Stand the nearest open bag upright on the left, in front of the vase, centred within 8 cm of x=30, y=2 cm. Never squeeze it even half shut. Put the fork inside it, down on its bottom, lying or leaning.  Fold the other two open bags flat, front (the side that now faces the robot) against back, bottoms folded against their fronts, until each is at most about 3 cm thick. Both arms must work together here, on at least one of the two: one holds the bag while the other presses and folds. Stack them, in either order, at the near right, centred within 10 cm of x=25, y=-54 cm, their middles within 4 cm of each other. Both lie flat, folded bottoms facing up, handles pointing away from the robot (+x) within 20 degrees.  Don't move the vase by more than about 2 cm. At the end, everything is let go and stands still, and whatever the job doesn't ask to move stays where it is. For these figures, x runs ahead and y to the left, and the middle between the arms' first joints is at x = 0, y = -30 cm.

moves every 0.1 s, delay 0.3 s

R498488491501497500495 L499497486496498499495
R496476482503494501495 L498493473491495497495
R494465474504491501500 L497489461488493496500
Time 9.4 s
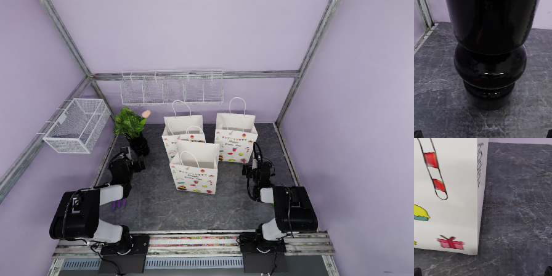C552 R564710372502544590600496500091 L400700375487537592599500514091

R494472479503492501500 L497493467489494496500
R492477481500490501495 L497504463485493495495
R490483480497489501495 L497510458481493495495
R490474478498488501500 L497503452481492495500
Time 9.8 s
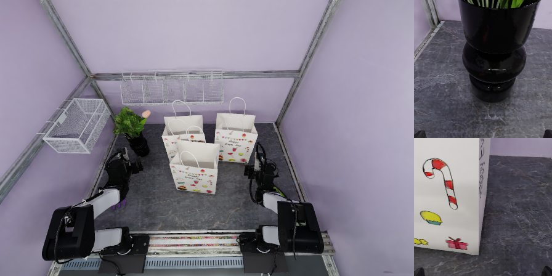C552 R564700368499538593600496503087 L400695369485540590599499517086

R490474485499489501500 L498497463487493496500
R490470488499489501494 L497497462487493496500
R490467488499489501494 L497500458485493495500
R490459484500488501500 L497496451484492495500
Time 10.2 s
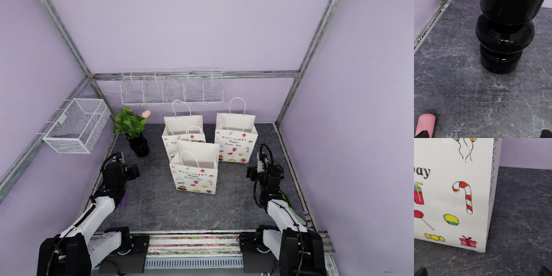C552 R563692362491536593599497510082 L399694357481552583597498523082

R491464487501490501500 L497493462488493496500
R490465485500489501495 L497496460487493497491
R488468482498489502495 L497499455485492497491
R488461479499488502500 L497495448485492496495
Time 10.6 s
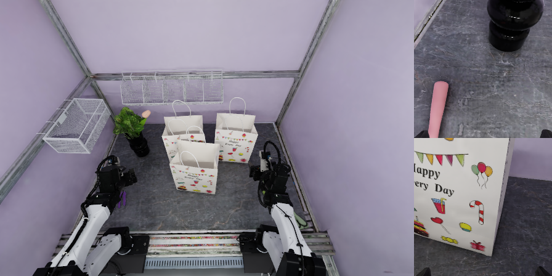C552 R561682358483534592598498519077 L399692346480561577596497528082

R489464483501490501500 L496493459489493497500
R488465482501490501495 L496495457488493497495
R487468479499490501495 L496498453485492497495
R488460476500489501500 L496495448484492496500
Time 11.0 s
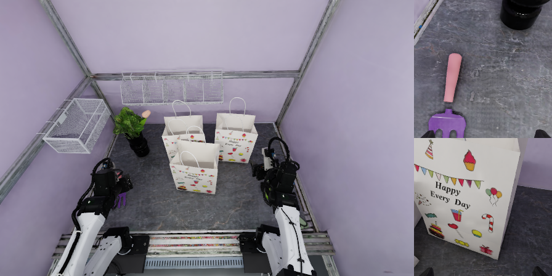C552 R560671354476534591597499526073 L399689335478569569594497533073

R489464480502491501500 L497494457488493497500
R487465478502490501495 L496495458487493497493
R485468475500490502495 L498496459485494495493
R486461473500490502500 L496494457483493494500
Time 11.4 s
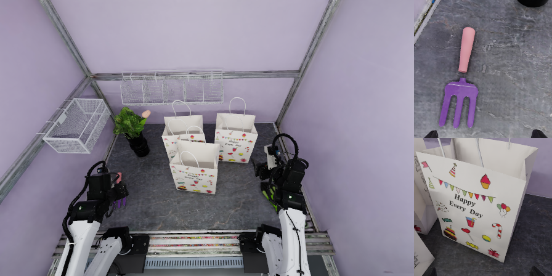C552 R558660350469533589594500533069 L398687324476577559592498539068

R487465477502491501500 L499495466486496495500
R485467475502490501500 L496500483486500495492
R484469473501490502500 L491503499485503494492
R484464471501490502495 L485501510486503493495
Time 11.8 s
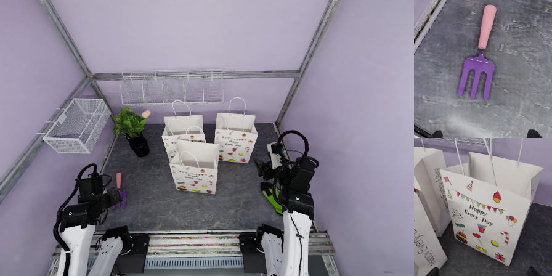C552 R556652345464531588592501538064 L395685315474583550589500546062

R485468475502491502495 L489498512490505495500
R484474477501491502493 L491497516496508497500
R485482480499492502500 L492496517500508498500
R487482481499493502500 L490495518501506498500
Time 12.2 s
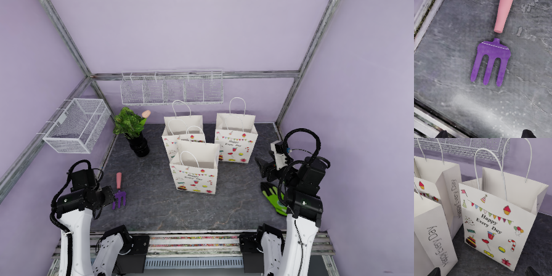C552 R553639338458528586590499544061 L390686313478592532586503551054

R488482483500494502500 L490495518501505499500
R490485485501495502500 L492495516502505499500
R490488487500495502500 L494494513502504499500
R492488489500496501500 L495494511502504499500
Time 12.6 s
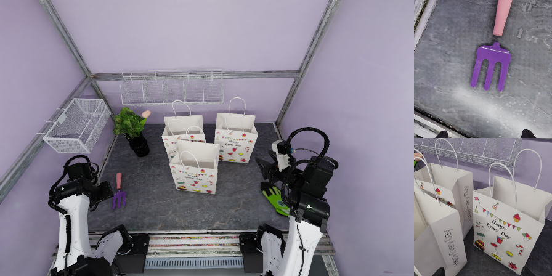C552 R551633334453527584587499549056 L387687318483594529588502547054

R492487489501496501500 L495494510502503499500
R492488490501496501500 L495495509502503500500
R493489490501496501500 L495495509501503500500
R493490491501496501500 L497494508
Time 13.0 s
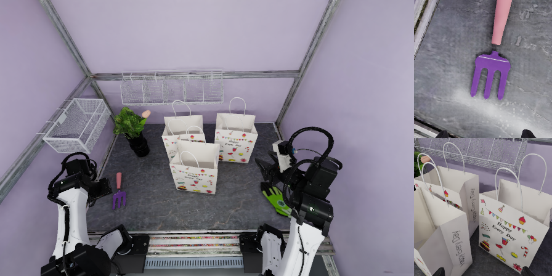C552 R549630331451526583586500551056 L385688321485595529589501545054

R494492493501497501500 L498493506
R494495494501497501500 L499493503
R495495495 L500494501
R495495495 L500494501
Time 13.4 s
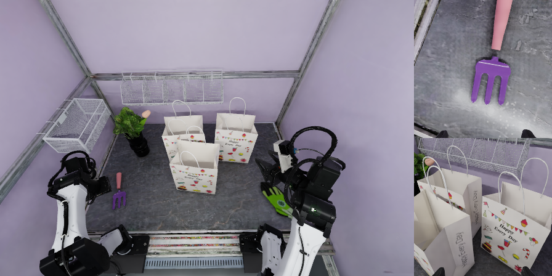C552 R548628330450526582585500552056 L384688323486595529590501543054

R495495495 L500495501
R496495495 L501497500
R497496496 L502499498
R499498498 L502501497
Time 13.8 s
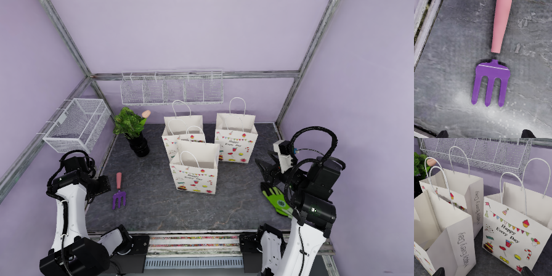C552 R548627329449525582585501553056 L383687324485594530591501542054

L501501498
hold
hold
hold
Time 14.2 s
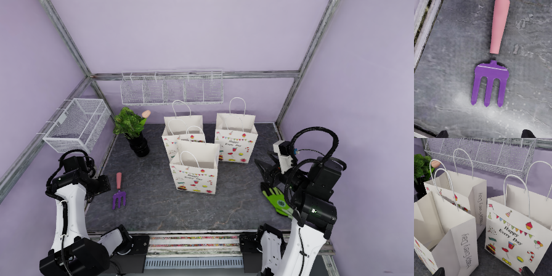C552 R547626329447525581584501554056 L383687324486594530591500542054

L499515501503501501500
L498530502506503501500
L498540503508505502500
L497539515509507503500
L494532529511508505500
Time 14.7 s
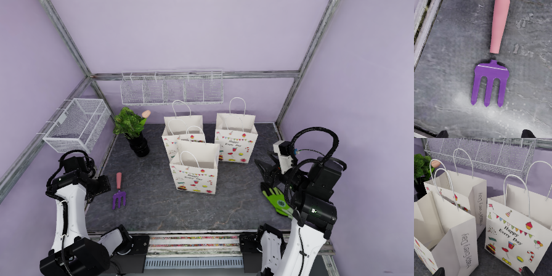C552 R547626328447525581584501554056 L383687324486594531591500542054

L492528536511508505500
L493520530509506504500
L495516527508506504500
L496513525508506504500
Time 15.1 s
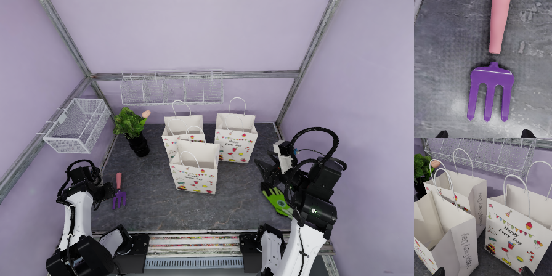C552 R547626328447525581584501554056 L383702325487593535593498538054

L498515522506505503500
L499516519505505502500
L500513516505504502500
L500511514504504502500
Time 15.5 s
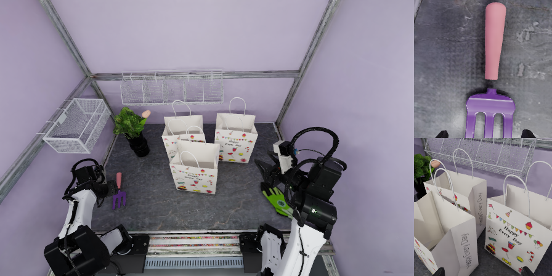C552 R547626328447525581584501554056 L381707332486590541594499533054

L501510512503503501500
L501511511503503501500
L502512510503503501500
L502511508502503501500
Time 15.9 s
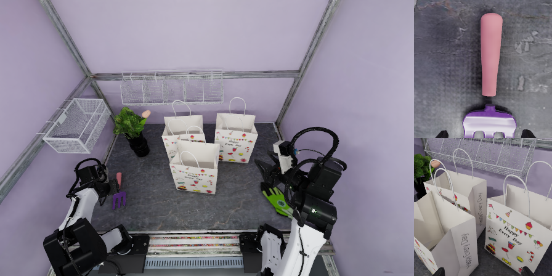C552 R547626328447525581584501554056 L380710336486589544595499530054

L503509506502503501500
L503506505
L503506503
L504506502
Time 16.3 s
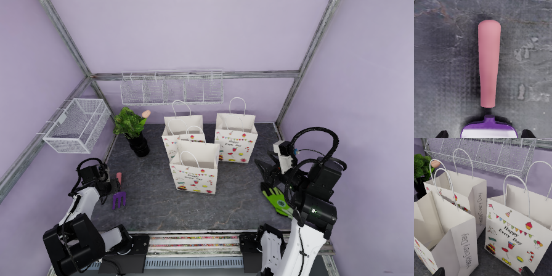C552 R547626328447525581584501554056 L380712338486588546596500529054

L504506501
L504507500
L503506500
L502503501
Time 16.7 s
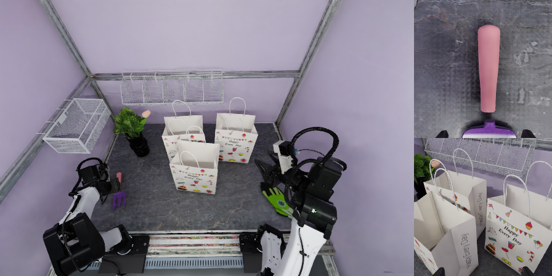C552 R547626328447525581584501554056 L380712339486587547596500528054

hold
hold
hold
hold
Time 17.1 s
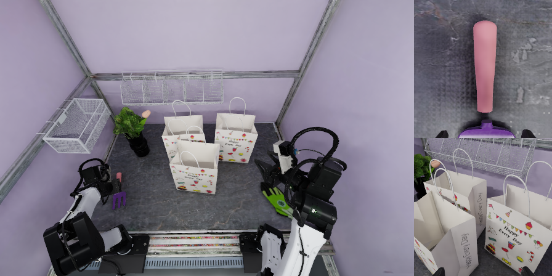C552 R547626328447525581584501554056 L381713339487587547596500527054

hold
L498514506
L496527512
L495531514
L494524516
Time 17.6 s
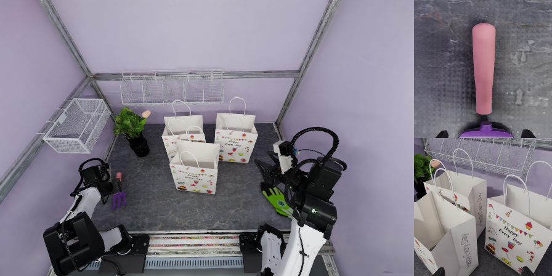C552 R547626328447525581584501554056 L381713339487587548596500527054

L491514519504498502500
L491507517504498502500
L493505512503498502500
L494500508503498502500
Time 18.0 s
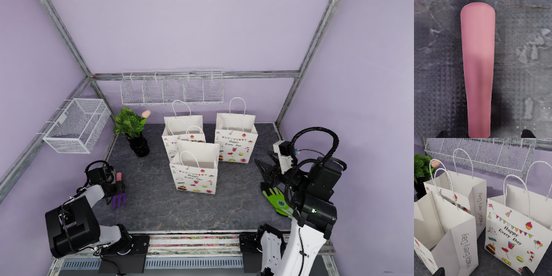C552 R547626328447525581584501554056 L381724341490589544597499525054

L495498506502497501500
L496499503501497501500
L497500501
L497499501
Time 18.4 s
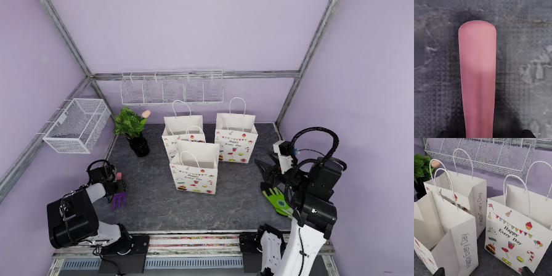C552 R547626328447525581584501554056 L380726345489588547597499525054

L497500500
L497500500500498500460
L498500500500499500460
L498499500500499500465
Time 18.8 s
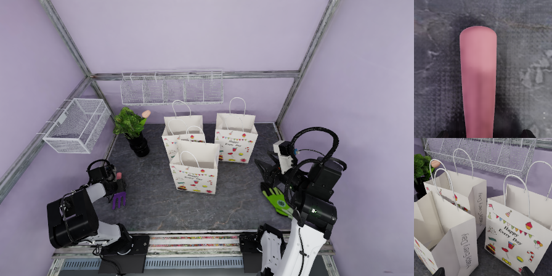C552 R547626328447525581584501554056 L380726345488587547597499526054

L499499500500499500482
L499499500500499500482
L499499500500500500482
L501486494
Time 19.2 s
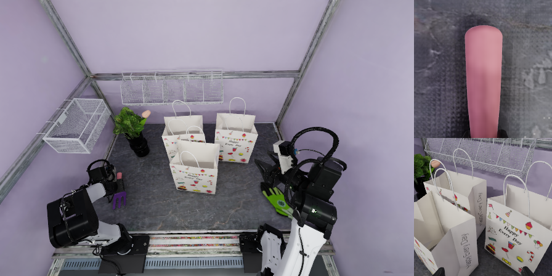C552 R547626328447525581584501554056 L380726345488587547596499527018

L503473487
L505466485
L507459484502502501490
L512459483502504500490
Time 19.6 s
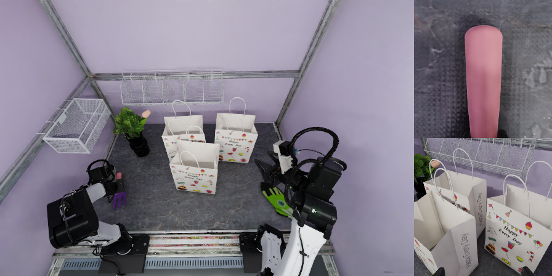C552 R547626328447525581584501554056 L380725344488588546596499527018

L515463480501506500490
L522463483503511500490
L529465486506515501490
L529471489506516500490
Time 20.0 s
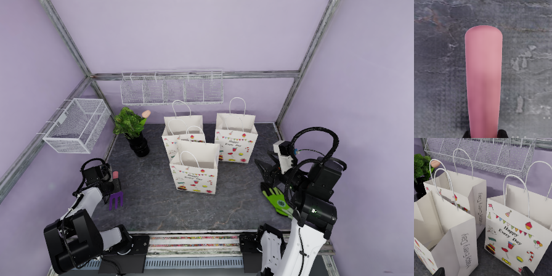C552 R547626328447525581584501554056 L381713340486586550596500528018

L532469493508519501490
L535469496509521501490
L530473499509519501490
R489499504501494502500 L530467502511519502490
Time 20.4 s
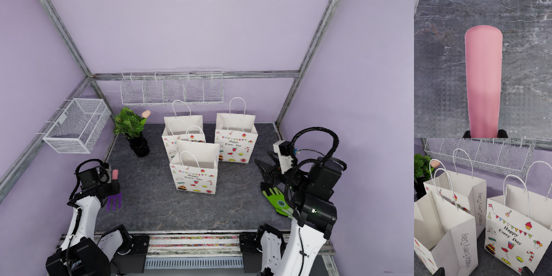C552 R547626328447525581584501554056 L387703336489582556598501519018

R478497508502487504500 L530464503512520502490
R477498509501487505500 L527466503510518502490
R476502513500487507500 L528462503512519502490
R475503517499486508500 L530461502512520502490
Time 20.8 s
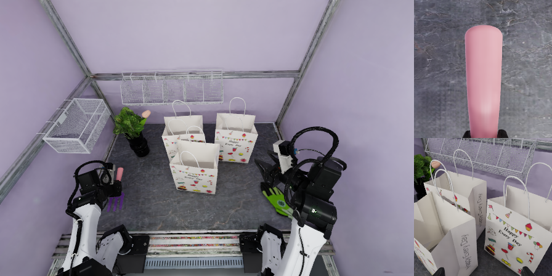C552 R545625329445523580582499557056 L394696335497577564600501504018

R477504515499487507500 L528466501511519502490
R474501516499487507500 L530462500513520503490
R470500515500485507500 L532460500513520503490
R470501512500486506500 L529463499512518503490
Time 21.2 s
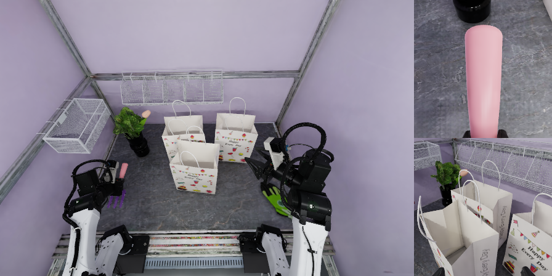C552 R536624330430518570571501571056 L401686336506570571599503489018

R469502513500486507500 L530460499513519503490
R465501512500485507500 L530459497514520503490
R468502510500487507500 L528463497513518502490
R465500509501486507500 L530460496514519503490
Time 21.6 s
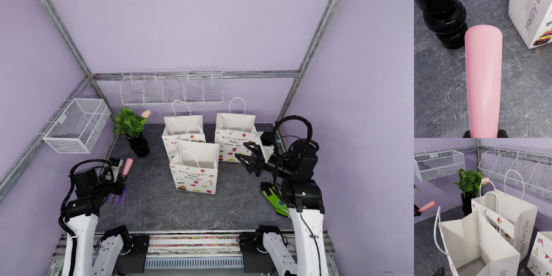C552 R527623334419513558559504581056 L408677336516563576596508474018

R462500508501485507500 L532459495514520503490
R464499506501486506500 L530461495513519503490
R463501506500486506500 L529460493514519503490
R461501503499485506500 L530460492514519503490
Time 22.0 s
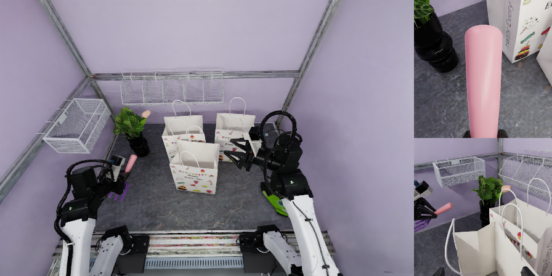C552 R516623337411508544545507589056 L415668336526555579591513461018

R461502501499485506500 L529463492513518503490
R459502500498484505500 L529461491514518503490
R458501498498484505500 L528461490515518503490
R459499495499484504500 L527462491514517503490
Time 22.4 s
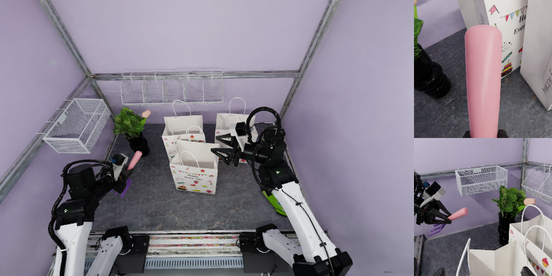C552 R504622339404502530530507595056 L423658335537548580584520449018

R459494493499484503500 L527461490515518503490
R459489490500484502500 L527460491515518503490
R459488488500484502500 L525462491515517503490
R471493491499488501500 L520469493513514502490
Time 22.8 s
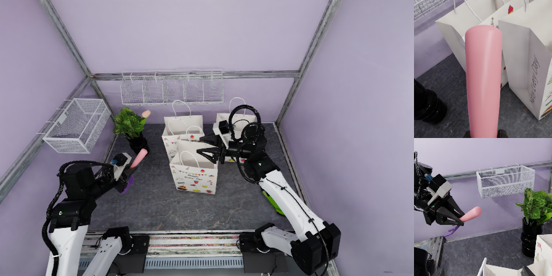C552 R491624339401500513513512598056 L430649333548541578575527440018

R476499492497491499500 L517472493512512502490
R479500493497493498500 L515475494511511502490
R477500491497493498500 L516474493511511501490
R479503493496493497500 L514475493511510501490
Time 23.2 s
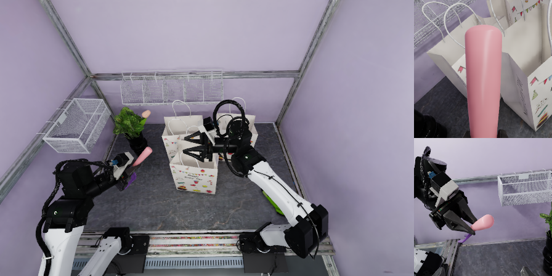C552 R480621337400498500499511599056 L435642331557536574567533433018

R482507496495495496500 L512477493511509501490
R485507497496496496500 L511478494510508501490
R487507496496496497500 L510480495510507501490
R487507496497497497500 L510480495509507501490
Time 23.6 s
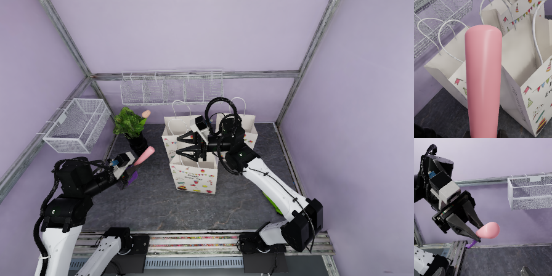C552 R474619334400498493493511599056 L438638330561533572562536430018

R487507497497497497500 L509481495509506501490
R486507497497497497500 L508480495509506501490
R490506498498497497500 L506483495508505500490
R493507499498498497500 L504485496508504500490
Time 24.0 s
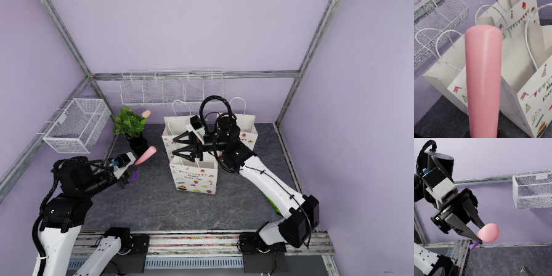C552 R470619333401499490490513599056 L441635330564531570559539429018

R495507500498499498500 L504486496507504500490
R495507500 L504487496507504500490
R495507500 L504487496507504500490
R495507500 L504488496506503500490
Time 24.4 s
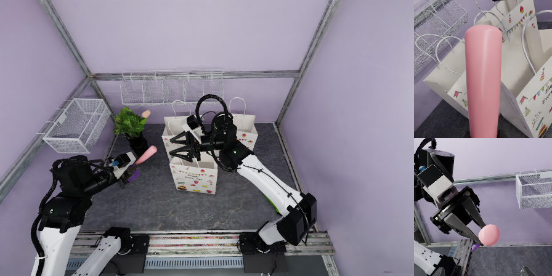C552 R468619333401500488488514598056 L442634329565530569557541429018

R496507500 L503491496505502500490
R497505500 L501494497503501500490
R499503500 L500497498
R500502500
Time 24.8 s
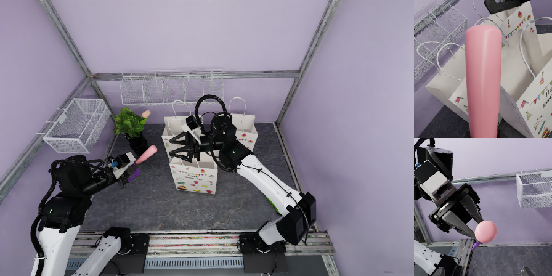C552 R468620333401500487488514598056 L442632329567527569555543429018

hold
L500502501
L500502501
L499502501
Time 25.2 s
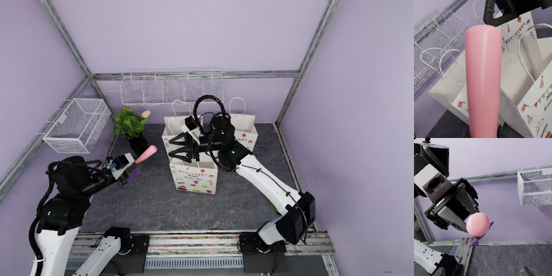C552 R467621333401501487487516598056 L443630328568525569555545430018

L499502501
L499502501
L500502501
L499502501
L499502501
L499502501
L499502501
L499502501
L500502501
hold
L500502501
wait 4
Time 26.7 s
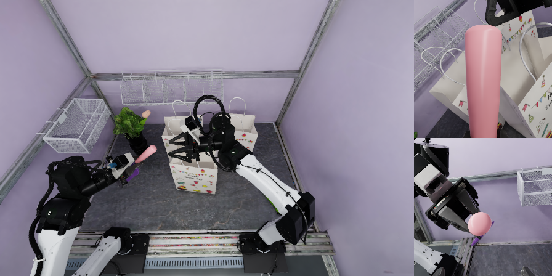C552 R467621333401501487487516598056 L442630329568525569555545430018

R487500497501500499500
R476499495502499498500
R476498495
R477494497503500499500
R481491498504502500500
R481488497505502500500
R483490496504501500500
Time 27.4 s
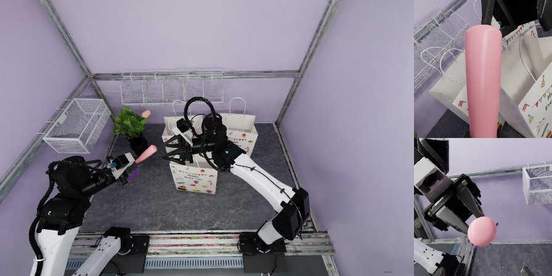C552 R461623331401504484485516598056 L443631329568525569555545430018

R486491498503501500500
R488492500503502500500
R489492500
R490492498
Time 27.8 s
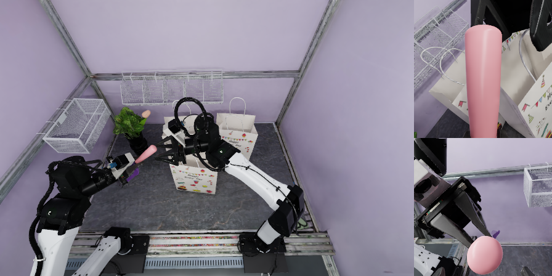C552 R455622330401506485485514598056 L443631329568525569555545430018

R490491498
R491490498
R492490499503500501500
R495490499503500502500
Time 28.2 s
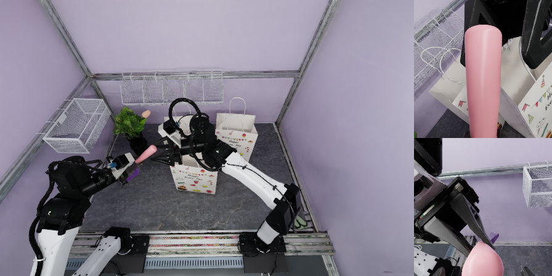C552 R453623330401507486487513598056 L443631329568525569555545430018

R497490499502500502500
R498491499
R498491499
R498491499
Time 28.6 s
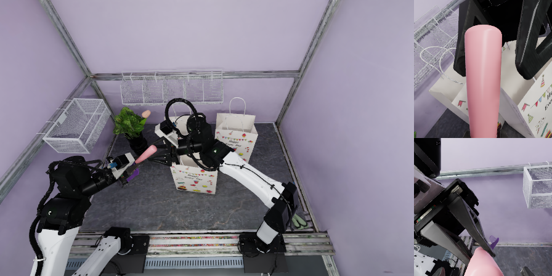C552 R450623330401507486487512598056 L443631329568525569555545430018

R498491499
R498491499502500502460
R499493499501500501460
R500495499501500501463
R500497499501500501477
R500497499501500501477
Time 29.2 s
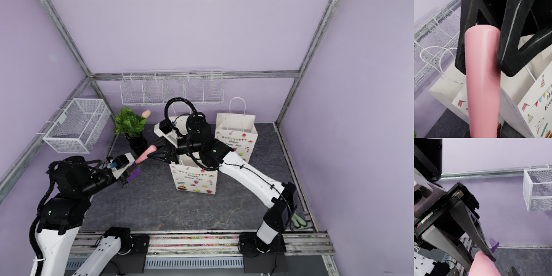C552 R450621330401507486487511598030 L443631329568525569555545430018

R500497499501500501477
R500497499
R500497499
R500497499
R500497499
R500497499
R500497499
R500497499
R500497499
R500498499
R500497499
R500498499
R500498499
R500498499
R500498499
R500498499
R500498499
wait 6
L500501499499500500530
L500501499499500500530
L500500499500500500525
R503504505498501498490
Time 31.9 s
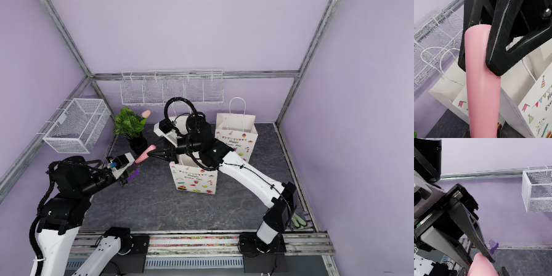C552 R450621330401507486487511599024 L443631329568525569555545430020

R504507506497501497490 L500498500
R503508505497501497490 L500498500
R503508504497501497490 L500498500
R502507503497500497490 L491494490
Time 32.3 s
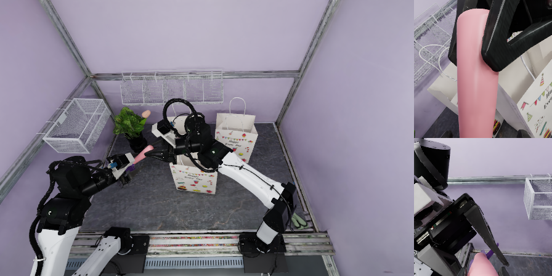C552 R449619328401504485486507599023 L442631328567526569555544429047

R501506501498500497490 L482491480
R501504500 L476487471
R500502499 L480483461501506500500
R507496507500503499490 L497487464501511499500
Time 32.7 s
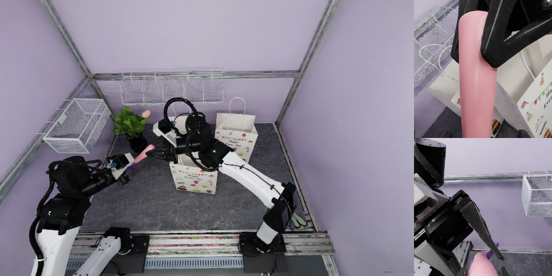C552 R449620329401505486487509599023 L440632328566527570556544430047

R514491516502507498490 L512495473499514497500
R522486525503512497490 L522503480498516495500
R528482530504516496490 L516500485499510496500
R524486522504514497490 L510498490500506497500
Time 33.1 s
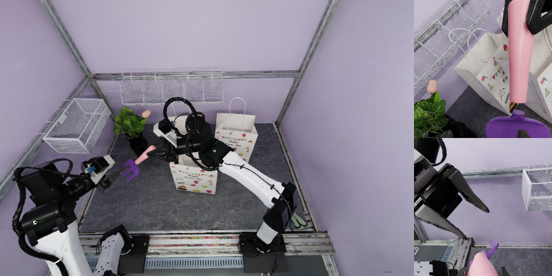C552 R450621330401507487488511599023 L428626324556527578562549438047

R527487521504514496490 L507497493500505497500
R529488522504515494490 L505497495500503498500
R524490520503513495490 L503497497
R529490520503515494490 L501498499
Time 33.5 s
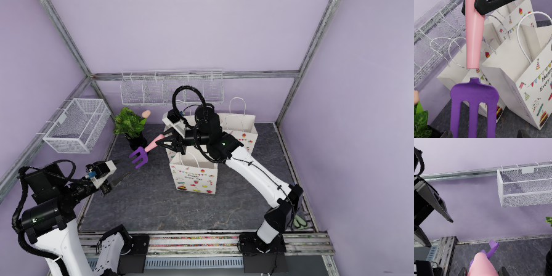C552 R457617339401511501502510599023 L432628320566527570555546430047

R533494519502516492490
R527496515502513493490
R532495513502514492490
R536497509502515490490
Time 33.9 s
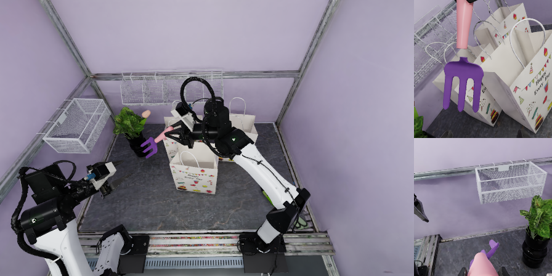C552 R465613346402516514516508598023 L434627319568526568554545429047

R541501505500516488490
R541502502500515488490
R535504497500512489490
R528507495499510490490
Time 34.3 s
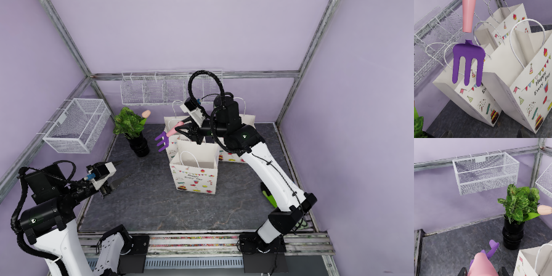C552 R475612351407524528530506595023 L434627319568526568554545429047

R522510496498508491490
R519510496498506492490
R516507497499505494490
R514505497500504495490
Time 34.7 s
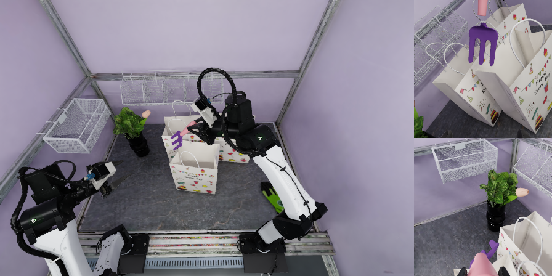C552 R485612349413532538542504591023 L434627319568526568554545429047

R512502496501504496490
R512501496502504496490
R511501497501504496490
R509501498501503497490
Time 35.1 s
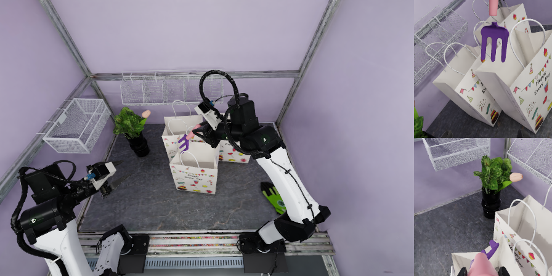C552 R489614349417538541546505589023 L434627319568526568554545429047

R506500499502502498490
R504499500
R503498500
R503499500
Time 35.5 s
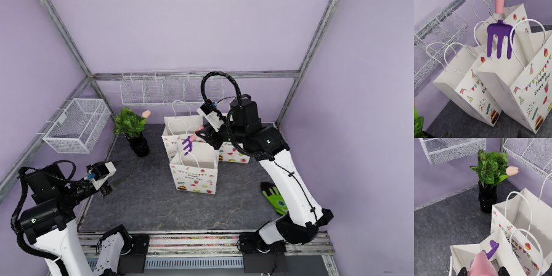C552 R492615347420541543549504587023 L434627319568526568554545429047

R502499501
R502500501
hold
R500502501
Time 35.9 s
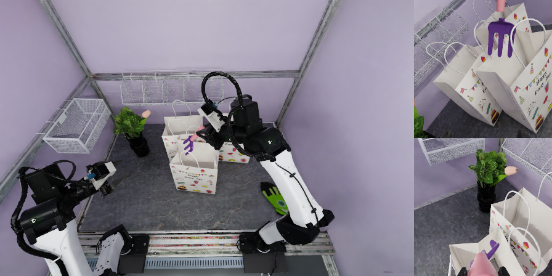C552 R493615347420541544549503587023 L433627319568526568554545429047

R499503501
R499502501
R498501501
hold
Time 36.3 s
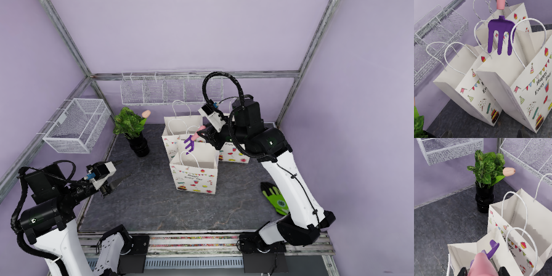C552 R493614347421541545550501587023 L433627319568526569554545429047

hold
hold
hold
hold
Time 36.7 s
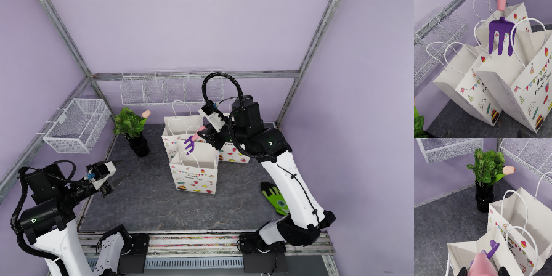C552 R493615347421541545550501587023 L433627319568526569554545429047

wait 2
R493514506497502498490
R486526511495504496490
R486527511495504496490
R485532514493505495490
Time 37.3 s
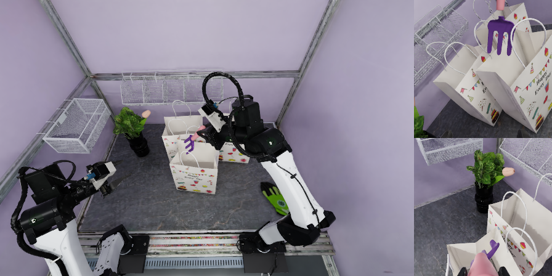C552 R493615347421541545550501587023 L433627319568526569554545429047

R486535519493506495490
R487530517493505496490
R488536517492504496490
R488538517491503496490
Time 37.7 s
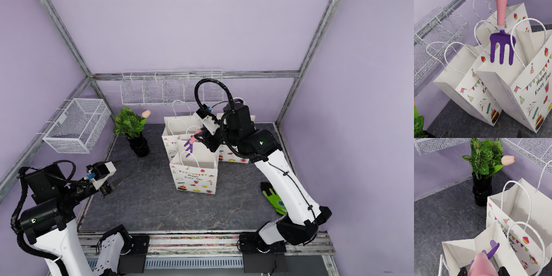C552 R490623350424546546552502585023 L433627319568526569554545429047

R490532514492502497490
R489535513492502496490
R488539513492503495490
R490533510493502496490
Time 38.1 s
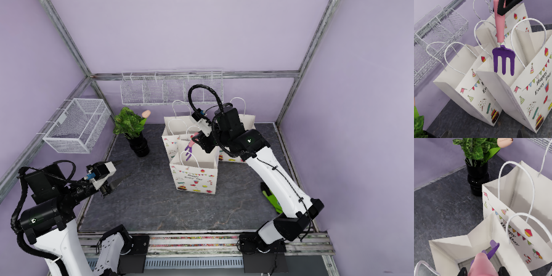C552 R487633354428553544555506583023 L433627319568526569554545429047

R487537509494501495490
R487540508495499494490
R488535506496499495490
R486539505497496493490
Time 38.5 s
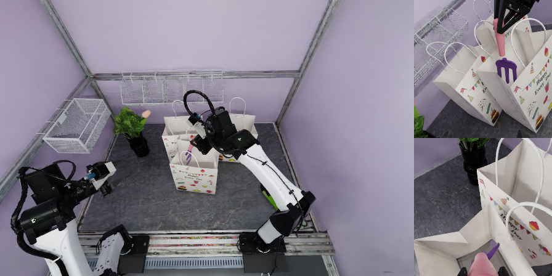C552 R485643357431559542557508582023 L433627319568526569554545429047

R485541505499493491490
R487534503500493492490
R487531501500491489490
R487526500501490487490
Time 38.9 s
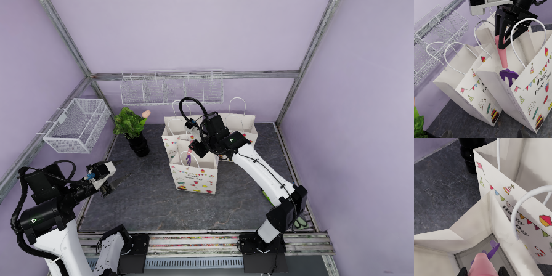C552 R483652359434564539557509582023 L433627319568526569554545429047

R489531500499491484490
R492537501497493483490
R498536500496496485490
R501532500496499487490
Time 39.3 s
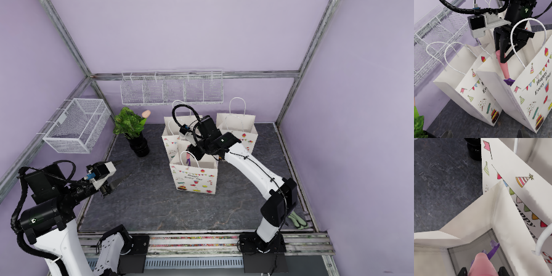C552 R479662360437570534552504586023 L433627319568526569554545429047

R502527499497500489490
R501525499497500491490
R500522498497500492490
R500521498496499493490
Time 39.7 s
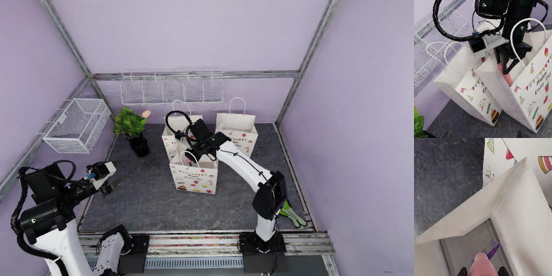C552 R477673361447579530548499588023 L433627319568526569554545429047

R500518497496499494490
R501514496497499495490
R501511495497499496490
R501510495497499496490
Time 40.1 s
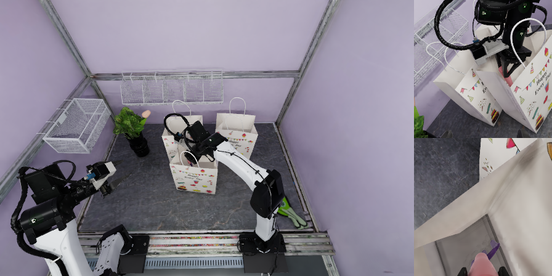C552 R477676362450581530548497587023 L433627319568526569554545429047

R501509495497499497514
R500509495497499497513
R500509495497499497512
R501509496497499497500
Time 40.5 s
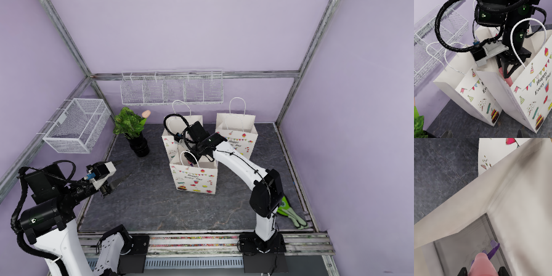C552 R477677362451582530549496587023 L433627319568526569554545429047

R501506498498499498500
R501502499
R503483499502499503500
R504467498504498505500
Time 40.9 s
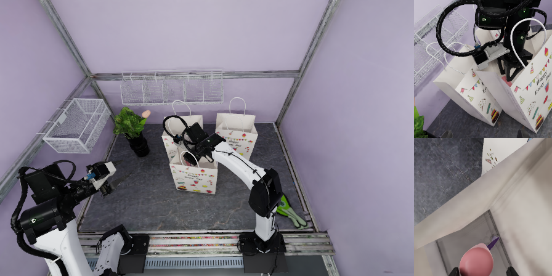C552 R477679361453583528548497588035 L433627319568526569554545429047

R505458497506498507500
R509446495508499513500
R515439493509501518500
R519434495507505521500
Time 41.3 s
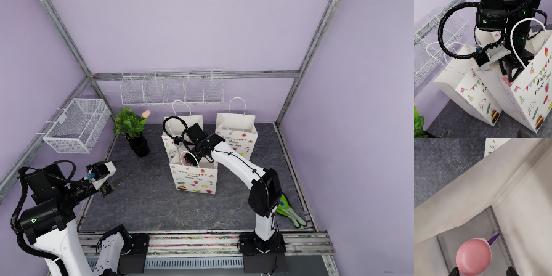C552 R477680360454585526547498588035 L433627319568526569554545429047

R517436499505508522500
R509451501502507518500
R504456498501506516500
R502452495502505515500
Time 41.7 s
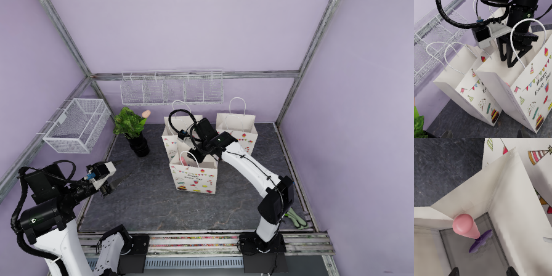C552 R481668358446578532547497588035 L433627319568526569554545429047

R503445494504504515500
R506433491507504517500 L502500511496504499500
R509428487508503517500 L503501523491508499500
R511434486508503516500 L503501529489509498500
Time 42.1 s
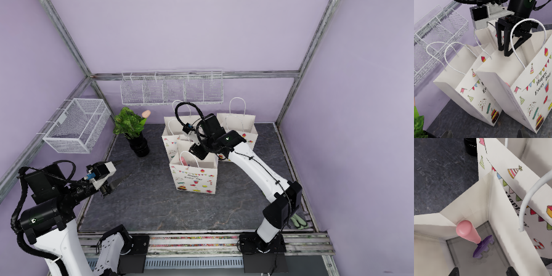C552 R483659359440572535553503585035 L433627319568526569554545429047

R515439490509504515500 L504504538487507499500
R518445493511505515500 L508505539486507500500
R518451497511506514500 L511502532489507500500
R519460504513508513500 L512502533489506500500
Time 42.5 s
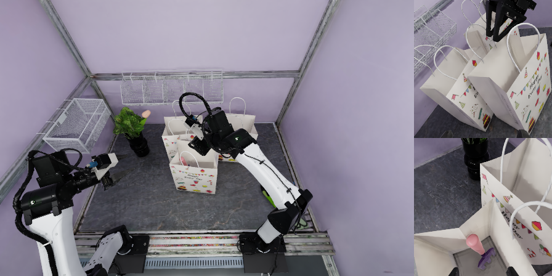C552 R484642356432561542555504584035 L435628325575531559547537420047

R521473511514510511500 L515506533488506500500
R523482518514512509500 L520504533489507500500
R517484516512510508500 L514503523492504500500
R518481517514510508500 L514505523492503500500
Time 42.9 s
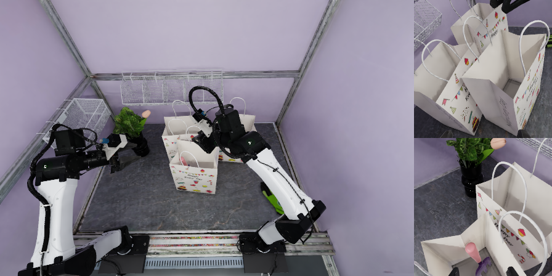C552 R489632355430550550559501581035 L439630338580538545539523411047

R521480517516511509500 L518505524492504499500
R526481519517513509500 L525506530491506499500
R521478516515511508500 L519507524492504499500
R520477516516511508500 L519509523492503499500
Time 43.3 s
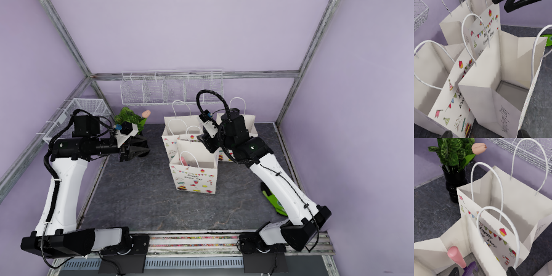C552 R494634359433545559565497576035 L445632347583542536533513407047

R522478517517511508500 L522507522493503499500
R528484518518513508500 L529507527493504499500
R523481514516511507500 L522507522494503499500
R523479514517511507500 L522511521494502499500
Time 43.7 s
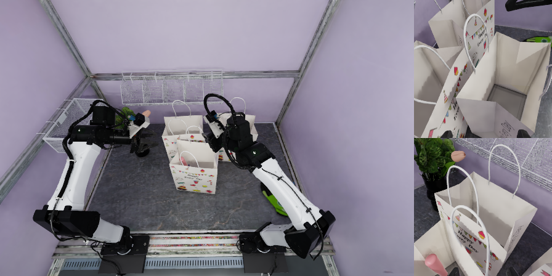C552 R500635364438538569572492569035 L452635356586545526527504404047

R525477513519512507500 L525511520494502499500
R531481515520514506500 L532511523495503499500
R525480511517511506500 L526510518496502499500
R530479512519514506500 L513506511
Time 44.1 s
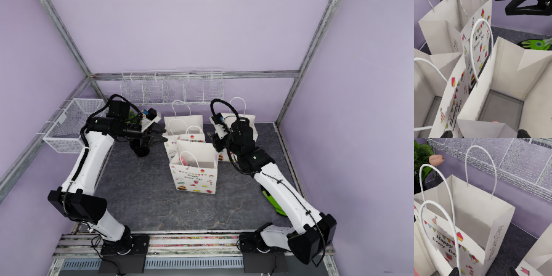C552 R505638368445530578579488561035 L460639363587546519523496403047

R537481513522517506500 L503500505
R534482509519514505500 L500497502
R538483508520516505500 L500497502
R541481506523518505500 L500497501
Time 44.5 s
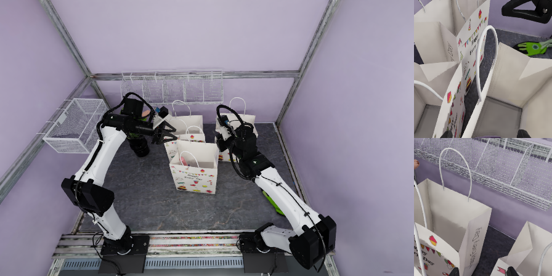C552 R512640373453522586585484550035 L468643367588546513520491402047

R534481503520515505500 L500497501
R537485500520517504500 L500498501
R539485498522519504500 L500498501
R535486496519516504500
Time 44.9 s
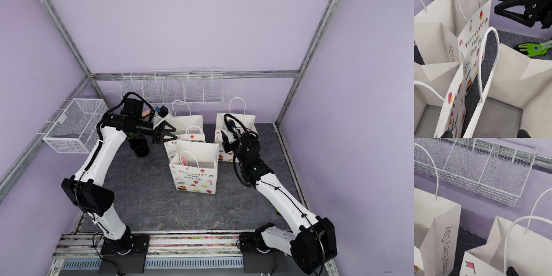C552 R522645376467512593591479535035 L468642368588546514520491402047

R533491495518517503500
R530486493519516504500
R528492492518516503500
R524493493515514503500
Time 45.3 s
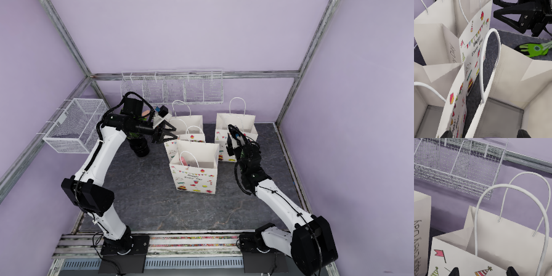C552 R530650376480503598595474520035 L468642368588546515521492402047

R520491496513513503500
R516491497512511503504
R513493497511510503504
R511495497509509503500
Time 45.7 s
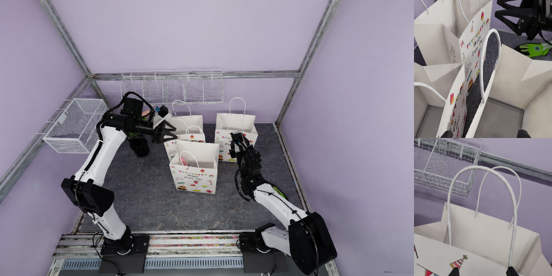C552 R537653376493494600596472505035 L468642368588546515521492402047

R510495496509508503500
R510494496509508503500
R510495496508508502500
R510495496508507502500
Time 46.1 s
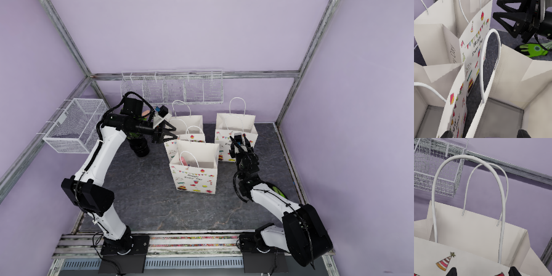C552 R539655376502489599596472495038 L468642368588546515521492402047

R508492495507505502500
R507491494506503503500
R505490494506502503500
R504491494505501503500
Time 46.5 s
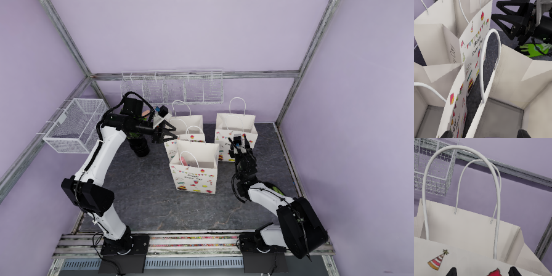C552 R541657377507486599595471489038 L468642368588546515521492402047

R504492495504501502500
R504494495504501502500
R503494496503501502500
R502494496503501502500
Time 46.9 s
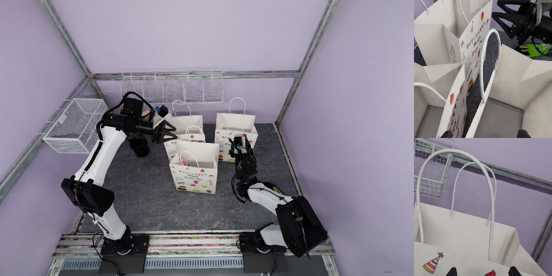C552 R541656377509484598595472487038 L468642368588546515521492402047

R501494498
R501496498
R501498499
hold
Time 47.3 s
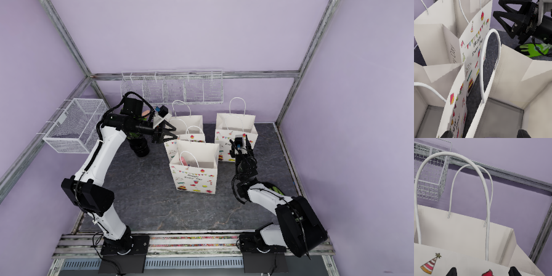C552 R542655376510482598595473485038 L468642368588546515521492402047

hold
R502496511
R503494522
R502492528 L510504501
R501492530 L519508503
R498495525 L523511505
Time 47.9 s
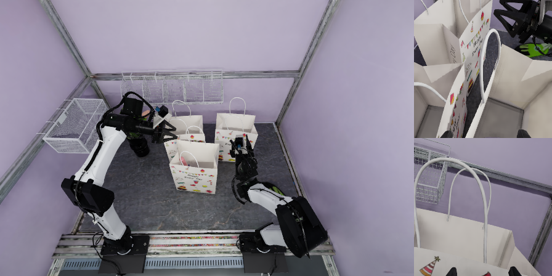C552 R542654376511481598595474485038 L468642368588546515521492402047

R498498521 L523513504
R497500518498498500500 L517512506
R498500518 L513512507
R498500518 L511513506
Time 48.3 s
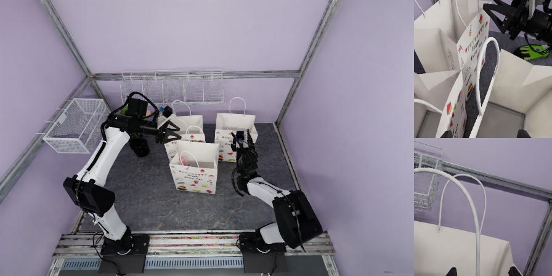C552 R544651382512479597595474482038 L473643368588545514520493402047

R499500519 L511514505498499501500
R499500518 L510515505497499501500
R498500518 L510515505497499501500
R498500517 L509516505497499501500
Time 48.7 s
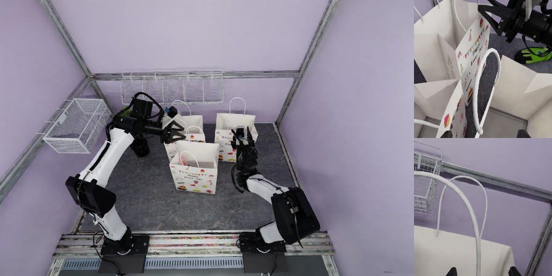C552 R544651385512479597595474483038 L476643369588545515520494402047

R498501516 L509517505497499502500
R498502513 L507517505497499502500
R498503511 L505516505497499502500
R498502510 L503516505496499501500
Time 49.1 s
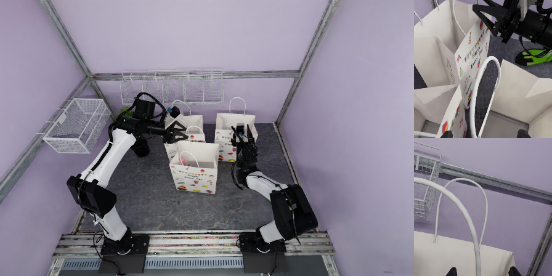C552 R544650388512479597595474483038 L479643369588545516521494402047

R498502510 L502516505496500501500
R499502510 L502516504496500501500
R499503508 L502516504496500501500
R499503504499499500461 L502515503496500501460
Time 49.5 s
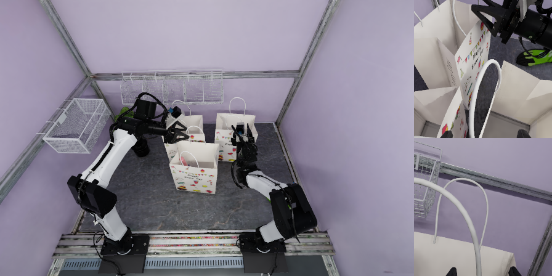C552 R544650389512480597595474483038 L480644369588545517521495402047

R499502502499499500461 L502509502498500501460
R499500501500499500483 L501503501499500500471
L501499499501500500493
hold
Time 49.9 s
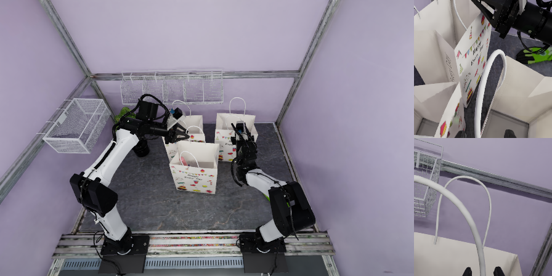C552 R544650391511481598595474484009 L480647370587546515521492403017

L500498499
L500498498
L500498498
L500499498
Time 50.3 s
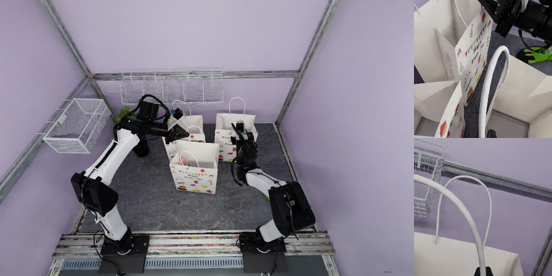C552 R544650391510481598595474485002 L481648371587546515522491403003

L500499499
L500499498
L500498498
L500499498
L499499499
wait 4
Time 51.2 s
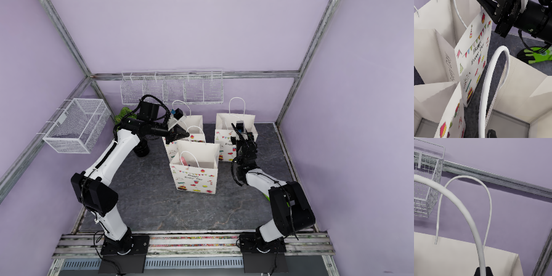C552 R544650392510481598595474485002 L481648370587546515521492403003

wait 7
L492486497500498500497
L485473495500497500497
L483467494500496500497
R499485497498500500499 L473471491501493499497
R497471495495499501499 L465482488501491498497
R495457492493498501499 L459492485500489499497
R496460490495498501499 L470495491500492498497
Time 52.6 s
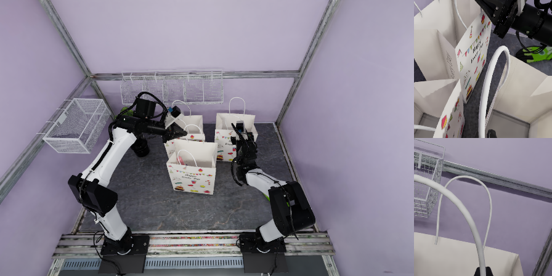C552 R544650392510481598595474485002 L478643369586548517524491403003

R495470490491497502499 L472496492500491498497
R492488494485496502499 L470498492500490498497
R491494496480496502499 L462499489500488498497
R493495494485497502499 L472494494502490498497
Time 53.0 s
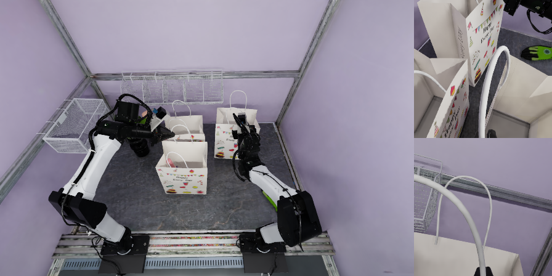C552 R544638391510484598595473486002 L466640364584548526533492406003

R495498492486497502499 L473493493502490498497
R496504492485497502499 L471496492501489498497
R495504494483497503499 L463499489500486498497
R496500494488498503499 L471497494500489497497
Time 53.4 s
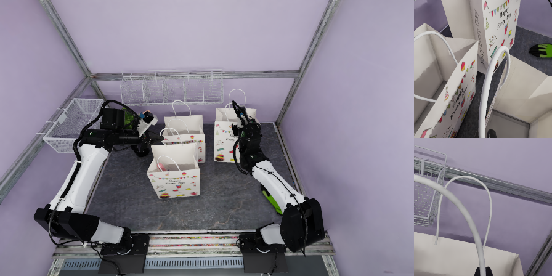C552 R543635392508498600596472491002 L455640359581548535543493410003

R496504494487498503499 L473496492500488497497
R496514495484498503499 L470498492499487497497
R496516497481498503499 L463500490498485497497
R496518497480498503499 L458497491499483497497
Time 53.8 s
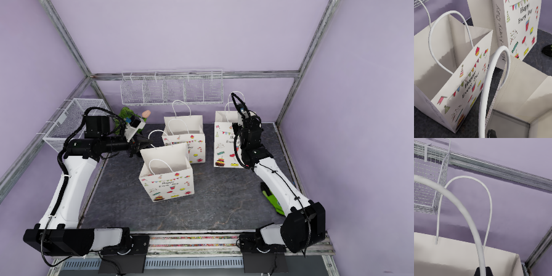C552 R542635391507511599596472496002 L444639355575547545554495416003

R495522496479498503499 L459498490499483497497
R497524495479499503499 L464500492499485497497
R498526494479499503499 L464501495499486497497
R499526493479500503499 L462500499499486497497
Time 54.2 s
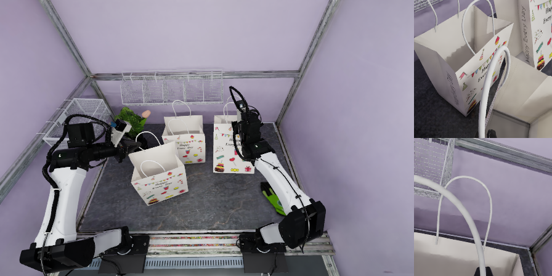C552 R541637392505526596596472502002 L431639351566547558568495427003

R499525492480500503499 L463500501500486497497
R498525491480500503499 L462500503500487497497
R499525490480499503499 L462498505501489497497
R500526490480499503499 L459497508502488497497
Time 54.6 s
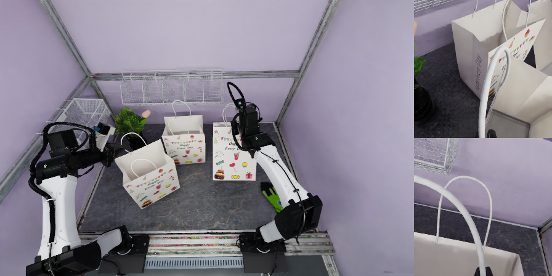C552 R541644392504544590596474508002 L417639349554548569581494442003

R500520490485500503499 L473496508502493497497
R499523489484500502499 L472498510503494497497
R498526488482499502499 L468499512504494498497
R499524490482499502499 L463501513504493498497
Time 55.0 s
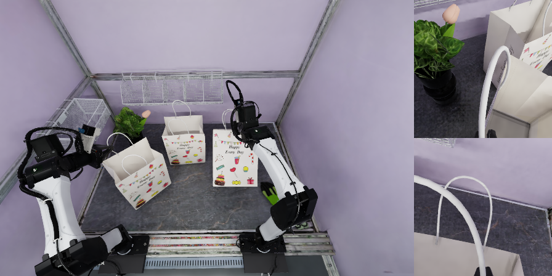C552 R541650392503558581597477513002 L404640349541549577590493456003

R500532489479499502499 L473514512504496499497
R500539486476499502499 L486525510504500499497
R499547484473498502499 L495520508504502498497
R498551482471498502499 L498505507505502499497
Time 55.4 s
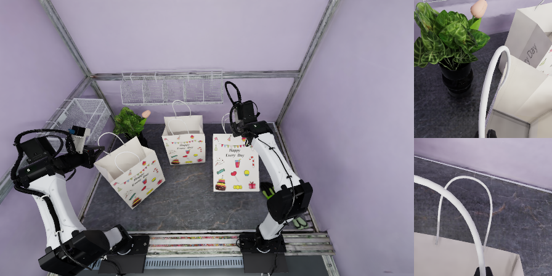C552 R541655391502568573596480517002 L396642349535550580593492464003

R498538482478499502499 L497503506
R497536482479499501499 L496502506
R497534482480499501499 L496502506
R498533485481499501499 L496502506
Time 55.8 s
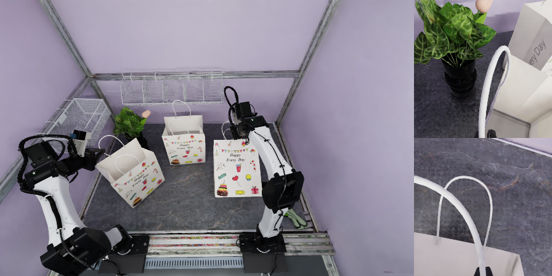C552 R541670390501584554596485522002 L393648351535548581593492465003

R499535485482499501499 L497502505
R500531485484499500499 L497502504
R499524486487499500499 L498501503
R498519487489499500499 L498501502
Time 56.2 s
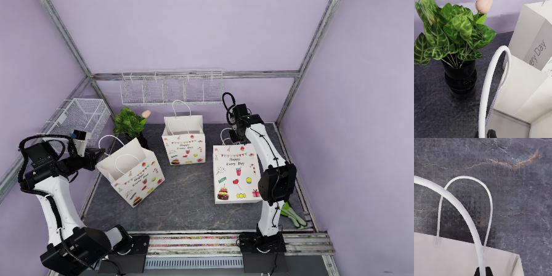C552 R541680388500592539596489526002 L393648351535547581593492464003

R498516488491499500499
R499513489491499500499
R499513489492499500499
R499513489491499500499
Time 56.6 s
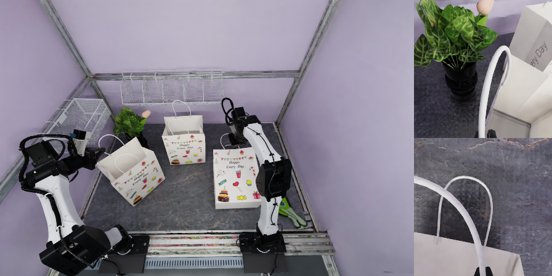C552 R541688386500596529596491527002 L392648352536546581593492464003

R499513489491499500499
R499513489491499500499
R500509489493499500499
R500505489494499500499
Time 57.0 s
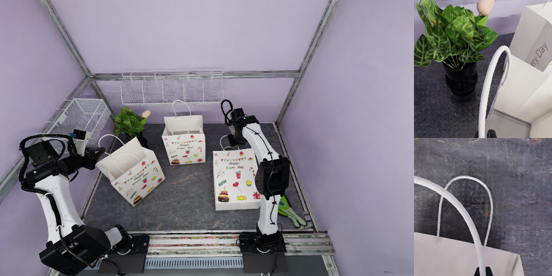C552 R541691386500597526596492528002 L392648352536546581593492464003

R500502489495499500499
R500502489495499500499
R500502489495499500499
R500503489495499500499
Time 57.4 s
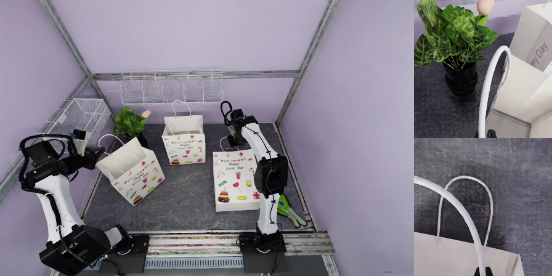C552 R541693386501597523596493528002 L392648352536546581593492464003

R500502491496500500499
R500501493497500500499
R499501496
R499501498
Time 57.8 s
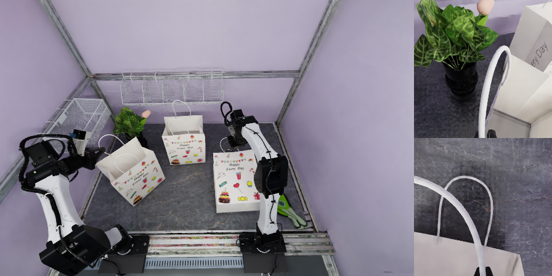C552 R541693385500598521595493529002 L392648352536546581593492464003

hold
hold
hold
R499511501 L500500499500500500540
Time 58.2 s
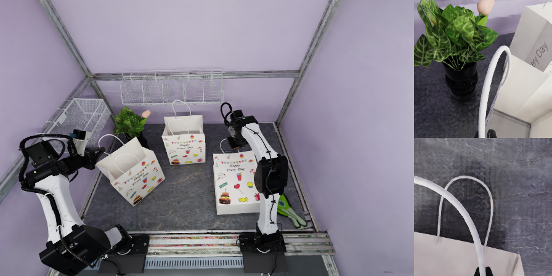C552 R541694383500598519595494529002 L392648352536546581593492464003

R500523501 L500500499500500500540
R500530500 L496493487500500500529
R500529500 L492486475
R499522504 L490477465
R499515504503500501499 L499476471503504501500
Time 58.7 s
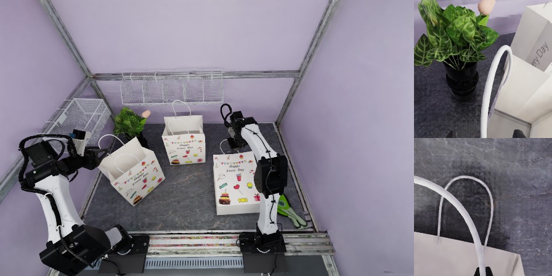C552 R541697383501598518595494529002 L392648352535546581593492465042

R499518503 L513472473504506501500
R500521503 L522470473504506500500
R500523501 L523464474504504501500
R500525501 L530462478505504502500
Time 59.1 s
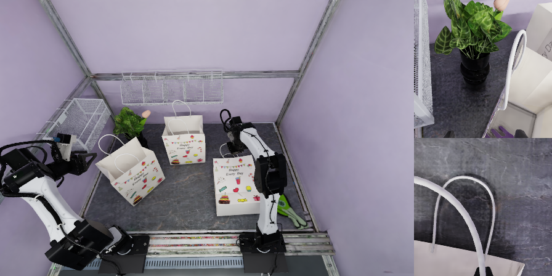C552 R541704383501598518595494529002 L385644343529548583595493471044

R500527501 L540464482504506501500
R500527501 L542467484504506501500
R500529501 L545467486504507501500
R500532501 L546470486503506500500
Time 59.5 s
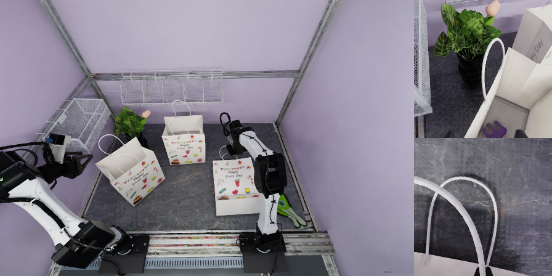C552 R541711383500598519595494529002 L388635337528548583595496470044

R500533500 L543474488502506499500
R501535499 L543478486500505500500
R501536499 L543481485499505500500
R501534498 L539484485499505500500
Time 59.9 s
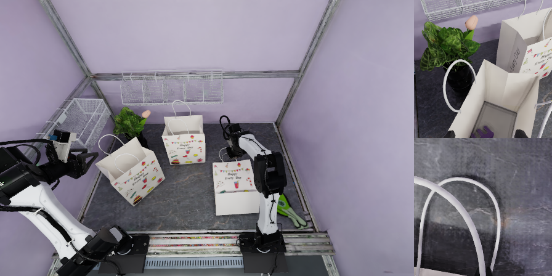C552 R540716383500598520595494529002 L400626334533545583593501463044

R501526497 L538488483498506501500
R501519496 L538493482497507501500
R501513496 L536496484497507501500
R501511495 L533504483497506502500
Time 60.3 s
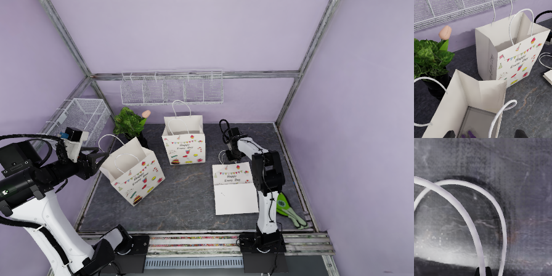C552 R540724384500598521595494529002 L414621330540546579589502454044

R502511495 L530509485497506503500
R502511495 L526512488497506503500
R502510495 L522516491497505504500
R502508495 L519521495497504504500
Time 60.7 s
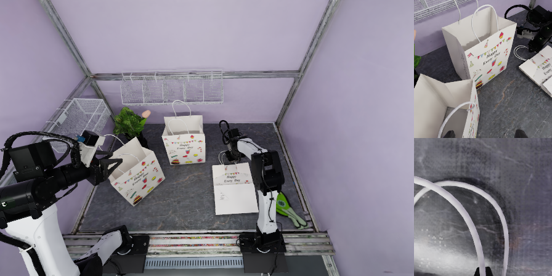C552 R540725384500598521595494529002 L428622323550550570581501441044

R502506495 L518522496497503504500
R502506494497500499519 L517522496499502504500
R502505495497500499519 L517521496500503504500
R501504496498500499514 L515520497500502503500
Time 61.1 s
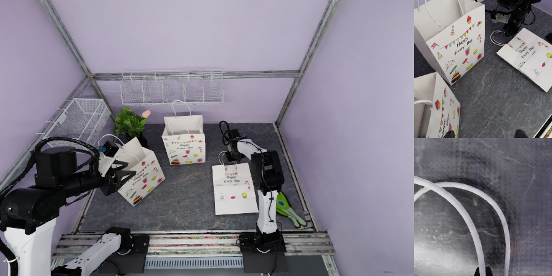C552 R540726384499598522595494529002 L437628318557557560572500431044

R499485496 L514519498501501502489
R499470493 L515518498501501501489
R499456491 L517519497501502501494
R500453492 L512511500502501500500
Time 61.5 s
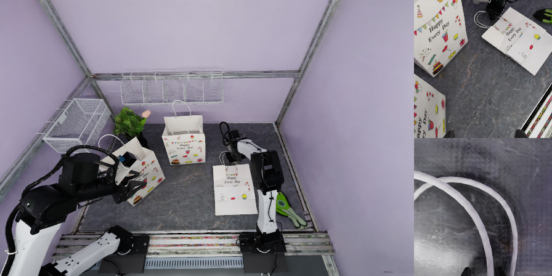C552 R541728383500598520596494529019 L445640313558565548564499423041

R495440501507500501500 L513511500503501500489
R491429509513500502500 L515513498502502500489
R488421511516500503500 L519519494501504500494
R488430511516500503500 L514512497
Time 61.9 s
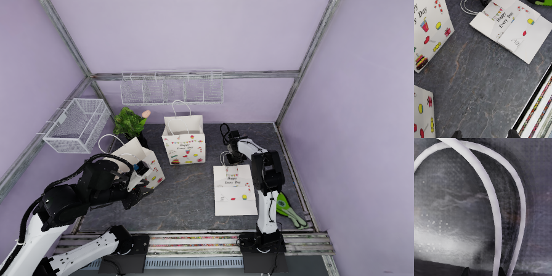C552 R542726377502599511595495530019 L450649310558570542559499420031

R485432510517500503500 L514512497502501499488
R483434509519501503500 L516513496502502499488
R479430509521501502500 L520519493501503500494
R482434511520501503500 L515514497
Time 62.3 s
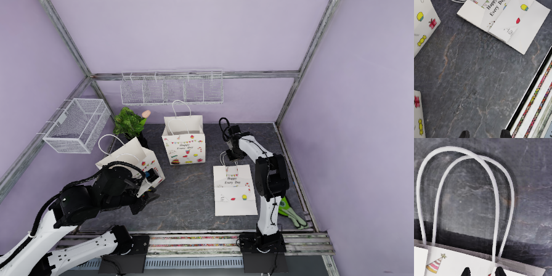C552 R539713377500598518595495530019 L454657307557574536554499416020

R480434512523501503506 L517515496501501499488
R478435512526501504506 L520518494501502499488
R476436512527501504500 L521521491500503500500
R471435510531500505500 L516512495
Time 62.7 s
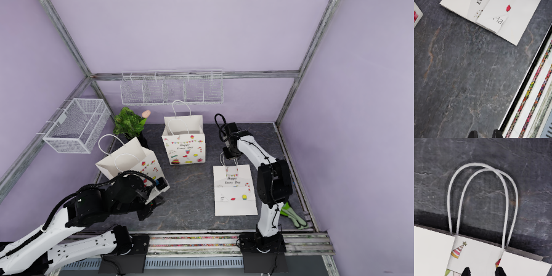C552 R534704377499597525595493531019 L458665304556577531549499413011

R470436509533501506500 L510500503502499497500
R478447509528502506500 L507493505503498496500
R476445510530501508500 L505492504503498496500
R475442511533501509500 L504493503503499496500
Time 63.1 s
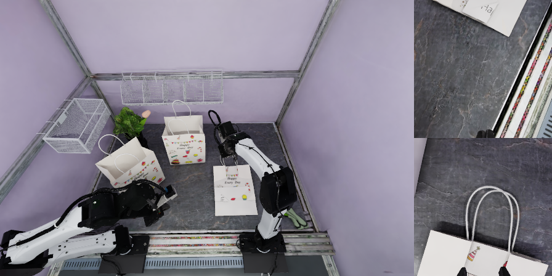C552 R526692377497590543594488532024 L463673300554580526545499411000

R472441507537500511505 L503493503502499496500
R466436504539498513505 L503494502502499497500
R467434505541498515505 L501496501
R469433505541499516500 L501497501
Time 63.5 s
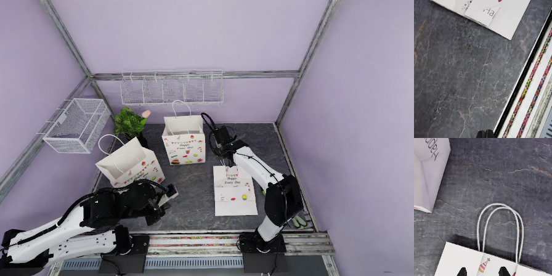C552 R519687375495581558593483533025 L464673301555579528546499411000

R470434504541499517500
R470433501541498518500
R471431499542498519500
R472428497542498520500
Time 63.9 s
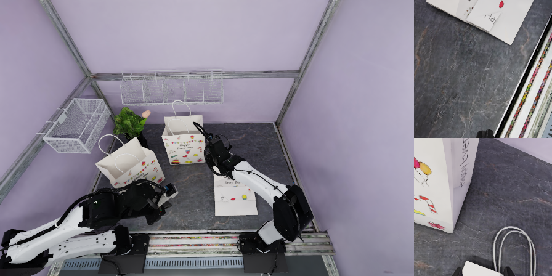C552 R509683371486564576592480534030 L464672301556577529547500412000

R481429500535500518505
R481426498535500519505
R480425495535500520500
R474427491537498521500
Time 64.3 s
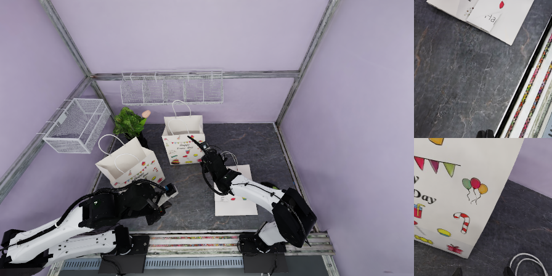C552 R501682368478544587591477535030 L464672301556577529547500412000

R471430492536498521500
R481437496529500519500
R487438503524501517505
R492439508520502516505
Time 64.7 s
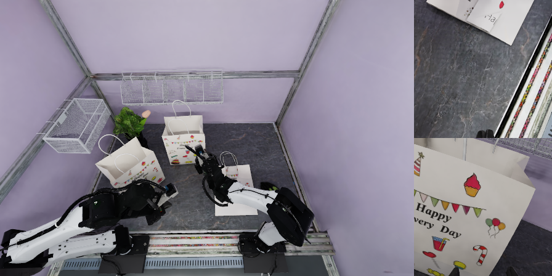C552 R492673366469517594591476534035 L464672301556577529547500412000

R491443511518502515500
R491445511516501514500
R493445509515501514500
R495446507514500513500
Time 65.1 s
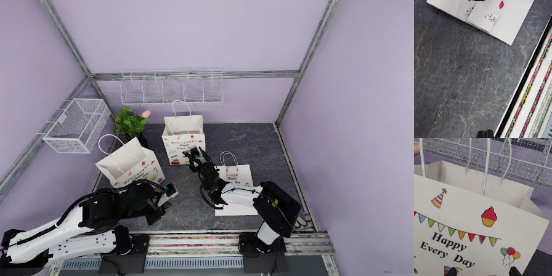C552 R486669367467501594592476532039 L464672301556577529547500412000

R496449507513500513500
R496451506512500512500
R496453506512500512500
R496453505511500511500
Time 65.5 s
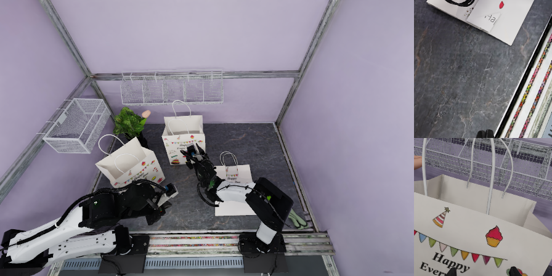C552 R483666370467495594592477531039 L464672301556577529547500412000

R498455503511500511500
R500456502510500511500
R501457501509500511500
R501458500509500510500
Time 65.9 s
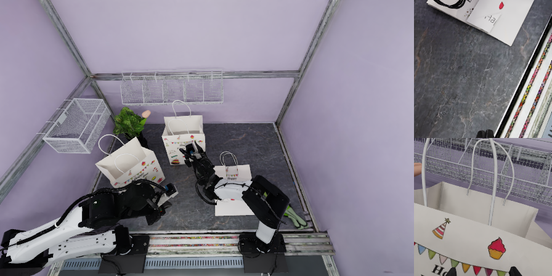C552 R481664372467492594593478530039 L464671301556577530547500412000

R501458500509500510500
R501458500509500510500
R502462499508500510500
R503473498506500507500
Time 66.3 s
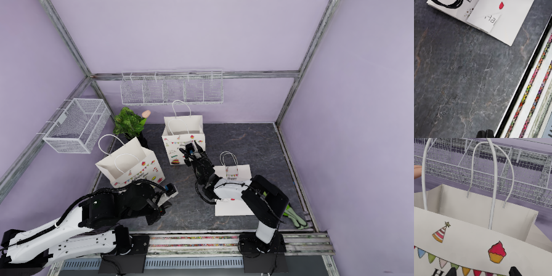C552 R481663372467491594593478530039 L464671301556577530547500412000

R503484498503500504500
R503490498
R502492498
R502494499
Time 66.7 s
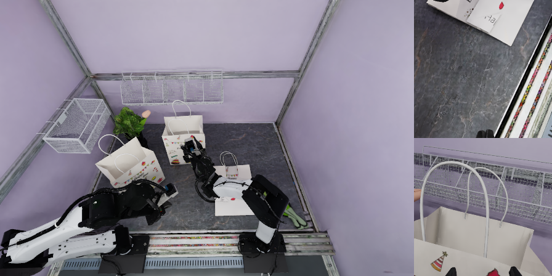C552 R480656373468483593594483529039 L464671301556577530547500412000

R501498500
hold
R499502500
R499503500
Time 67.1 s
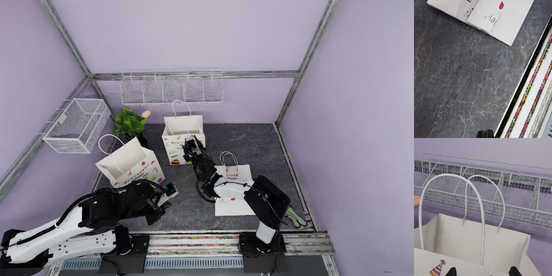C552 R481653372469481593595484528039 L464671301556577530547500412000

R499502500
R499503500
R499502500
R499502500
R499502500
R499502500
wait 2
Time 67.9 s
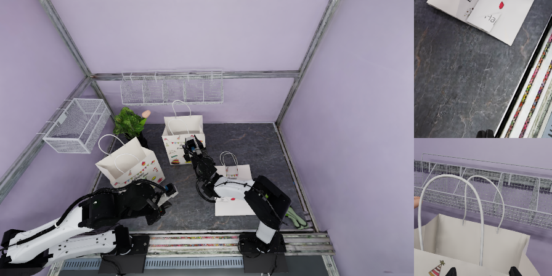C552 R481653372469481593595484528039 L464671301556577529547500412000

hold
R496498511
R493496522500501500500
R493498521
R491509523
R490518521497500496500
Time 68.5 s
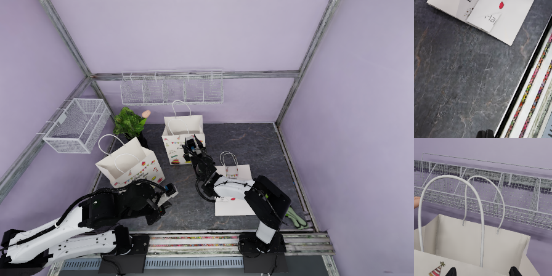C552 R481653373469481593594484528039 L464671301556577529547500412000

R489517522497500496500
R491515519497500497500
R493513516497500497500
R493514514497500498500
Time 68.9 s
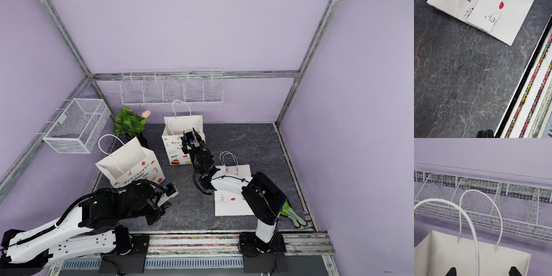C552 R479647380471478593595485527039 L464671301556577529547500412000

R493515514497500498500
R493516514497500498500
R494517513497500498500
R494516512497500498500
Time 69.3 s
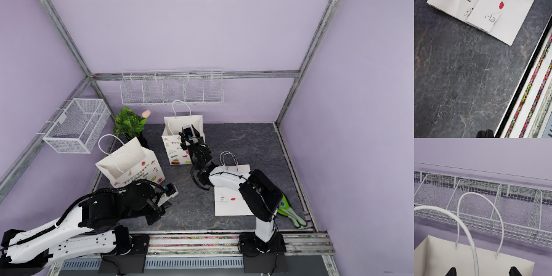C552 R478646384471478593595485526039 L464671301556577529547500412000

R495515511497500498500
R495516509497500498500
R496516507497500498500
R497517506497499498500
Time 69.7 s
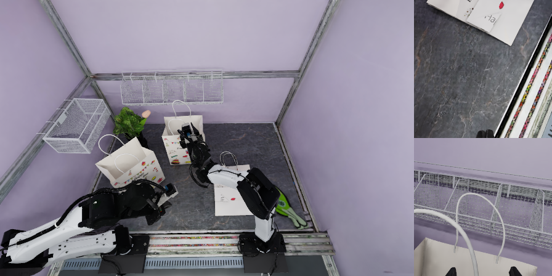C552 R477646386471478593595484526039 L464671301556577529547500412000

R497517506497499498500
R497517506497500498500
R497516505497500499500
R497514504498500499461
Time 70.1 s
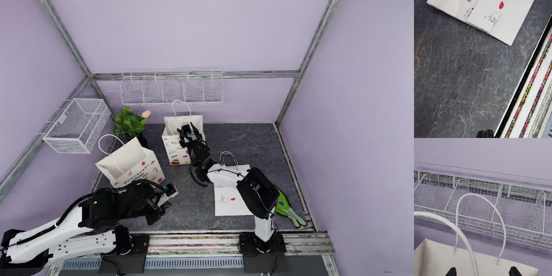C552 R477646387471478593595484526039 L464671301556577529547500412000

R498509503498500500461
R500503501500500500482
R501502501
R501502501
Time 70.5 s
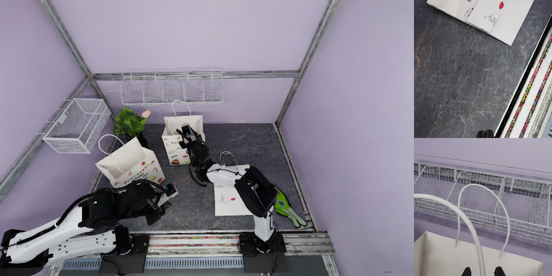C552 R476650388471481594595484527010 L464671301556577529547500412000

R500502501
R500503501
R500503500
R500502500
R500502500
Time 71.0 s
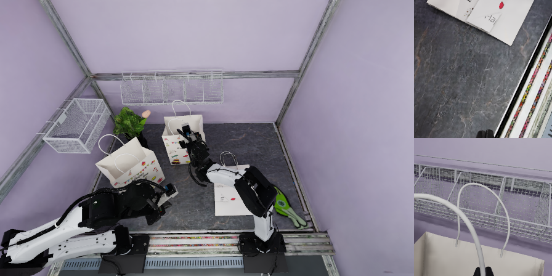C552 R476650388471480594595485527003 L464671301556577529547500412000

R500502500
R500502500
R500503500
R500503500
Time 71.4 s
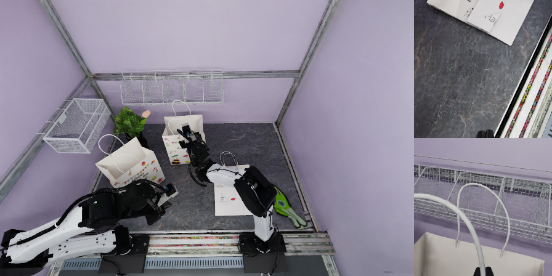C552 R476650388471480593595485527003 L464671301556577529547500412000

R500503500
R500503500
R500503500
R500503500
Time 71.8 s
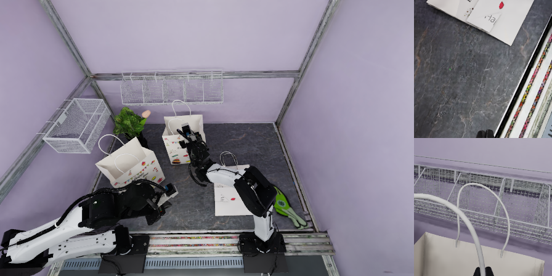C552 R476649388471480593595484526003 L464671301556577529547500412000

R500503500
R500503500
R500503500
R500503500
R500503500
R500503500
R500503500
R500503500
R500503500
R500503500
R500503500
R500503500
R500503500
R505489500495497499498
R510475499492495498498
R515460499489493498498
R511461497491493499498
R513457495488492501498
R515450491486490504498
R514451490487491505498
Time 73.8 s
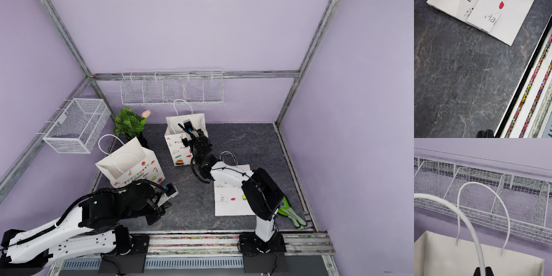C552 R479648389468487594594482529003 L464671301556577529547500412000

R518450487485491506498
R520451484483491507498
R523456483481492506498
R527458481480493506498
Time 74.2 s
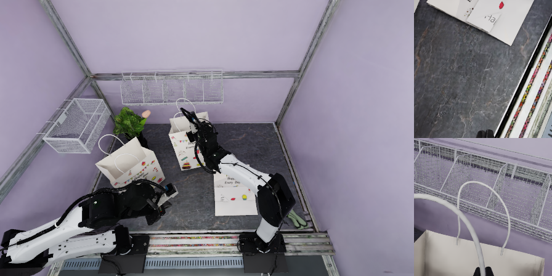C552 R483642390463504593591480537003 L464671301556577529547500412000

R526466480479495506498
R524476480478496505498
R521486481477498504498
R518497484476500503498
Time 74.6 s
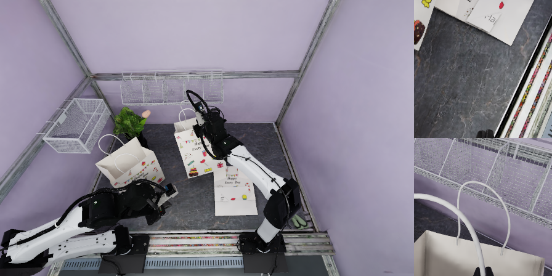C552 R490639390459525588588485545003 L464671301556577529547500412000

R515509489475502502498
R514518492475503501498
R514517493478504502498 L514502498
R513511494482505503498 L529503496499499501500
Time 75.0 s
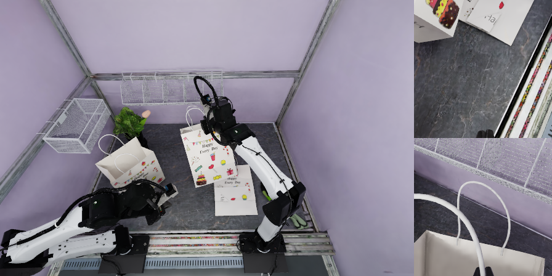C552 R498637386460549578587494549003 L464671301556577529547500412000

R512504495485506504498 L542502496498497500500
R506492497492505506498 L534500502499495499500
R508492499493506506498 L533497504500493497500
R510496500492506506498 L534494502501493495500
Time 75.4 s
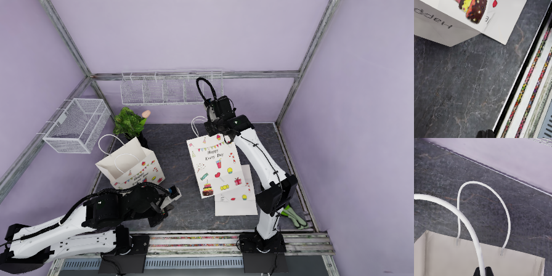C552 R504650386466570563588500547003 L469673299555579527544500410000

R513499503491508506498 L544496499501493496500
R509495503494507506498 L534499500501494497500
R510498501493507506498 L533500501501493497500
R512499501493507506498 L535499501501492496500
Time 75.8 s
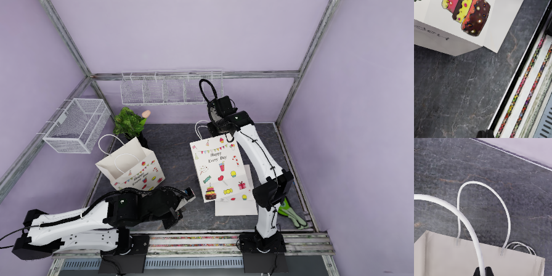C552 R507655385470578555589503545003 L478675298552581526546499411000

R516501502491508507498 L544500499501492496500
R512496503494507507498 L534500501501493497500
R513500502494507506498 L533502502501493497500
R514503500493507506498 L535501503502492496500
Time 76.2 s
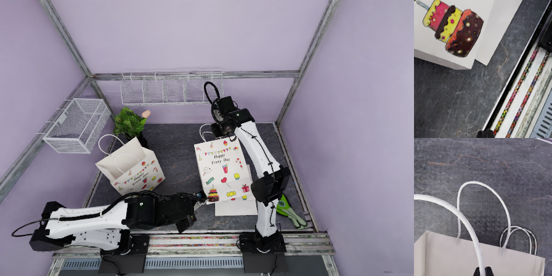C552 R514662385474586545592507539003 L491677295551581527548499412000

R519508499491508506498 L543504502502492496500
R514505500494507505498 L532504502502494497500
R516511500493507504498 L531505505502493497500
R516516499493506503498 L533504507502492497500
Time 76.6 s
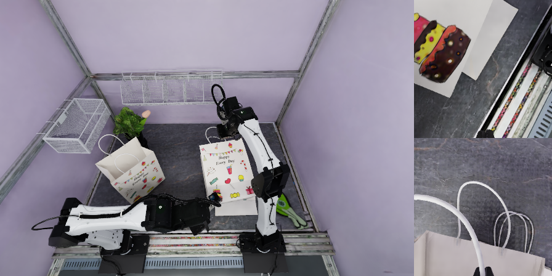C552 R520667385476590537593511534003 L500678294550581529552499414000

R518520499492506503498 L541505507503492497500
R516516500494505503498 L533507506503493498500
R513513502496505503498 L526508506503494498500
R509508502498504503498 L521505507503494498500
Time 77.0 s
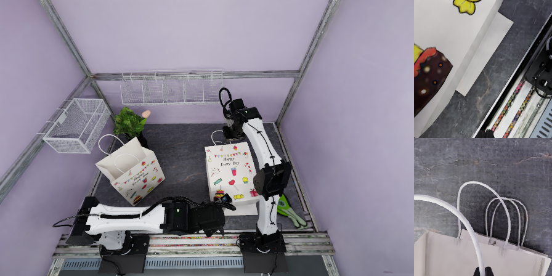C552 R527673384478593529595514527003 L511681294550581531555498417000

R506506503500503503498 L522504508503494497500
R505504505501503503498 L520504507503494498500
R504502507502503503498 L516505506503495498500
R502498508503503503498 L513504505503495499500
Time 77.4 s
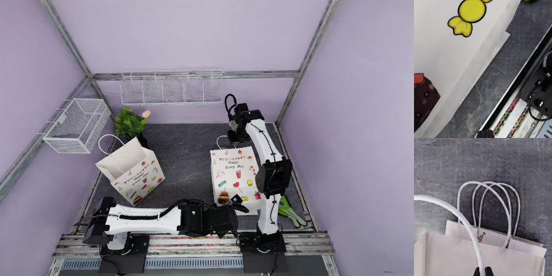C552 R534682382481596520596515522003 L521684294549580534558499419000

R501498509503503503498 L511503505503496499500
R500499508503503503498 L510503505502496499500
R501500507502503503498 L509504506502496499500
R501500507502503503498 L509504506502496499500
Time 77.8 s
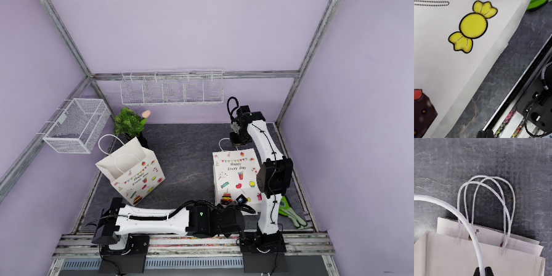C552 R538686382482597517597515521003 L527685295549579537561499421000

R500497508503503503498 L508504505502497500500
R498494508503503503498 L506503505502497500500
R496493507504503503498 L503502504502497500500
R495492507504503503498 L501502504502497500500
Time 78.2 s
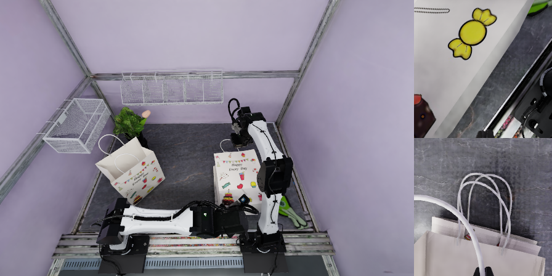C552 R539688382482597515597515521003 L529686295549578538562499422000

R495491507504503503498 L501503504502497500500
R495490507504503504498 L501503504
R496490507504503503498 L501503503
R496491506503503503498 L501502502
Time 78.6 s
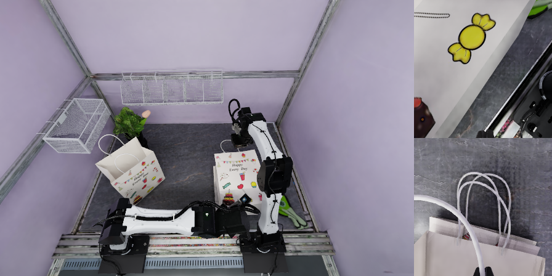C552 R540689382482597515597514521003 L530686295549578539563499422000

R498491504503502502498
R498492503503502501498
R499493503
R500494502
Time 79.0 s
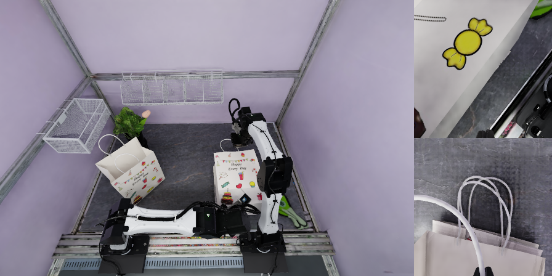C552 R539689383481597516597516519003 L530687296548578541564501423000

R501494501
R501495500
R501497499
R501497499
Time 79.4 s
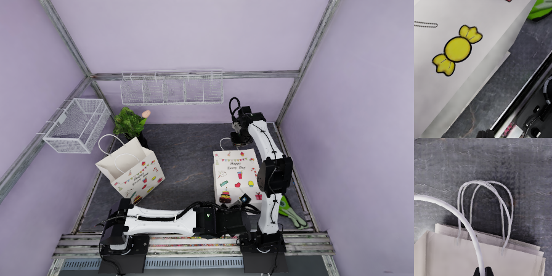C552 R539688384480596518597517518003 L530687296548577541564501424000

R500497499
R501497499
R501497499
R501497499
R501498499
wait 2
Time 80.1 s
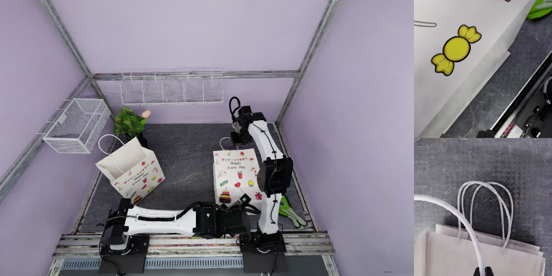C552 R539687384480596518597517518003 L530687296548577541564501424000

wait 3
R500511499 L499504512
R500521499 L498509525
R500521499 L498510534
R500516500 L495513541
R499522503 L496515534500503502500
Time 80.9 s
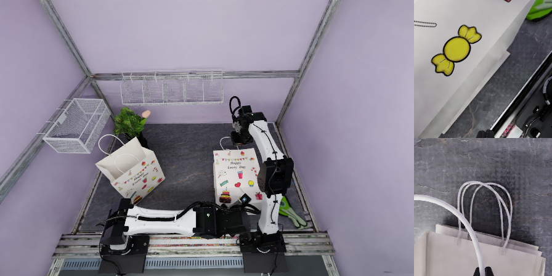C552 R539687384480596519597516518003 L531686297549577541564500424000

R500534498 L497516532501503501500
R500544492495499500498 L498517534
R500545489494499500498 L498516538
R499537488494499501498 L496518540503498501500
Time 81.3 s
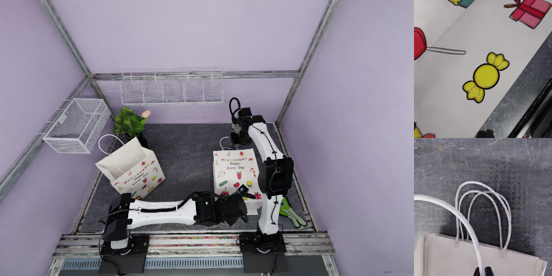C552 R539690386480595523597516518003 L530689305549578539564498423000

R498533486493499501498 L494522539503498502500
R498528486493499501498 L493527535503499503500
R498525488494499501498 L493530530502500503500
R498525488494499501498 L493532525501501503500
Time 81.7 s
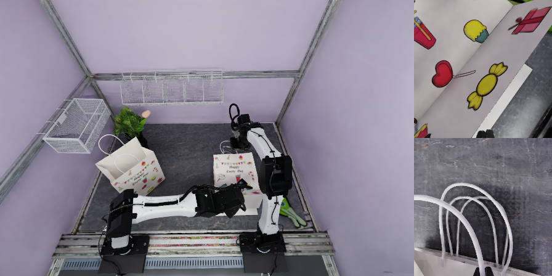C552 R540700387481595525597514518003 L531691312551577537562497422000

R498525488494499501498 L494534523500501503500
R497524488494499501498 L494535520500501503500
R498525488494499501498 L494537518500501503500
R498525488493499501498 L493539515500502503500
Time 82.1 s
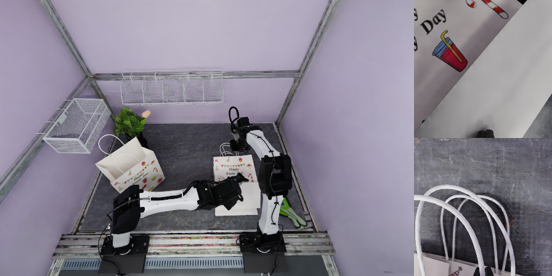C552 R540705387481595525597514518003 L531697323550576541564498423000

R497525488493499501498 L493539512499502503500
R497528489493499501498 L492537510499502504500
R498533488493499501498 L492536509499502504500
R498538486492499501498 L492533506499502504500
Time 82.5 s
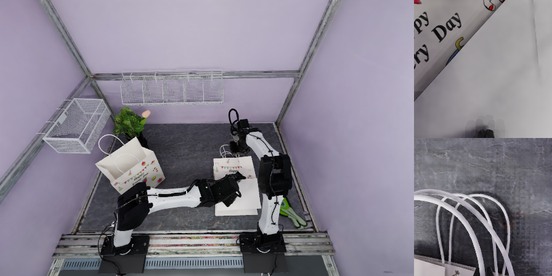C552 R540708386481595525597514518003 L531705328551576541564499424000

R498541485491499501498 L492530504498501504500
R498535487492499501498 L491523503498501503500
R497530488492499501498 L491517502499501503500
R497525489492499501498 L491514502499501503500
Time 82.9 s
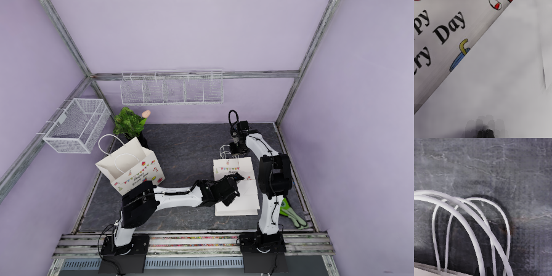C552 R540711386481595526597514519003 L531712330551576541564499423000

R497524489492499501498 L492513501499501503500
R497524489492499501498 L492500501499501503500
R497524489492499501498 L492487501499501503500
R498521490493499501498 L489473498499501503514
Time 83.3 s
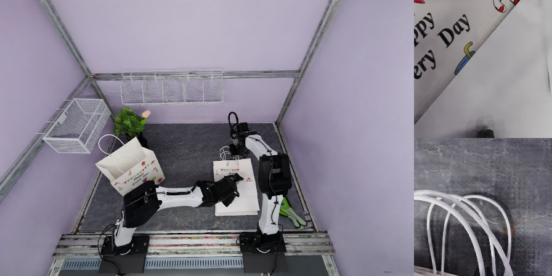C552 R540713386482595525597514519003 L531713330551576541564499423000

R499514492495500501498 L489457495499501501506
R499505496 L492455496
R500500500501500500518 L487449492501501497504
R500499501501500500518 L480452487501501497509
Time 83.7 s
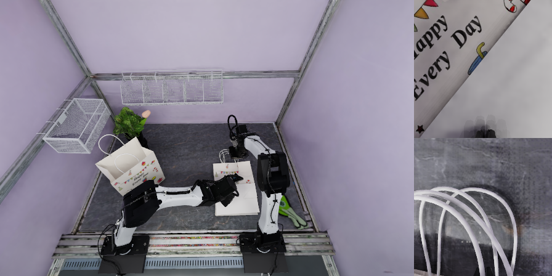C552 R539719384481596519597516518003 L528714330547579540564501423005

R500499501501500500514 L475457483500501499505
R504480499 L466457478500501500509
R508463496 L460457473500500500509
R512445494 L454457469499500501515
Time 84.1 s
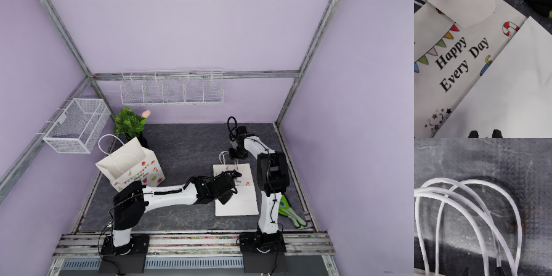C552 R539720382480596517597517518019 L525702329548578541564500423011

R515426497505500500500 L452454469499499501510
R516427500506500500500 L465468480499499501505
R514440498505499500500 L476485488
R510459495 L485501494499498503500
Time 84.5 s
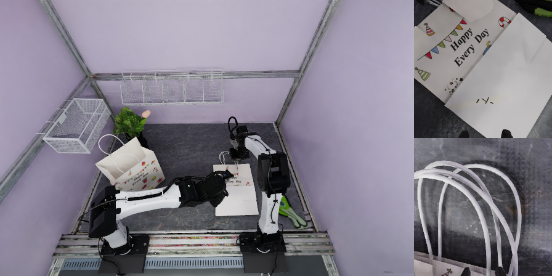C552 R540718379480597513597517517019 L516691323550577540563500422024

R508472493 L488506496499498504500
R506475495 L491503497
R506474499 L493500497
R506474501504499500500 L494499498
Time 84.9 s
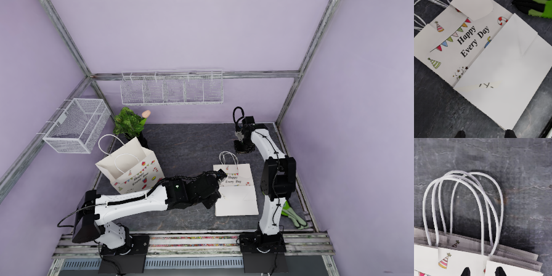C552 R544701380480597517597517517019 L510682319550577540563499422029

R506474502504499500500 L496498498
R506475502504500500500 L498496499
R505475502504500500500 L499494500
R504478502505500500500 L500495500
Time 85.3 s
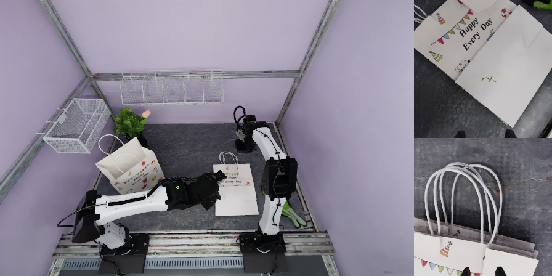C552 R545698379480597515597517518019 L508684318548578540564501423029

R503481502504499500500 L500498500
R503483502505499500500
R503482503505499500500
R503482504505500500500
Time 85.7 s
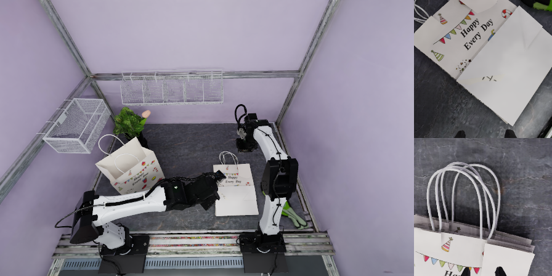C552 R546696379480597515597517517019 L508683318548578540564500423029

R503482504505500500500
R503483503505500500500
R502487502504500500500
R501492501
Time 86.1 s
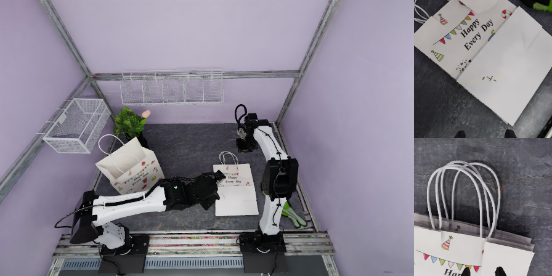C552 R546695379480597515597517518019 L507682318548578541564500423029

R500498501
hold
R500503500
R500503500
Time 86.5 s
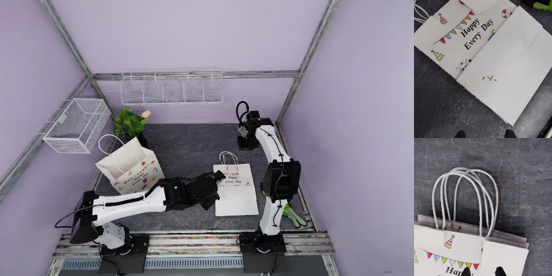C552 R546691379480596519597517518019 L507682318548578540564501423029

R500503500
R500503500
R500503500
R500503500
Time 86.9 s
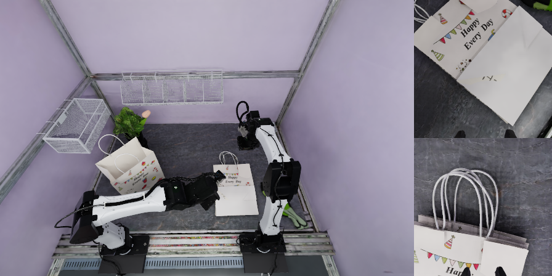C552 R546690379480596519597517518019 L507682318548578540564501423029

R500503500
R500503500
R500503500
R500502500
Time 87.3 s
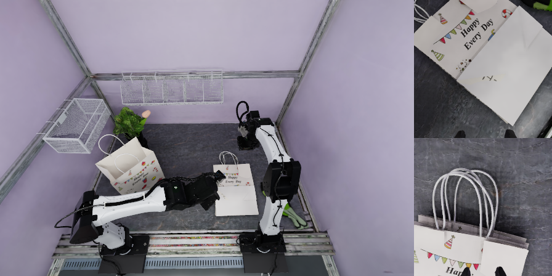C552 R546690379480596519597517518019 L507682318548578540564501423029

R500502500
R500502500
R500502500
R500502500
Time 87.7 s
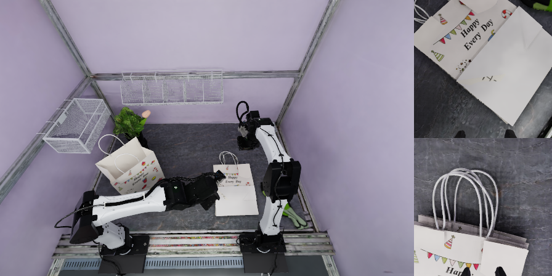C552 R546690379480596519597517518019 L507682318548578541564500423029

R500502500
R500502500
R500502500
R500502500
R500502500
R500502500
R500502500
R501502500
R501502500
done
